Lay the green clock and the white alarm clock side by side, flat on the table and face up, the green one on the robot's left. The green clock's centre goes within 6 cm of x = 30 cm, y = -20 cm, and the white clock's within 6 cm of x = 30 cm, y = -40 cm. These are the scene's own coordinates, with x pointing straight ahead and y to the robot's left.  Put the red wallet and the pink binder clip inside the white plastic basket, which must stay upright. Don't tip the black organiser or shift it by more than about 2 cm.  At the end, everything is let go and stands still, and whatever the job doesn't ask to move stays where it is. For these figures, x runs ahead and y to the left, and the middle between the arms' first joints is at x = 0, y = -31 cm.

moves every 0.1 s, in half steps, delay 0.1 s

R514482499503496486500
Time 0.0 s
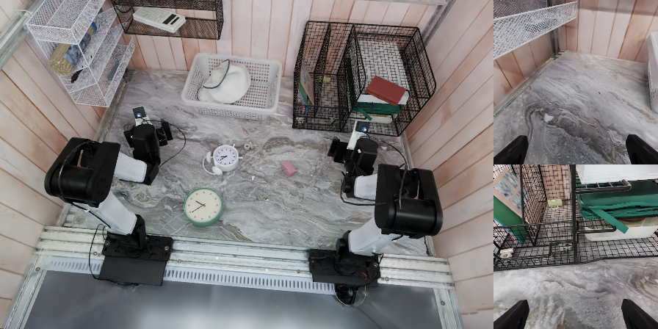C560 R589698390515539591598503482090 L419695403473531591596500528090

R526464499503492470500
R534446499506488457500
R540434500507486451500
R538432502507484449500
R537432504507482447500
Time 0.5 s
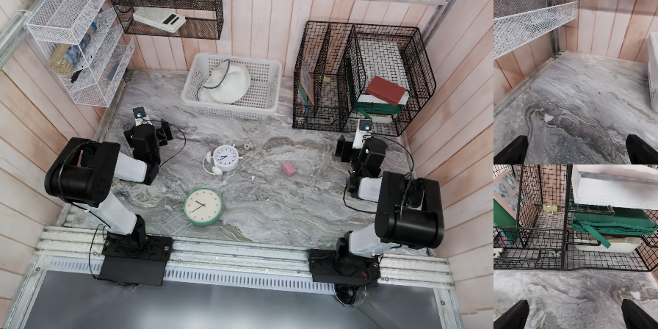C560 R595691389519534592597482487090 L419695403473531591596500528090

R537428506509480445500
R535424509509480445500
R535422509509478445500
R533422509509478445500
R531422507508478443500
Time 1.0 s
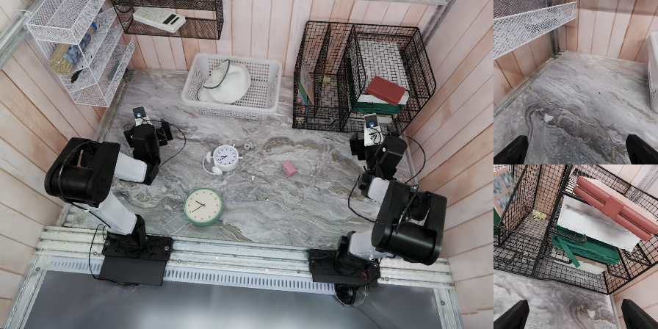C560 R605680389520524595588453494090 L419695403473531591596500528090

R529424505508478443500
R529424507509478445500
R529422509511480445500
R518436518510484455461
R506454523509486465461
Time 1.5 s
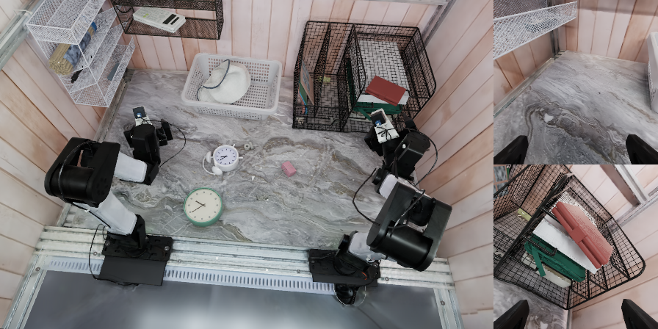C560 R612669389517515598570428499072 L419695403473531591596500528090

R503468526508490475479
R505474526508492481500
R507470525510494483500
R507464525513496485500
R507462525513496485500
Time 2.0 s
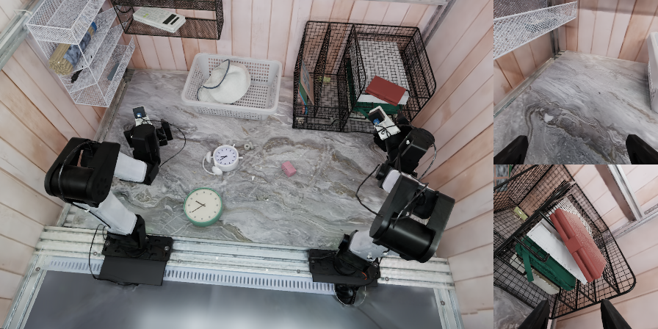C560 R613668393514512598563422501051 L419695403473531591596500528090

R504466520511498487500
R505468514511498491500
R503474510509498493500
R501476508508498495500
R501478508506498495500
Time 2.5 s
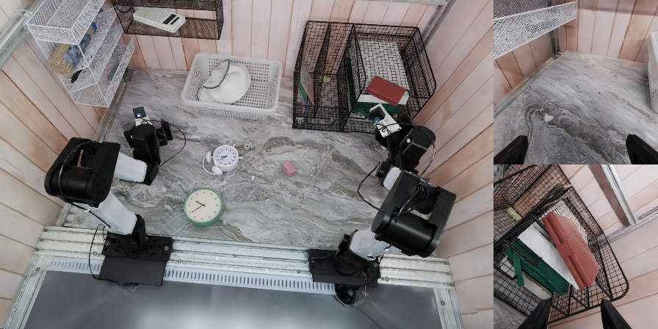C560 R613666394514509599560420499051 L419695403473531591596500528090

R501480508506498495500
R501482508506498495500
R500488504
R500496502
hold
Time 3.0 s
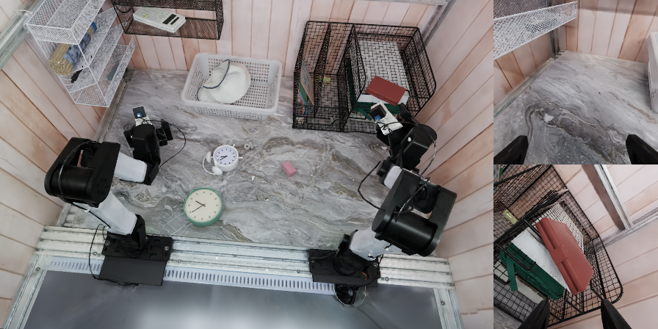C560 R614664395513506599558419497051 L419695403473531591596500528090

hold
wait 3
R499502508498500484500
R496504518499498470500
R494504525498498456500
R493502527499498450500
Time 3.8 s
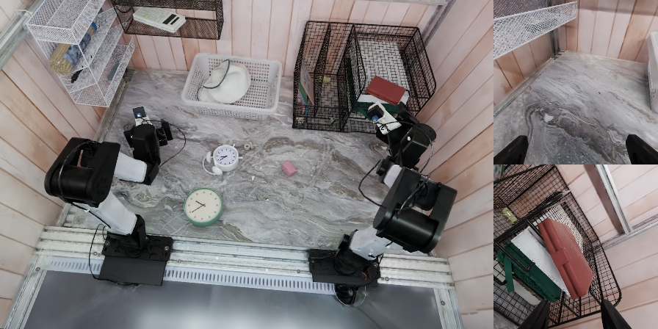C560 R613665397512506599550413500051 L419695403473531591596500528090

R495498527499498446500
R497496526501498444500
R499496526500500442500
R497498528500500442500
R499498530499500454495
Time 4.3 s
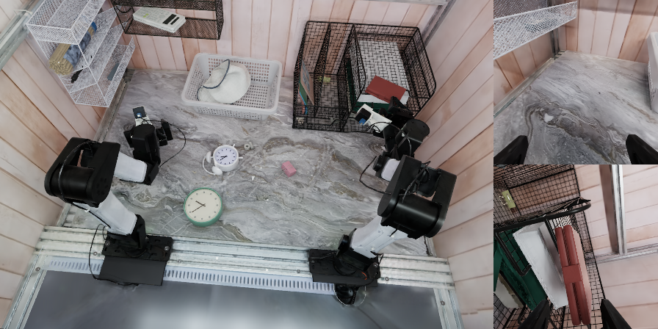C560 R611665403509503600519402502051 L419695403473531591596500528090

R503496528501502466495
R504496524502504478500
R504498520500504484500
R504502518499504488500
R505502514499504492500
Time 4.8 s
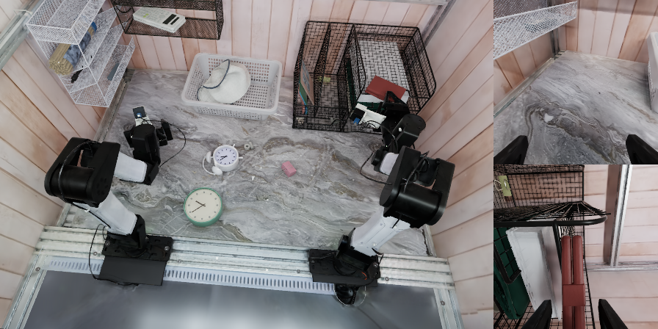C560 R611665409508501600503400501047 L419695403473531591596500528090

R505502514
R503504514
R503504514
R503504508
R504506504
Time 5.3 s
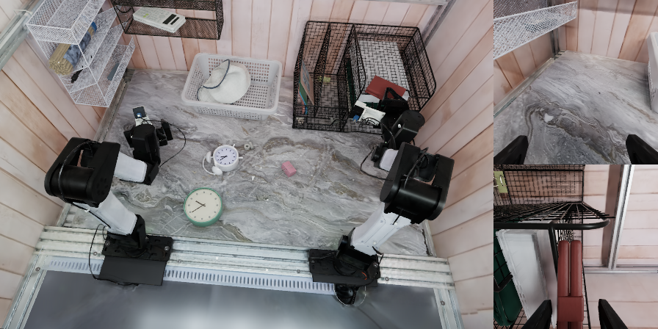C560 R611664411508501600501400501047 L419695403473531591596500528090

R504506502
R502506500
R502506500
R502506500
R502506500498502500460
R502506500498502500460
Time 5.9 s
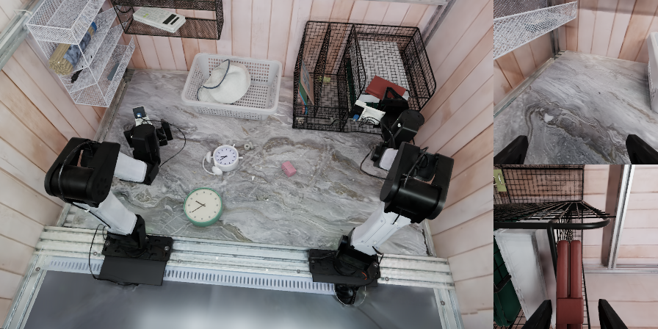C560 R611664411509501600501400501025 L419695403473531591596500528090

R502506500498500500475
R500504500498500500483
R500502500498500500483
R500502500498500500483
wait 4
R499454492
R499406486
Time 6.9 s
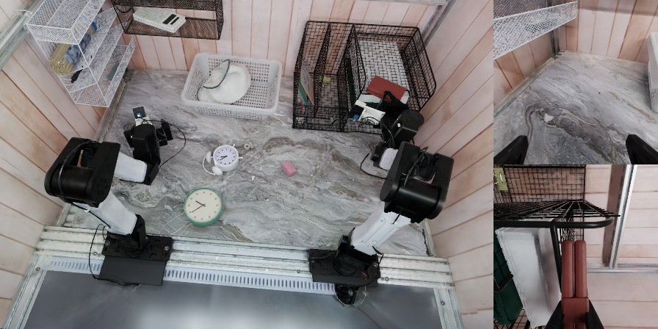C560 R612665411509502600501400502018 L419695402473531591596500528090

R476384478500496500490
R453376474504492500490
R431426475502488500490
R418476480496484502490
R418504482494484503490
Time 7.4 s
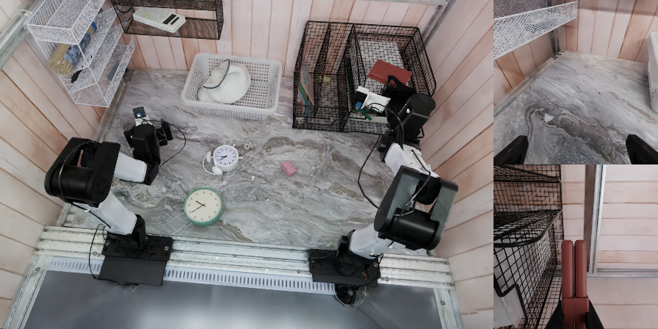C560 R602645408503501600500400501018 L419695402473531591596500528090

R420512480494486501490
R419506476496486500490
R419494476500486498490
R420492480498486498490
R422496484496486498490
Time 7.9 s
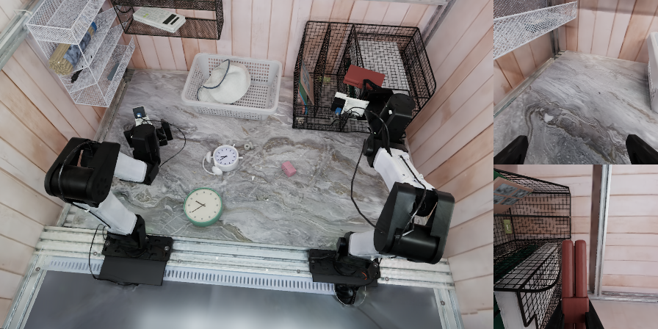C560 R582648405490507599500400508018 L419695402473531591596500528090

R423504490492486497490
R423508491489488495490
R423506497487486493490
R426496503487486493490
R429488509487486491490
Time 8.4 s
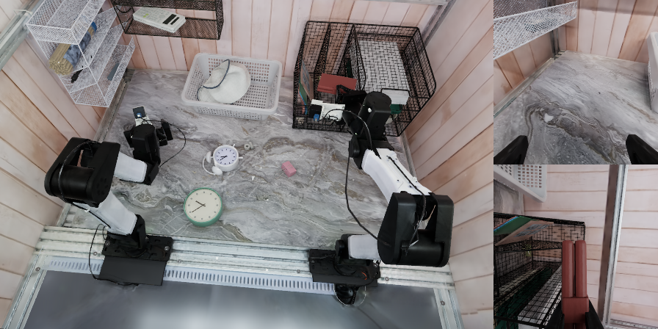C560 R565652405479520596495402519018 L419695402473531591596500528090

R429494513485486491490
R427510515479486492490
R427522515477486490490
R427524517475486490490
R428522519477486488490
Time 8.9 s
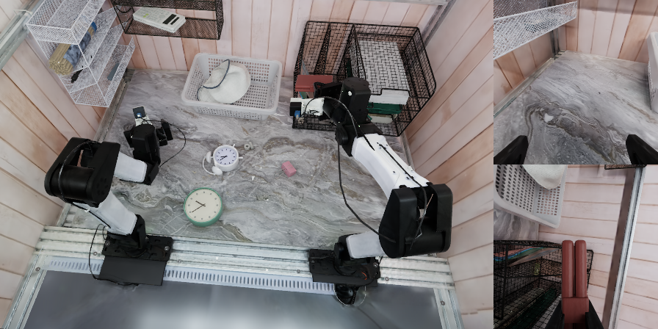C560 R550654407471533590487406531018 L419695402473531591596500528090

R430522525477486486490
R432526529476486484490
R437530534474484480490
R441534536472484479490
R443536538472484477490
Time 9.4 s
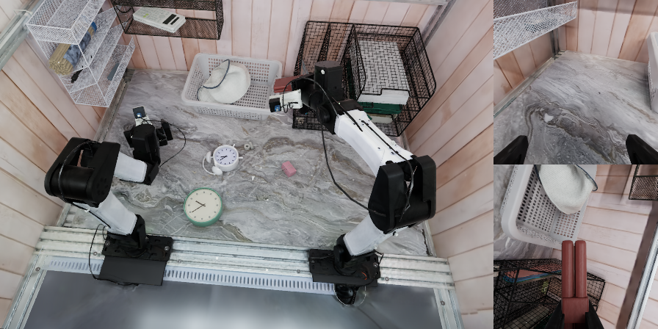C560 R535659415467551579473414544018 L419695402473531591596500528090

R445540538471484475490
R451542533471484475490
R458542526474486476490
R470540519476488480490
R482530506483492488490
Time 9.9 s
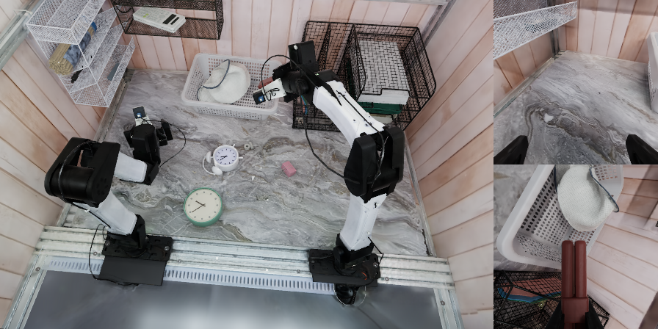C560 R524665423469567567457427553018 L419695402473531591596500528090

R486524505487492489490
R486520505489492491490
R481514512491492493490
R481516510491494493490
R483516508489494493490
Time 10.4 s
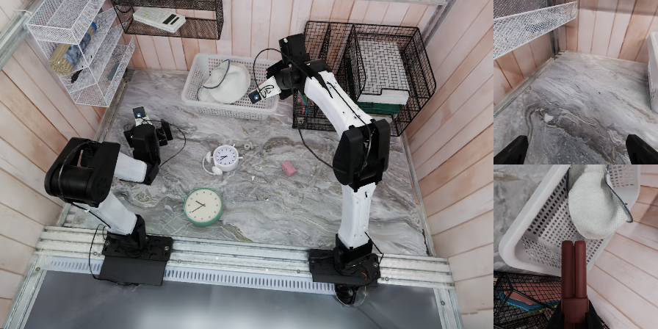C560 R522668425471573561450434556018 L419695402473531591596500528090

R485516508491494495490
R487516507491496495490
R488518505491496495490
R490514503494496497490
R492512501
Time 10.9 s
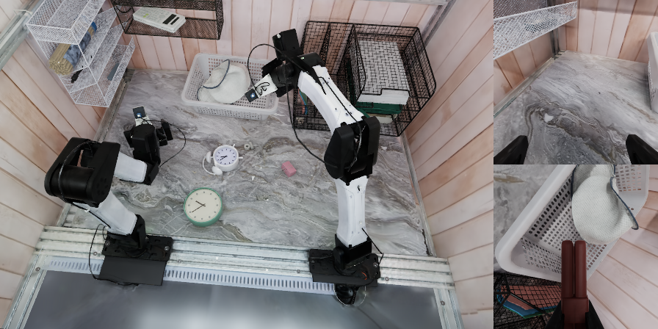C560 R519669427472577557447438557018 L419695402473531591596500528090

R496510498
R494506501
R494504503
R494504505
R494504505
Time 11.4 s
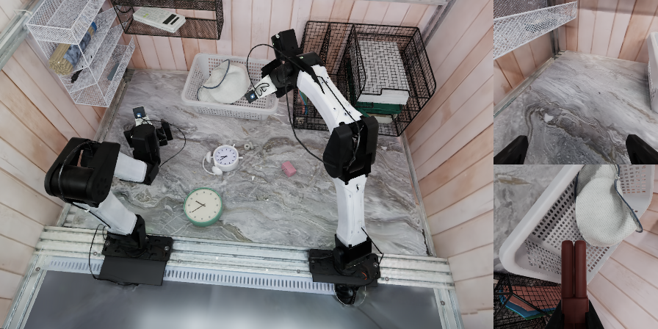C560 R520670427473578556446439558018 L419695402473531591596500528090

R494502503
R496500500
R496496500
R496496500
R496496500
R496496500
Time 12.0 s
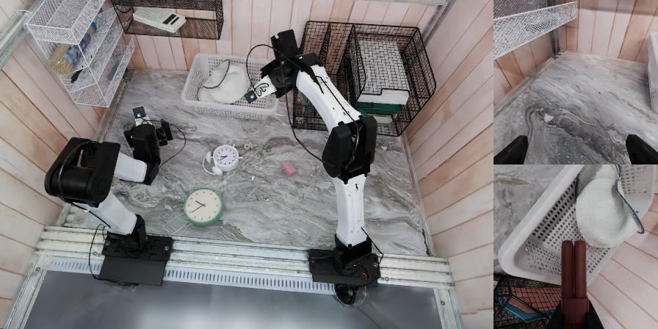C560 R519671427472578556446439558018 L419695402473531591596500528090

hold
hold
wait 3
R495520513498502498490
R488542523494502497490
R485566532489502495490
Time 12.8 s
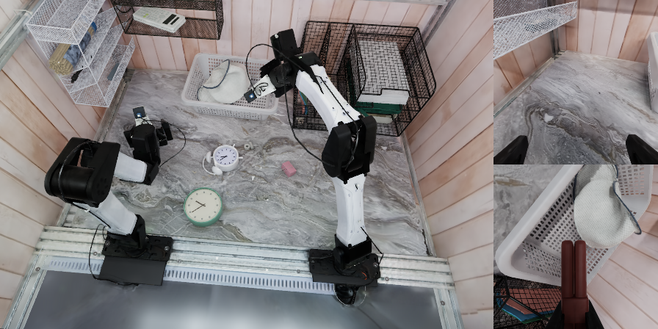C560 R518671429471577557446438557018 L419695402473531591596500528090

R487582529485502493490
R490586523483504492490
R492578521483504494490
R492570519487504493490
R495566515489504495490
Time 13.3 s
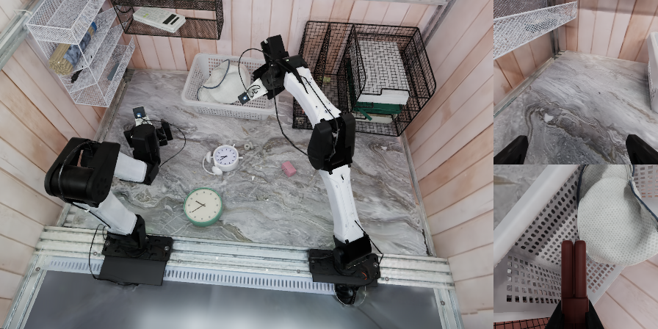C560 R513685437473581552444443560018 L419695402473531591596500528090

R499558506491504495490
R501550506492506497490
R501538508496506496490
R501532510498506498490
R503530506496506498490
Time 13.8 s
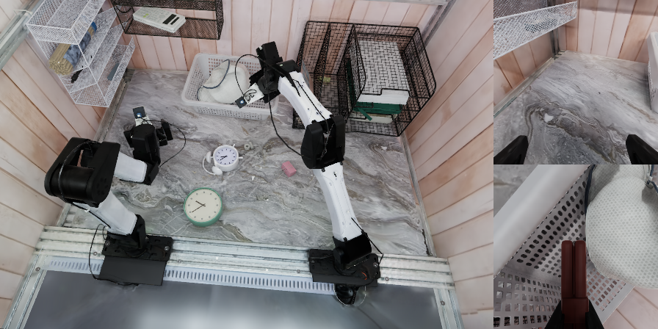C560 R512694439474583550443445561018 L419695402473531591596500528090

R503528508498506498490
R503526508
R503528506498504498490
R503526508
R503522506
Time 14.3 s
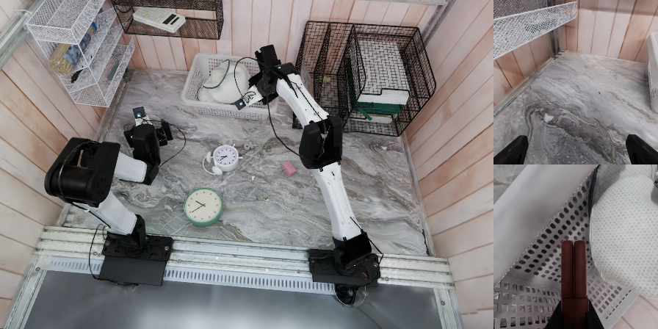C560 R511697440474583550443445561018 L419695402473531591596500528090

R504518504
R504514502498504498490
R504512502498504498523
R506512499496504496523
R506514497496504496519
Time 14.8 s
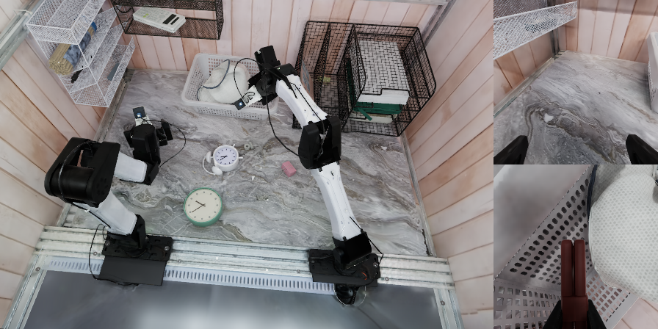C560 R510697442473582551444443560039 L419695402473531591596500528090

R507520493494504497500
R511526489491504495500
R509526489491504495500
R507518491494504497500
R503514494
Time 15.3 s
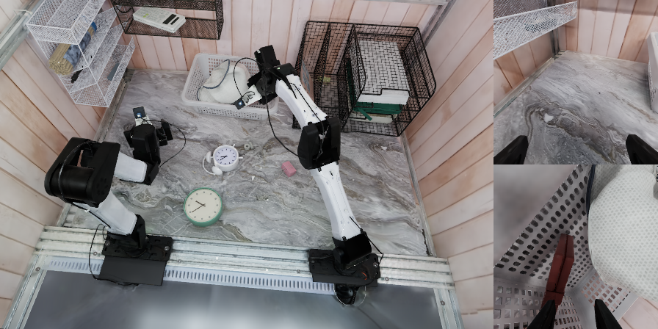C560 R511698441475583550444445562040 L419695402473531591596500528090

R502510496
hold
R500496502
R500494502
R500494502
R498494502
R500496502
R500494502
R500496502
R500496502
R500496502
R498496502
R500496502
R498496502
R498496502
R500496502
R500496502
R500496502
R500496502
R498496500
R500496502
R500496502
R500496502
R507452485
R515408470
R523384449499508506500
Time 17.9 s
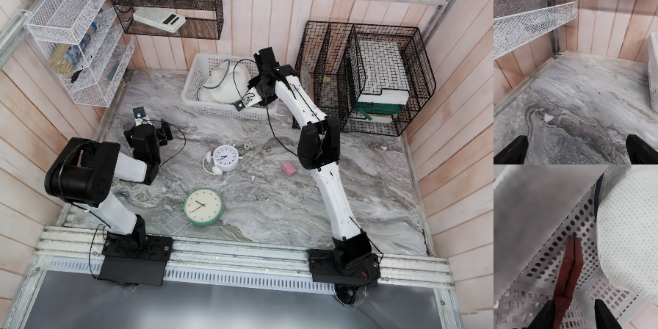C560 R512698439477585548444448565040 L419695402473531591596500528090

R528362437501518514500
R526382435500532522500
R521420448501542528500
R514466462499548530507
R511496467495550531507
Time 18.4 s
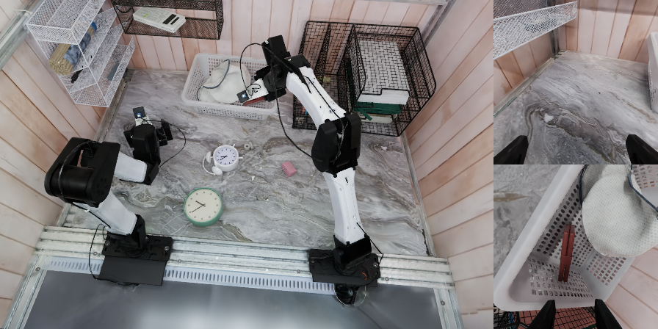C560 R517682428475583551461444573043 L419695402473531591596500528090

R505498471497552530506
R503482472501552532500
R503468474505552534500
R505464473506554536500
R506468475506554536506
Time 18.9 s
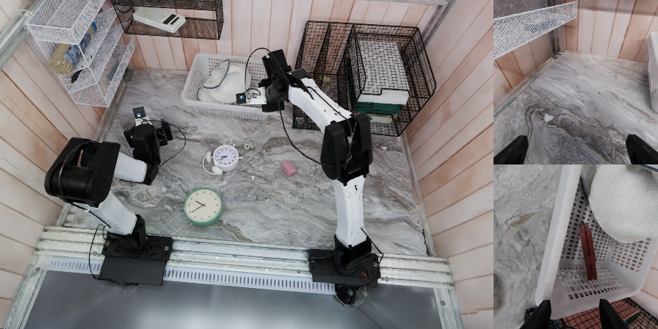C560 R518686421478582553494445583048 L419695402473531591596500528090

R508474475503554534506
R507480473501554534505
R507480471501554534500
R509480469501554534500
R509478469503554534500
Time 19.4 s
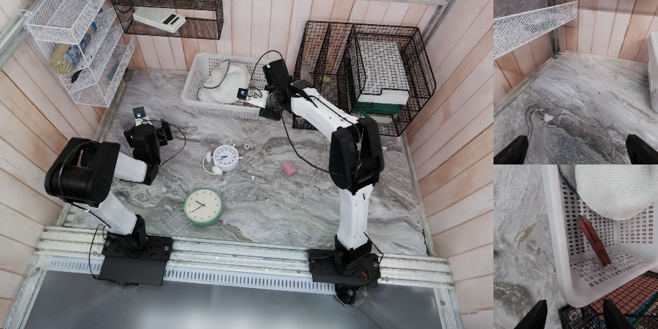C560 R520686415481580557529450581055 L419695402473531591596500528090

R511478471503556534506
R511480471503556534506
R513482471503556532506
R513486469503556532500
R513488467503556532505
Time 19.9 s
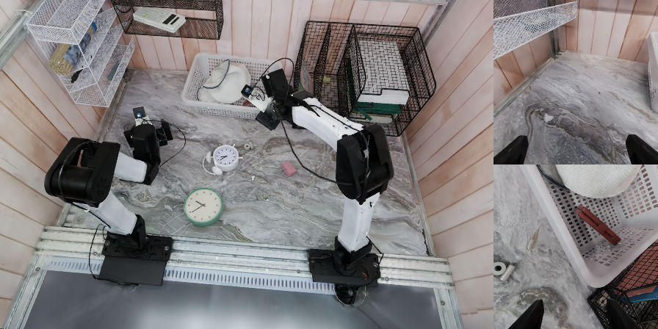C560 R521687407486579560563461567064 L419695402473531591596500528090

R515488466505558530500
R517488466505558530505
R519488466507560527500
R521490466507560527500
R521492466507560525500
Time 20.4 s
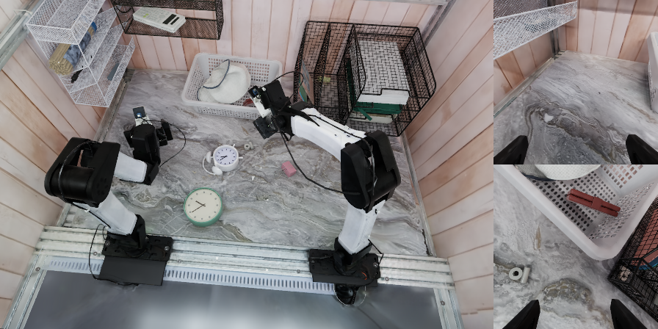C560 R522688400493578562584471545069 L419695402473531591596500528090

R523494464509562525500
R525496463508562523500
R526500459508562521500
R530500459508562519500
R534504454506564518500
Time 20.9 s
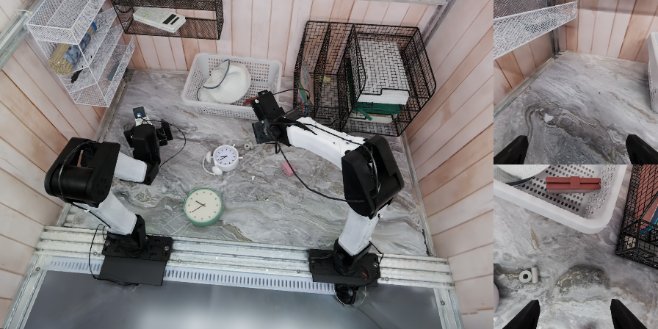C560 R523690394503577563598484514069 L419695402473531591596500528090

R536506452505564514500
R538510452507566511500
R539512450507566507500
R543518448507566505500
R545524447504566502500
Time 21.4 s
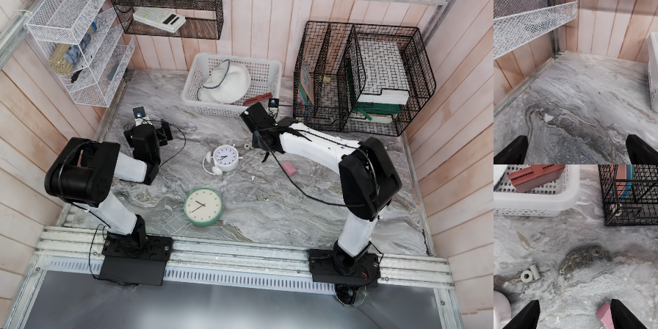C560 R524692386517577561598495479069 L419695402473531591596500528090

R545528447504566498500
R543530448504566496500
R541524450506566495500
R541516450508564495500
R542514454508562495500
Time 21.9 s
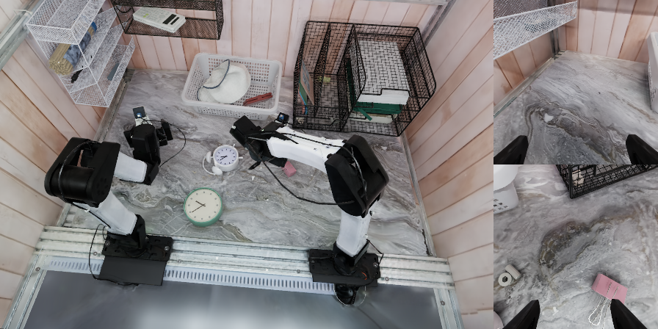C560 R527699377535579551584498445069 L419695402473531591596500528090

R542510456507554493500
R540508460505546491500
R535502470505532489500
R530498475503526490500
R528498477503522488500
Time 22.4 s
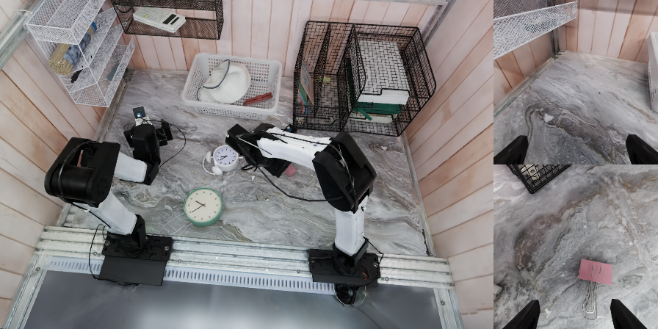C560 R530702371545579541566501425069 L419695402473531591596500528090

R526500475501522488500
R528504473501522488500
R528504473499522488500
R526502475499518488500
R522500480497510488500
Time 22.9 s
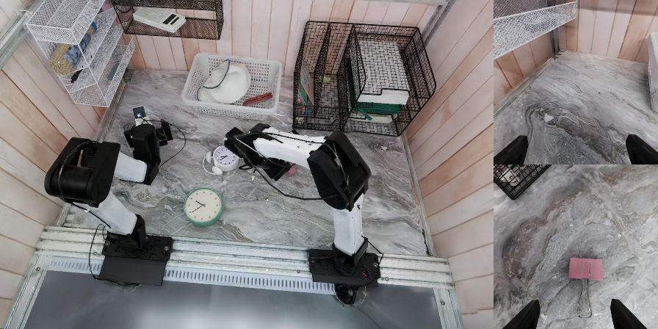C560 R532703369550579536555503417069 L419695402473531591596500528090

R520498482497506488500
R519496484497502488500
R519496486495500488500
R519496486495500488500
R519496486495500488500
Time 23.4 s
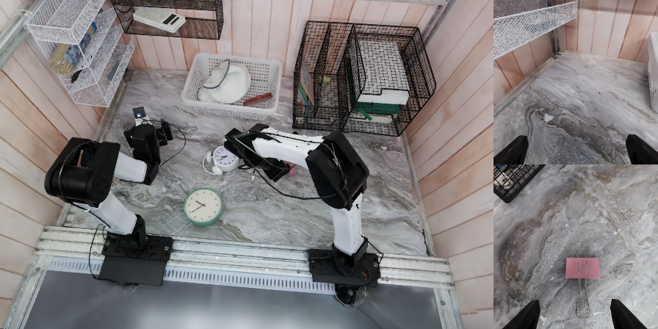C560 R532703368551578535553503415069 L419695402473531591596500528090

R517496488495500488500
R513498493497498490500
R510498497499498492500
R506498501
R504498502
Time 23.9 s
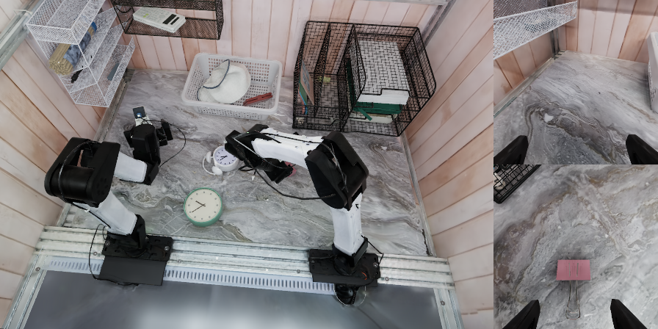C560 R534702367554577533553499415069 L419695402473531591596500528090

hold
hold
hold
hold
R509520505504502496500
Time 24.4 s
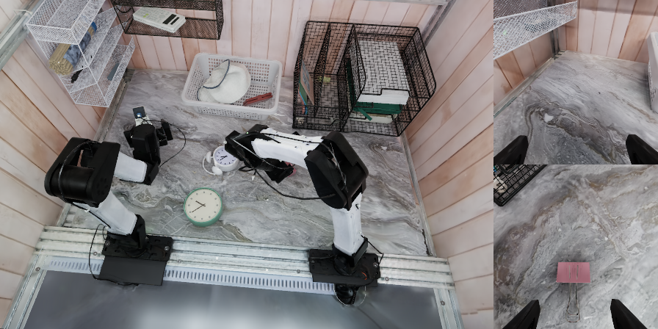C560 R534702367555576534554499416069 L419695402473531591596500528090

R515538513507502489500
R513536513507502491500
R514538517507504493500
R512530521512504497500
R512530521512504497500
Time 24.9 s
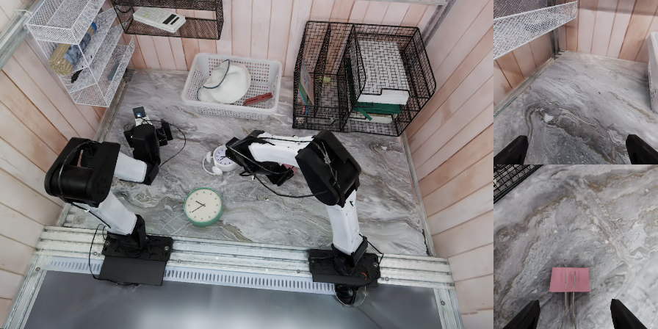C560 R536708368560572536554497416069 L419695402473531591596500528090

R512522517508504497500
R510518517506504501500
R512516515506502501500
R514518515504502502500
R513518513
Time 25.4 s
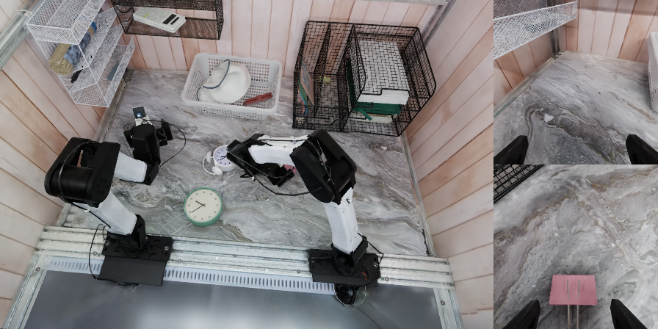C560 R538712370562569537553498415069 L419695402473531591596500528090

R509516513
R509516513
R511516511
R511514509
R507508507
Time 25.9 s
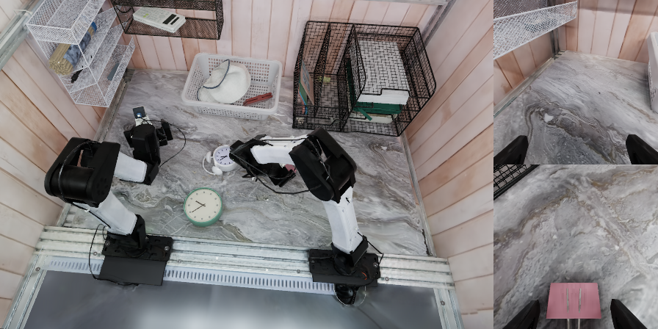C560 R540715371562569537552499415069 L419695402473531591596500528090

R505506508
R505504508
R505504506500500502460
R505504506500500500460
R504504504500500500460
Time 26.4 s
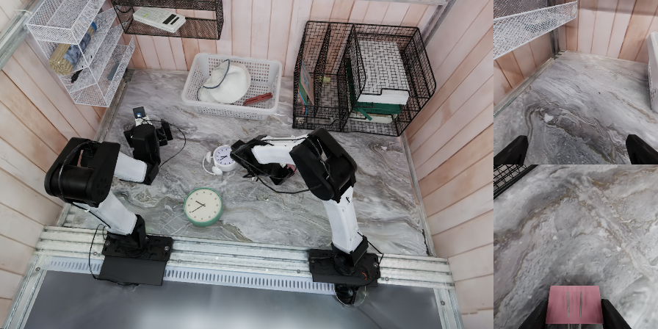C560 R540715371562569537552499415046 L419695402473531591596500528090

R502502502500500502460
R500502500500500502460
R500502500500500502460
hold
hold
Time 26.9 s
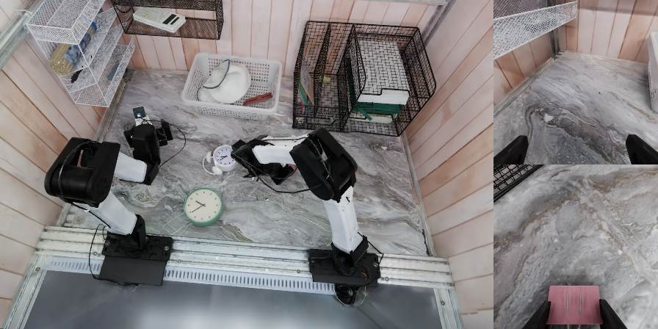C560 R540715372562568538553499415046 L419695402473531591596500528090

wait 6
R496456502498498502490
R495410507498494500490
R488390521498480496490
R478380538501464492490
R478400544499454486490
R481420550498448478490
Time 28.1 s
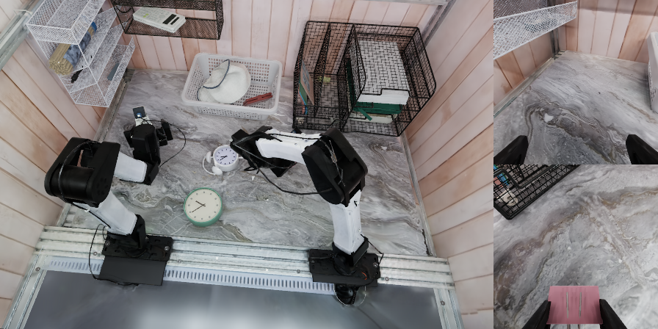C560 R538703375557570543563497422046 L419695402473531591596500528090

R476428559502446478490
R472426563504444480490
R472422565506444481490
R472422563506444481490
R472426565508444481490
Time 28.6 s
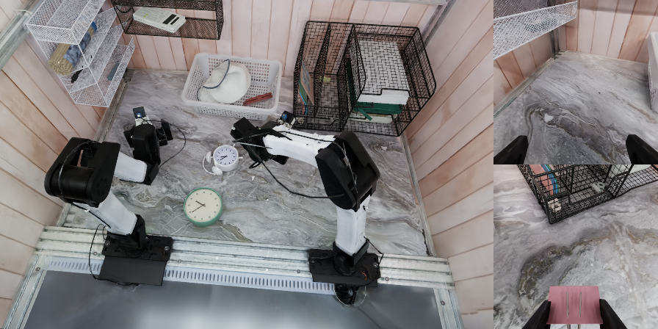C560 R535695384547567557584485448046 L419695402473531591596500528090

R468428565508444481490
R465428570508444483490
R461428574507444485490
R458432581507442487490
R454432585507442489490
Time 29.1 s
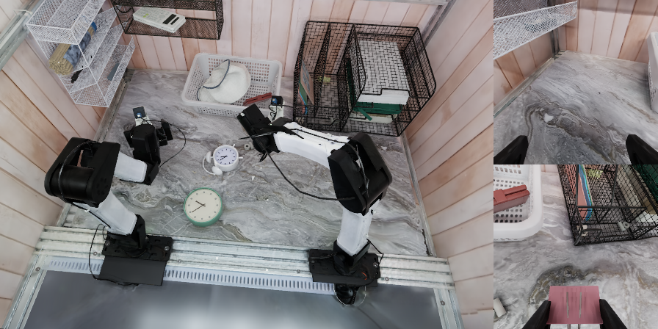C560 R532689395535563569594473478046 L419695402473531591596500528090

R449430591507442491490
R443428598510444495490
R442432604512448497490
R444450602510450495490
R445464598508454495490
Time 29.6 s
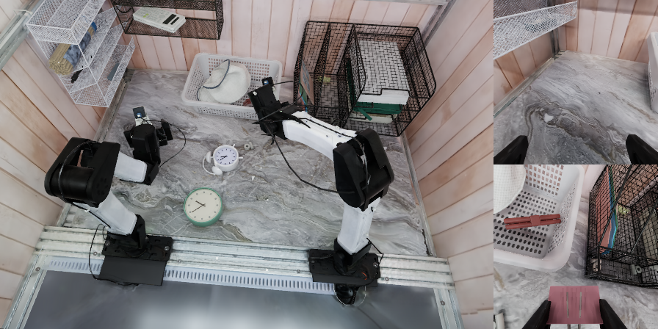C560 R528684412517563576593465509046 L419695402473531591596500528090

R447466598508458497490
R449464597510462499490
R451464597510466501490
R453464597510468501490
R453466595510468501490
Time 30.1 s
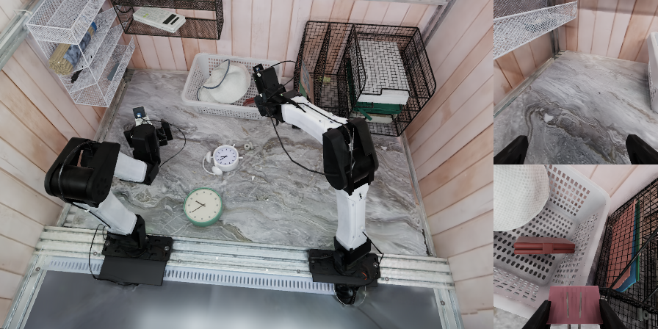C560 R524684428506564577589462525046 L419695402473531591596500528090

R458472585508470499490
R461474572506472499490
R464476560506476499490
R470474539506482501490
R471474533506484503490
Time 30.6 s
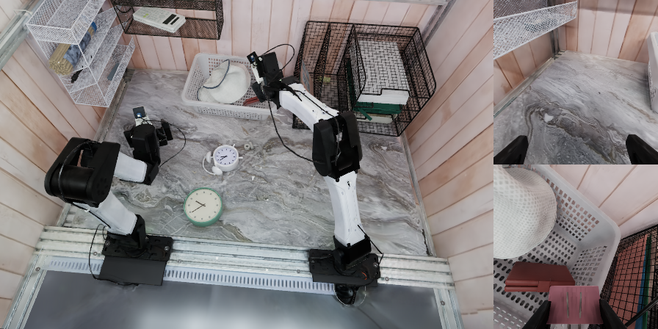C560 R521685441498564577584459536046 L419695402473531591596500528090

R473474531506486503490
R473470537509486505490
R475472533509488505490
R477474530506490503490
R477472528508490503490
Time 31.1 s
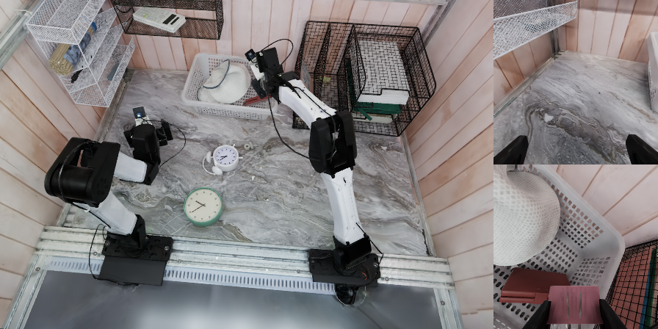C560 R520685445495565576581458541046 L419695402473531591596500528090

R475472529509490505490
R478474524507490505490
R480472522509492505490
R481474516509494505490
R481472512509496507490
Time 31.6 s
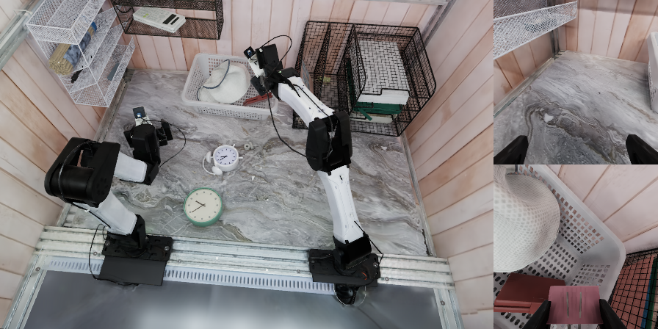C560 R519685448493565575579458544046 L419695402473531591596500528090

R479472512509496507490
R479472512509496507490
R479470512509496507490
R481472510509496507490
R487482507507498505490
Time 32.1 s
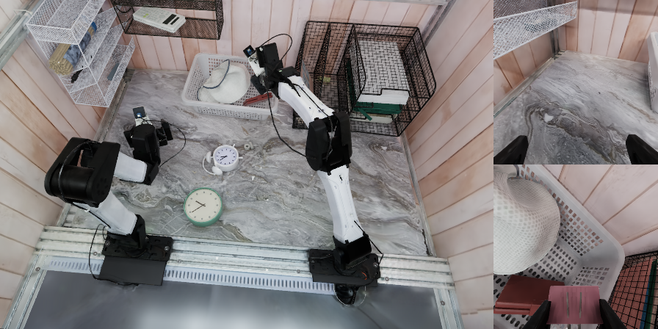C560 R518683449491564576580458544046 L419695402473531591596500528090

R490490505
R494492505
R496494504
R498496504
hold
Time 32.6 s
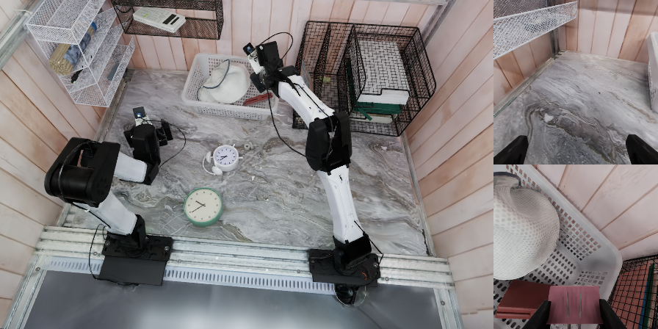C560 R517682449490562577580458544046 L419695402473531591596500528090

hold
hold
hold
R501520510502498496490
R502540520503496490490
R501558530503494488490
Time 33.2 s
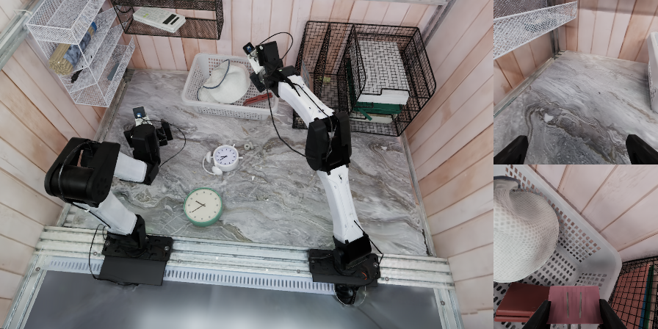C560 R517683451490561578580458543046 L419695402473531591596500528090

R501566534503494488490
R500556536503494490490
R501538534503496494490
R503522532506498495490
R507514525
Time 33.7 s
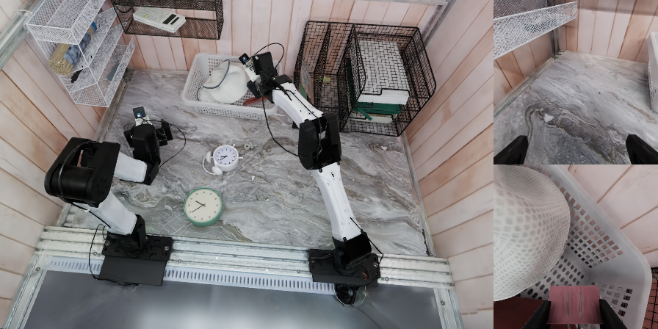C560 R515696457490562578577455545046 L419695402473531591596500528090

R508514519
R508516517
R508516515
R507516513
R509516505497498494490
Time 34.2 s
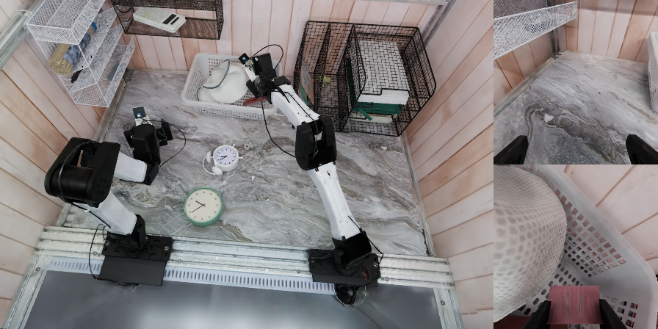C560 R514698461490559580577454544046 L419695402473531591596500528090

R510518503495498494490
R510520503495498494490
R510520503495498494490
R512518499493498495490
R512516497493498495490
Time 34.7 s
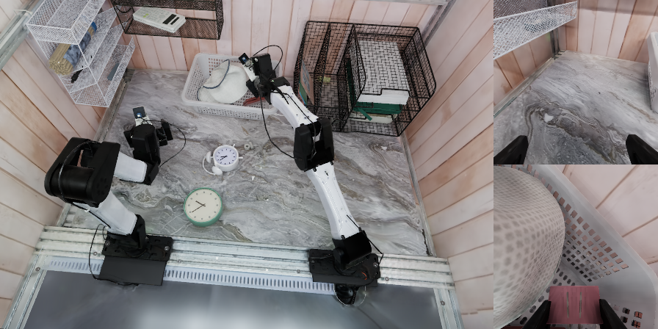C560 R514700462490559580577454544046 L419695402473531591596500528090

R510510495495498494514
R510510495495498494511
R510510495495498494510
R510510495495500494500
R508510495496500496500
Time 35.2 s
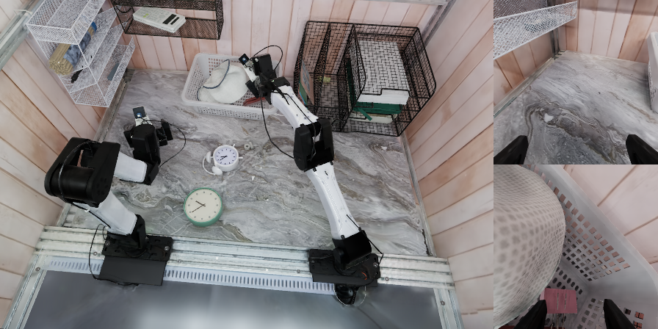C560 R515700462490560580576453544056 L419695402473531591596500528090

R504508496
R502506496
R502504498
hold
hold
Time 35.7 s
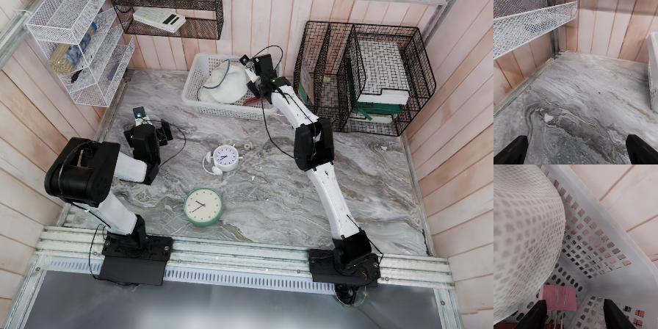C560 R516701462491561579576453545056 L419695402473531591596500528090

R501474486 L514498495494508503500
R503448474 L527496489490518505500
R502418464 L539494484484524506500
R499408472 L535496487486524505500
R499384470511500505500 L539506484481526508500
R504380459511502505500 L542512482477528510500
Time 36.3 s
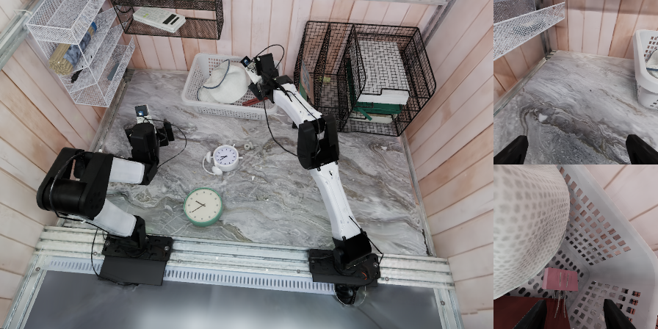C560 R518697456492565576575454548056 L423693401482534592598502519090

R503380449511502505500 L550506481477532510500
R504384443513504509500 L560496480475540511500
R508396435513506511500 L566494477473544513500
R513416430514508515500 L572496473469548513500
R518428434516512517500 L575502468467550513500
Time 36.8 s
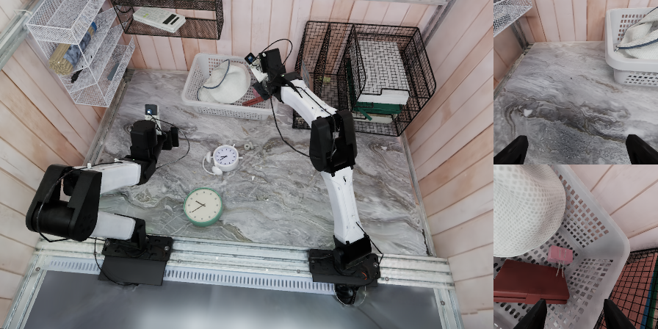C560 R522687442492567574575455548056 L432691397499545589600509497090

R520434436516512519500 L575506465465552515500
R520434440518514520500 L575508461463552516500
R518434440518514520500 L574506459463552516500
R518432440518514522500 L574506459465552513500
R522434440518514522500 L574508455465552513500
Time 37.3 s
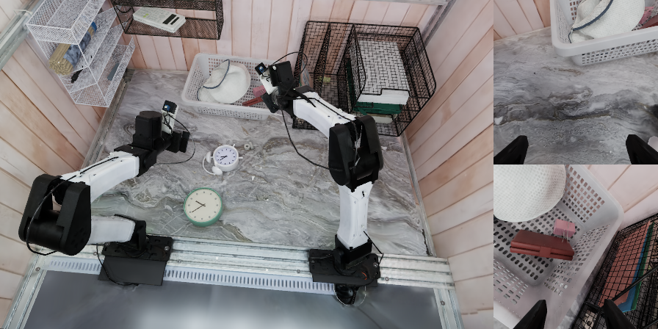C560 R529684424493566574581461543056 L447690392521563575592513463090

R526440439516514523500 L574512453465552513500
R533444443516516523500 L576520452465552515500
R539448446514516523500 L576524450463550516500
R545454449514518525500 L575528448463550514500
R552458455515518527500 L575530448465550513500
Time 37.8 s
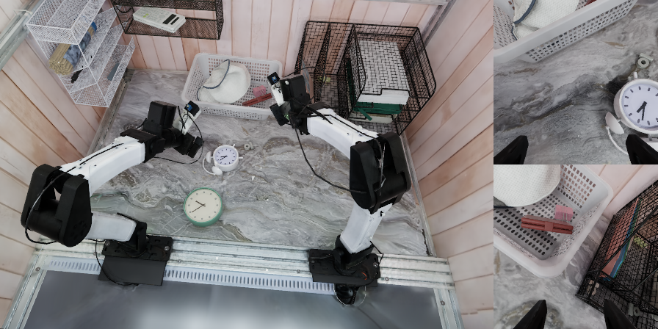C560 R536681411493565576587466537056 L460691386534576555577511437090

R558462458513520529505 L573534449467548513500
R558464460513518529505 L573538449469548511500
R559466464513518529505 L571540449469546511500
R559470466513518531500 L572538451469546511500
R557472468511518531500 L548524461477532506500
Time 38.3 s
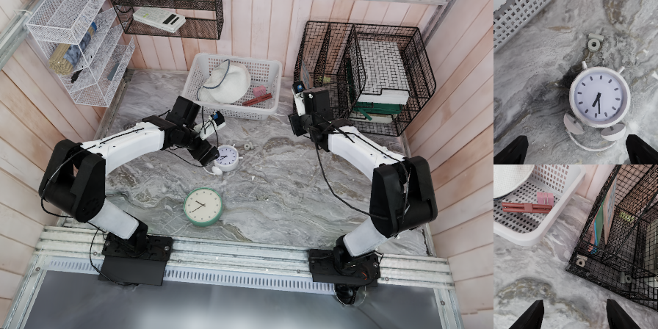C560 R551681401496563577594477524063 L475698379539587530556503417090

R557474468511518531500 L526510473486520503500
R551474471511516529506 L506502479492510501500
R544474474511512525506 L503498486494506501500
R534476481510510523500 L503498490494506499500
R515476490510504517500 L503496492494504499500
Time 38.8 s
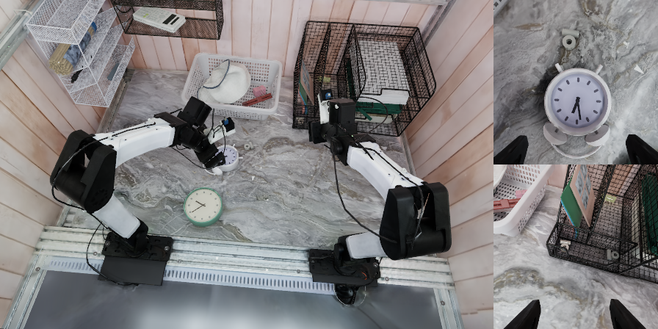C560 R564681393497562578599489512068 L477700376539589523549500413090

R511478493510504515500 L503496494
R510478495509504513500 L504498496
R513478493509504513500
R514476495511504513500
R510476495511504511500
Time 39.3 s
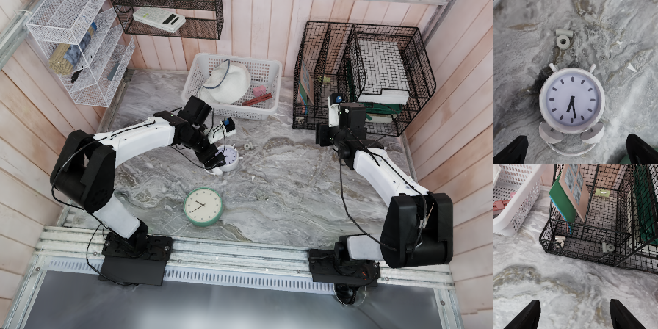C560 R568682391496562578600495509068 L478699375540589520548498412090

R508476497511504511500
R508476497511504509500
R510476499509504509500
R504476500509502507500
R500476502509500507500
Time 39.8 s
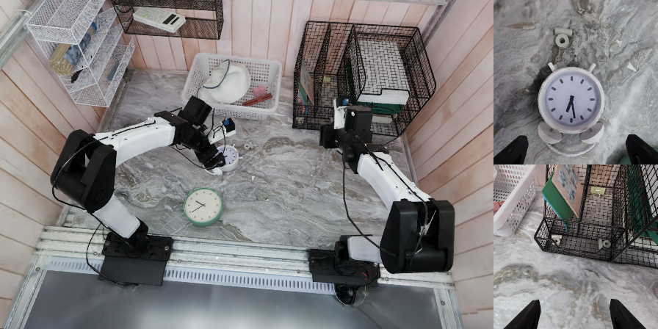C560 R570681389496561579600498506068 L478700375540589520548498412090

R496478502509500505500
R496478502509500505500
R496478502509500505500
R496478502509500505500
R498482504508500503500
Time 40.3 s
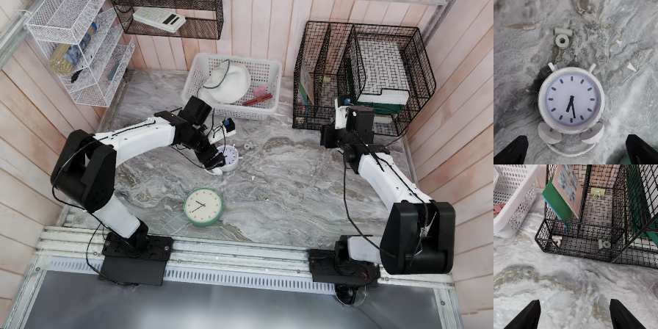C560 R570680389495560580600499507068 L478700375540589520548498412090

R498488504506502503500
R500494504
hold
hold
hold
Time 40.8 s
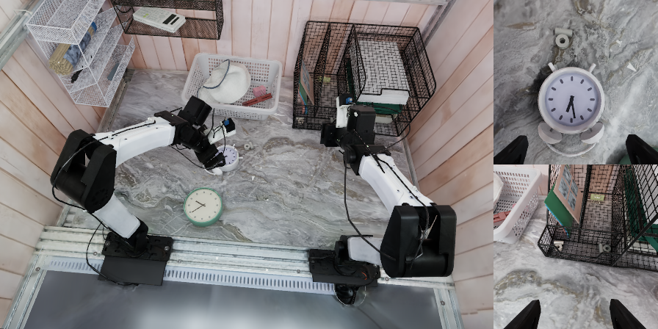C560 R570679390495558581600501506068 L478700375540589520548498412090

hold
hold
L501526510
L504550516
L503550514
L499548506
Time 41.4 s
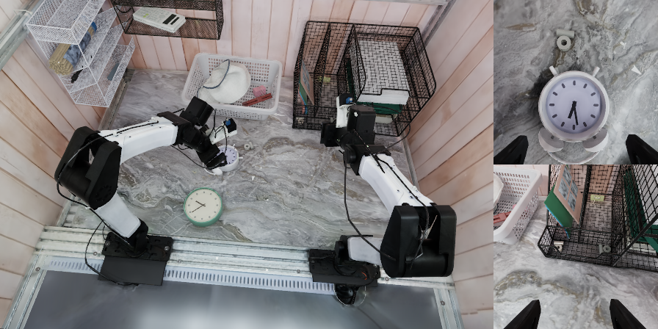C560 R570679390495558581600501506068 L479704377540589520548498412090

L496540502
L496540500
L496542498
L502540500
L508534503
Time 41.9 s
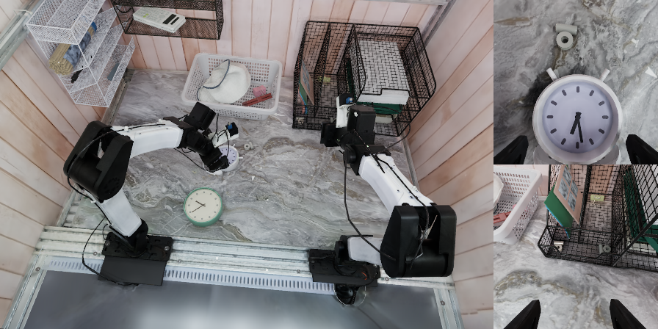C560 R570679390495558581600501506068 L480710378541589520548498412090

L510530503
L510524503
L511518505
L513514507
L515510509
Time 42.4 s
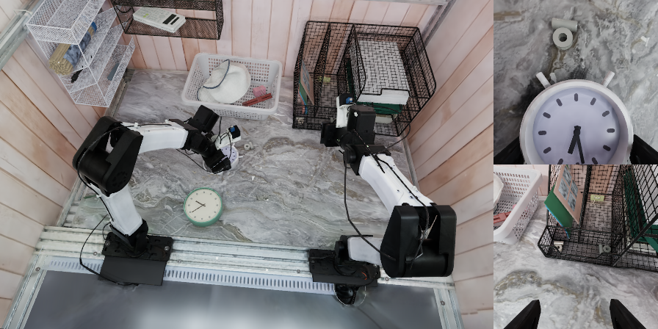C560 R570679390495558581600501506068 L482714379540590519547497412090

L515508511
L513506509
L507504505
L502504502
hold
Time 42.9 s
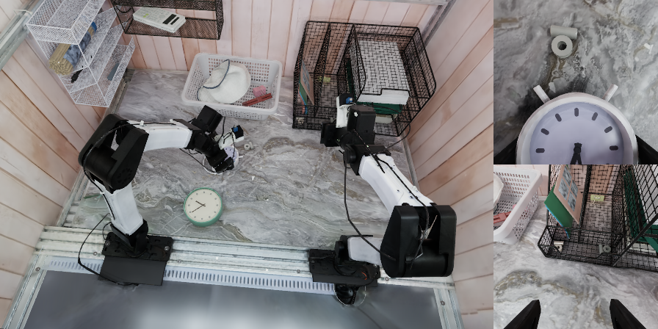C560 R570679390495558581600501506068 L484715381541589519547498412090

hold
hold
hold
hold
L498504498
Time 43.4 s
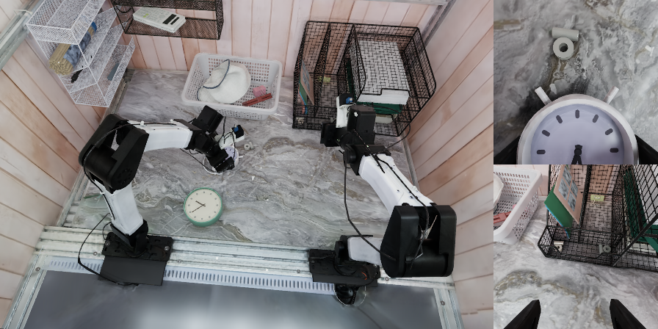C560 R570679390495558581600501506068 L484715381540589520548498412090

L498504498
L498504498
L498504498
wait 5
L498502498500500500460
L498500498500500500460
L498502498500500500460
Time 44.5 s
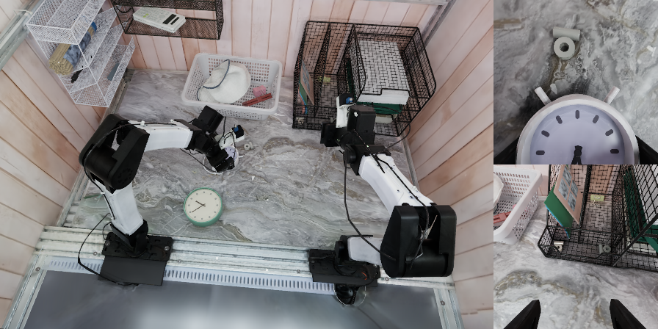C560 R570679390495558581600501506068 L484715381540589520548498412088

L498502498500500500460
L498502498500500500460
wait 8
L513462493
L527422489
L551420485
L573420489
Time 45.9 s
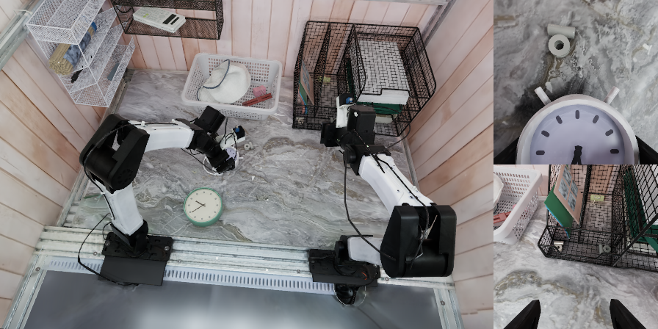C560 R570679390495558581600501506068 L486713378538591517547497412088

L584436494507498493490
L584452494505496493490
L584466496506494495490
L584476498504494496490
L584478500504494496490
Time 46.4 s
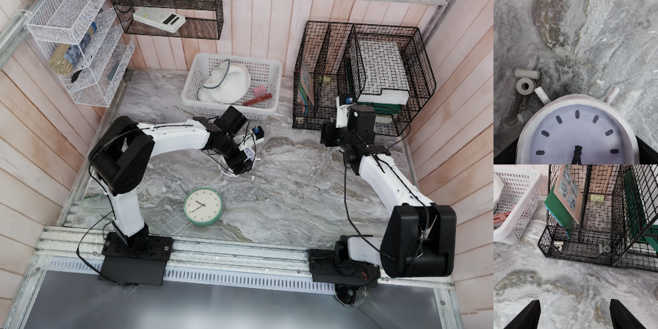C560 R570679390495558581600501506068 L502709374538591518545498411088

L587474502504494496490
L589470501505494493490
L590470499505494493490
L586476498505494493490
L578482498503494494490
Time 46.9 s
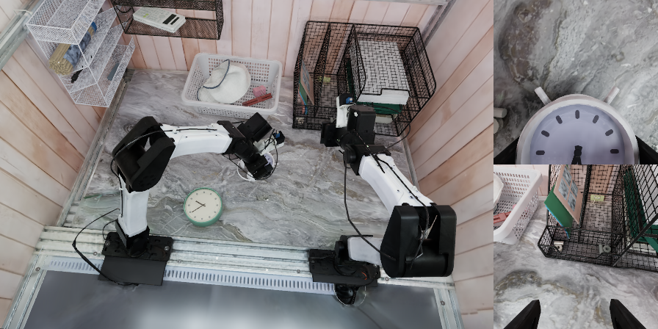C560 R570679390495558581600501506068 L518710370538591518545498411088

L561482504503494494490
L543490508503494494490
L533494511505494493490
L531496513505494493490
L533494513507496491490
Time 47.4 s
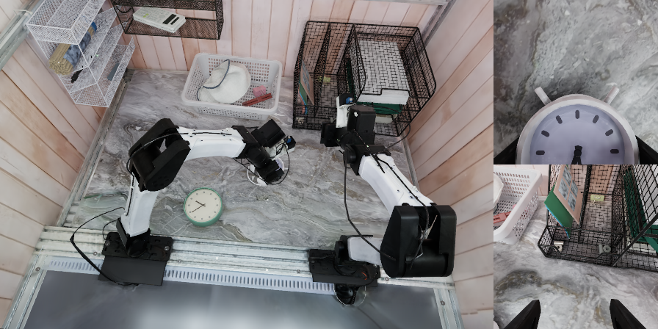C560 R570679390495558581600501506068 L523714368536592517547498412088

L536488515507498489490
L533488513507498491490
L529492511507498491490
L525498510505498493490
L521502508504498496490
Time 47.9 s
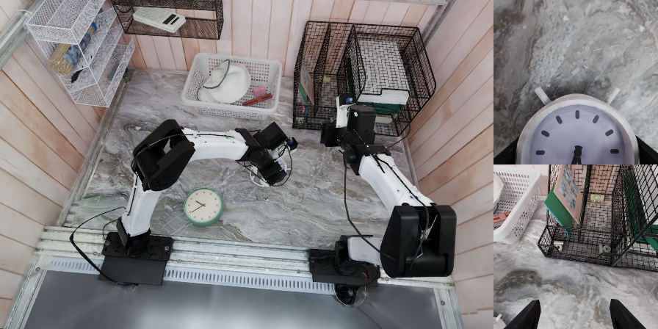C560 R570679390495558581600501506068 L526715369539590519547498412088

L515502509
L513500507
L511500505502500500514
L511500505
L511500505
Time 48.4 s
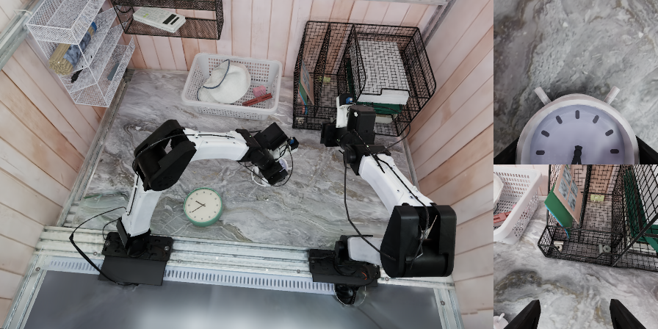C560 R570679390495558581600501506068 L527716370539590519547498412089

L511498505
L513490505
L511486505
L506490503
L502496502
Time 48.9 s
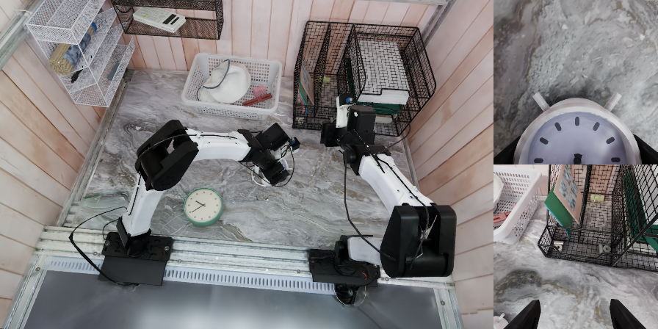C560 R570679390495558581600501506068 L528716370540590520547499412089

hold
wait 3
L500464500
L498428500
L489400493
L474386484
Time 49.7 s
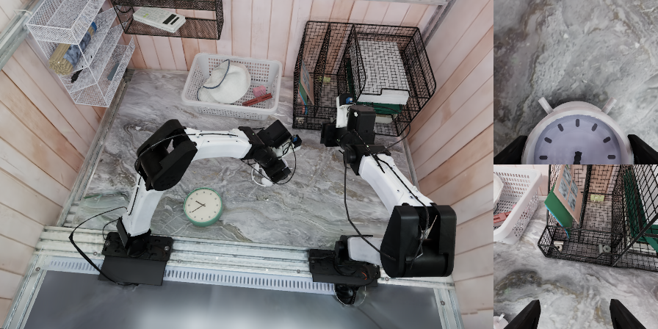C560 R570679390495558581600501506068 L529711371539590520547499412089

L451402467498494500500
L435428454496488502500
L424464443494482505500
L415494436489476509500
L416506438489474511500
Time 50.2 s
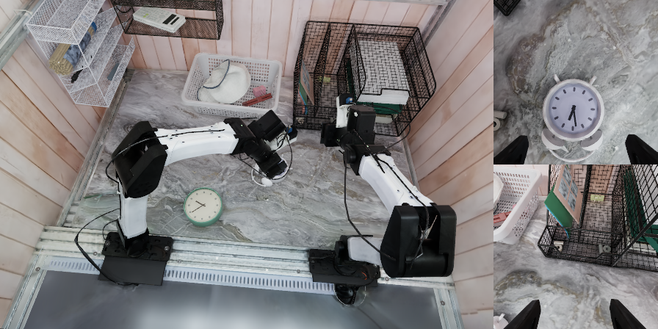C560 R570679390495558581600501506068 L519698362538590522554498416089

L420502442491470509500
L420496444493468507500
L420492446493468507500
L419494448493468507500
L419498448493466507500
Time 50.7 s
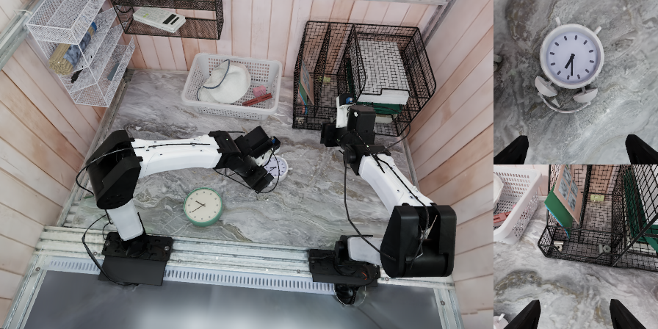C560 R570679390495558581600501506068 L507697352531592523567496426089

L414502444491466509500
L414504444491466509500
L412504444491466509500
L410508445491466511500
L410510445491466511500
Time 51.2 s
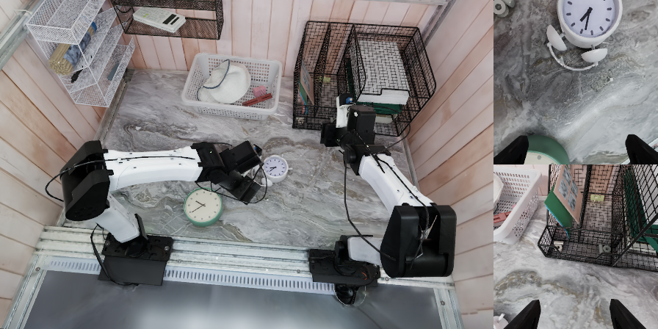C560 R570679390495558581600501506068 L496696342525594524578495438089

L410512446491466513500
L408514447491466513500
L406516447491464513500
L404518445491464513500
L404520447491464515500
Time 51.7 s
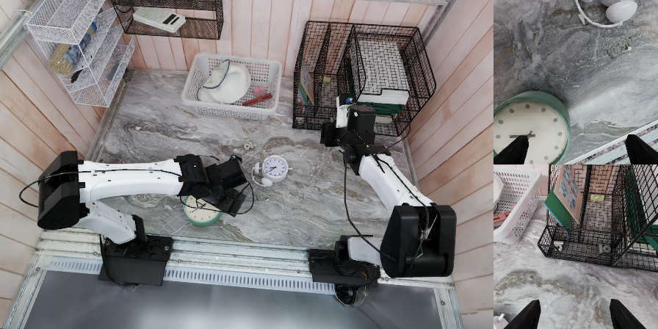C560 R570679390495558581600501506068 L484697331518596522588494453089

L409524451491464515500
L415524458493468515500
L422522465495470515500
L440516478497478512500
L444514483499482512500
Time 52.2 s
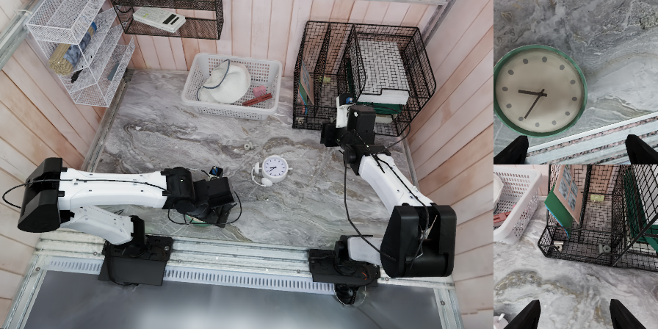C560 R570679390495558581600501506068 L475699323512597520595494468089

L446516487499484512500
L446516485499486512500
L448516487499488512500
L450514487499490512500
L450514487499490512500
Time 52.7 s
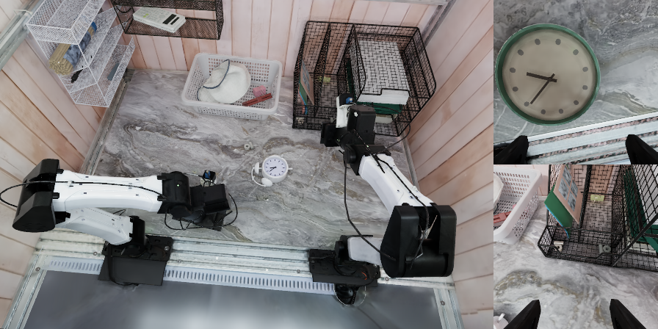C560 R570679390495558581600501506068 L472700320510598519597495475089

L449514489499490512500
L451514491499490512500
L455512494499494512500
L461510496501496510500
L464510498501498510500
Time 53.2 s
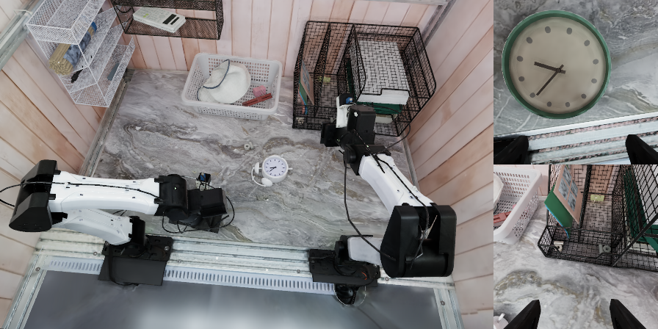C560 R570679390495558581600501506068 L470701319509598519598495479089

L464510498501498510500
L464510500501498512500
L466510499501498512500
L470508499501498510500
L480504500501500506500
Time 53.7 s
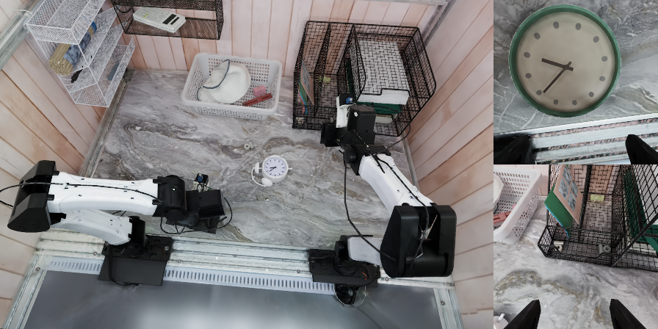C560 R570679390495558581600501506068 L467702319506598519598498480089

L490502501
hold
hold
hold
L500526500
L500552498
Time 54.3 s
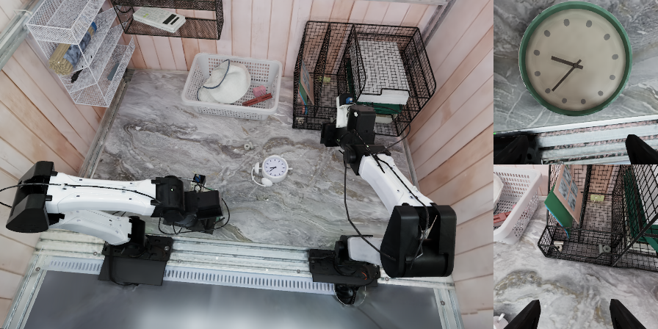C560 R570679390495558581600501506068 L465703318504598519598500480089

L502572500
L515576505
L528552519501500492500
L538530534503500488500
L541510552503502488500
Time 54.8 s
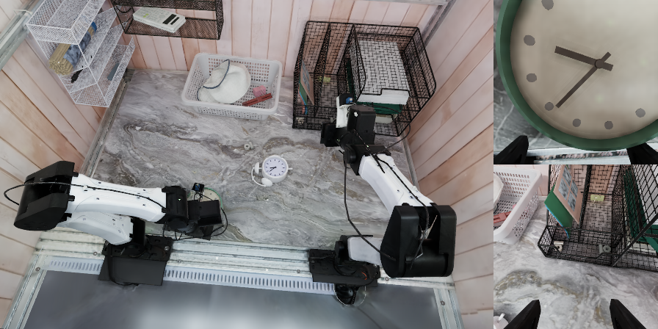C560 R570679390495558581600501506068 L463716319500598519598504481089

L536504561501504490500
L535500569501506494500
L539494575501508492500
L548490580501510490500
L550490583501510490500
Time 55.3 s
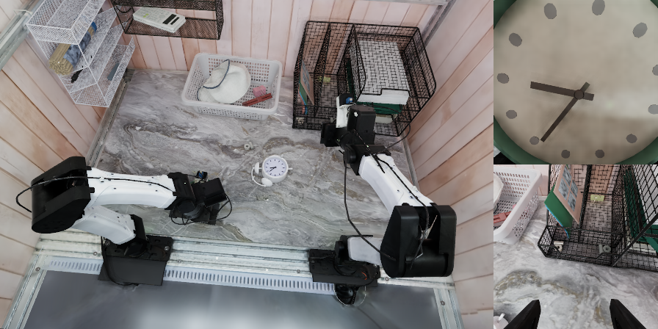C560 R570679390495558581600501506068 L465717332499598519599504484089

L550490583501510490500
L550490583501512490500
L548490584501510488500
L546492580501510490500
L540492560501510490500
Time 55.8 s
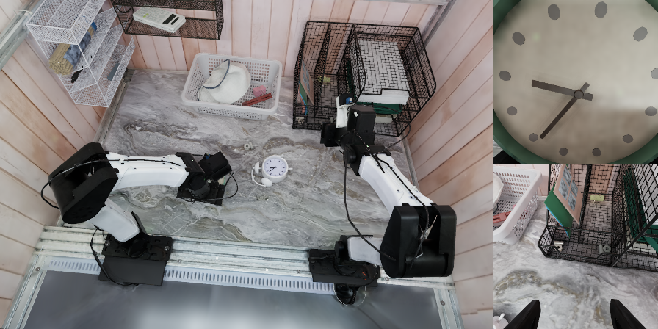C560 R570679390495558581600501506068 L468717347499598519598504483089

L537494553501510490500
L535494547501508490500
L533494547501506490500
L533494545501504490500
L530494539501504490500
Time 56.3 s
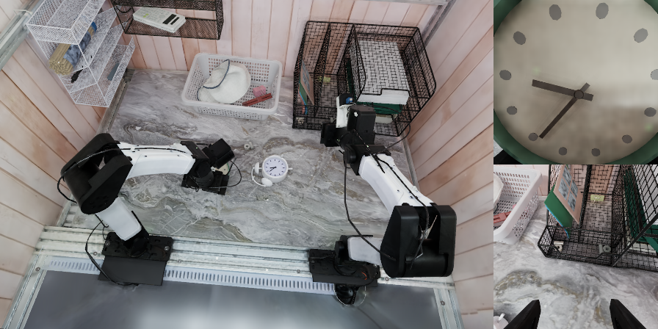C560 R570679390495558581600501506068 L470717354499598518598504481089

L530494537501504490500
L530494535501504490500
L529494533501504490500
L527494533501504490500
L527496530501502490500
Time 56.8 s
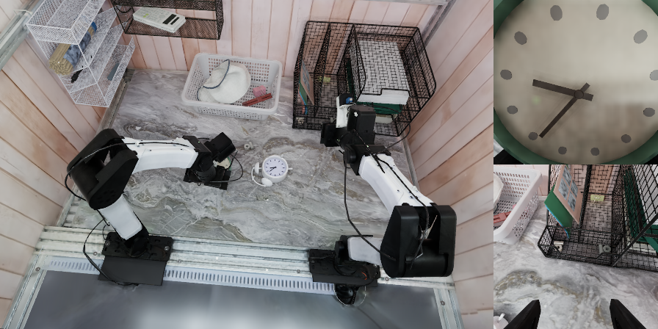C560 R570679390495558581600501506068 L472716358500598518598504480089

L524496524501502490500
L524496520501502492500
L524496518501502492500
L522496518501502490500
L522496518501502490500
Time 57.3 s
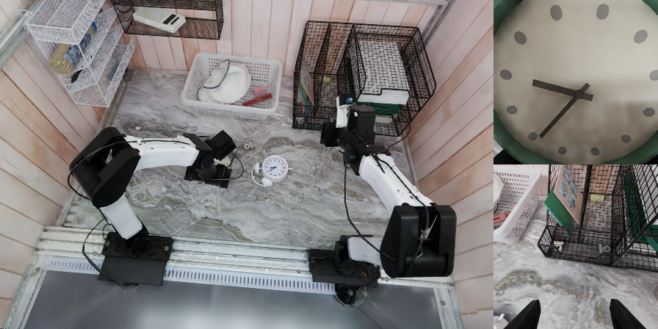C560 R570679390495558581600501506068 L472717359500598518598503480089

L519496514501502492500
L517496510501502494500
L511498505
L504498502
hold
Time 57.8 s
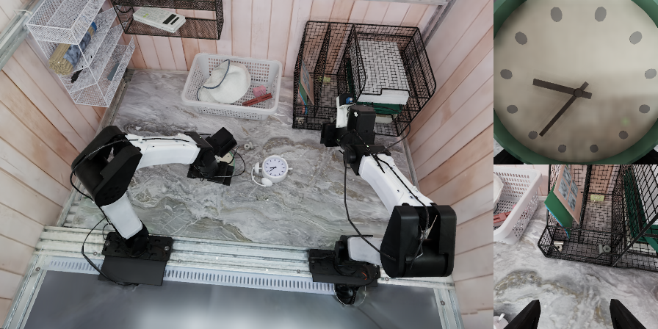C560 R570679390495558581600501506068 L475716361504598518598500479089

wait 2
L496480484
L493460469
L489430451
L484404439
L479394432
L473394428498494504500
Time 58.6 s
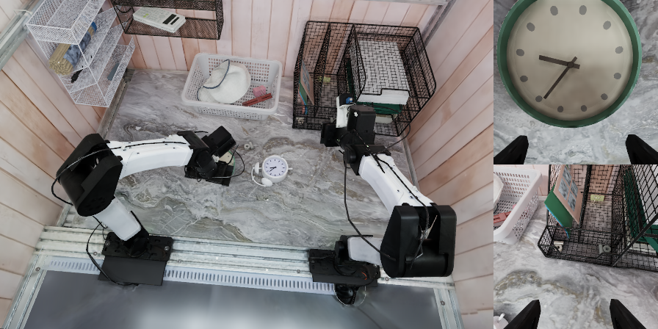C560 R570679390495558581600501506068 L476703355508598520597497477089

L470432445497494508500
L468468461495492511500
L468494479495492513500
L475500486497494510500
L481498492501494508500
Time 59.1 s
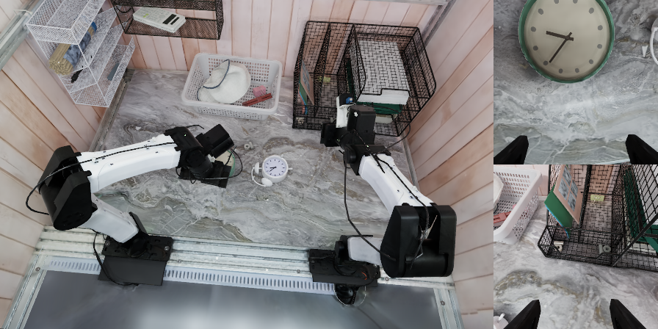C560 R570679390495558581600501506068 L474695349507598518597497477089

L485498493501496506500
L488496497500496504500
L492496497
L496496498
hold
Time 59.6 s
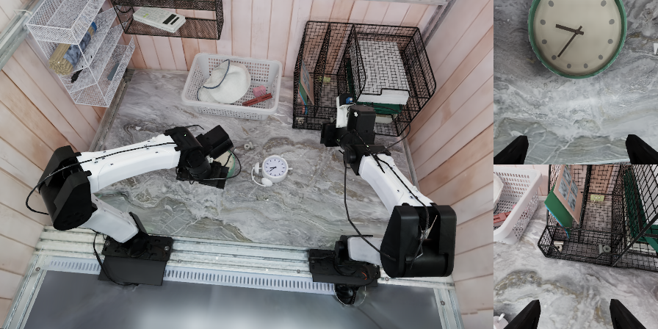C560 R570679390495558581600501506068 L472695348504598518598500480089

hold
hold
hold
hold
hold
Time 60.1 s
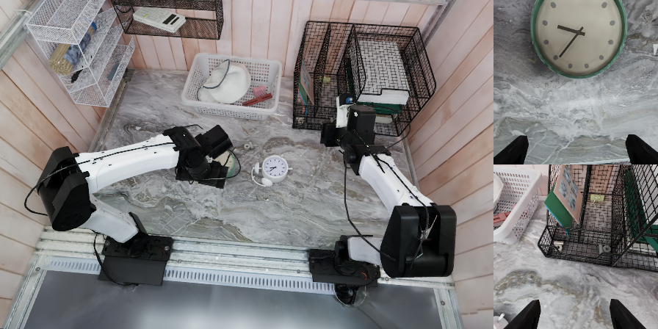C560 R570679390495558581600501506068 L472695348504598519598500480089

hold
hold
hold
hold
hold
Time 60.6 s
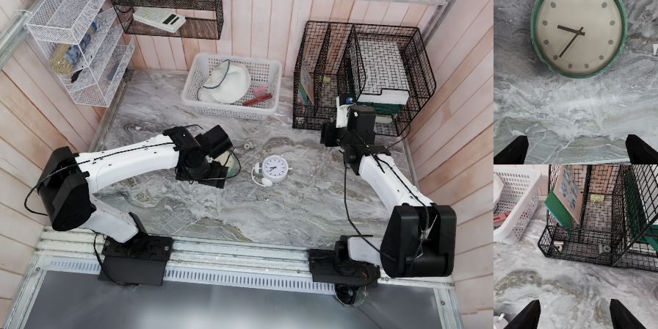C560 R570679390495558581600501506068 L472695348504598519598500480089

hold
hold
hold
hold
hold
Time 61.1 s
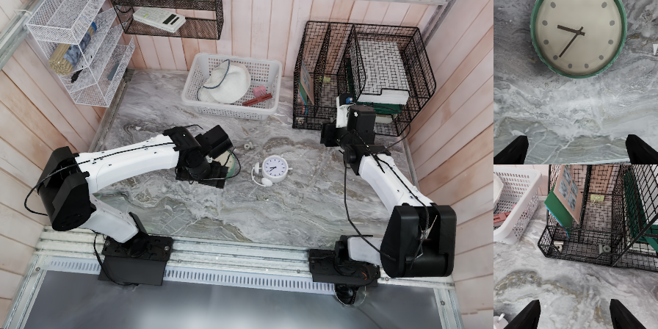C560 R570679390495558581600501506068 L472695348504598519598500480089

done
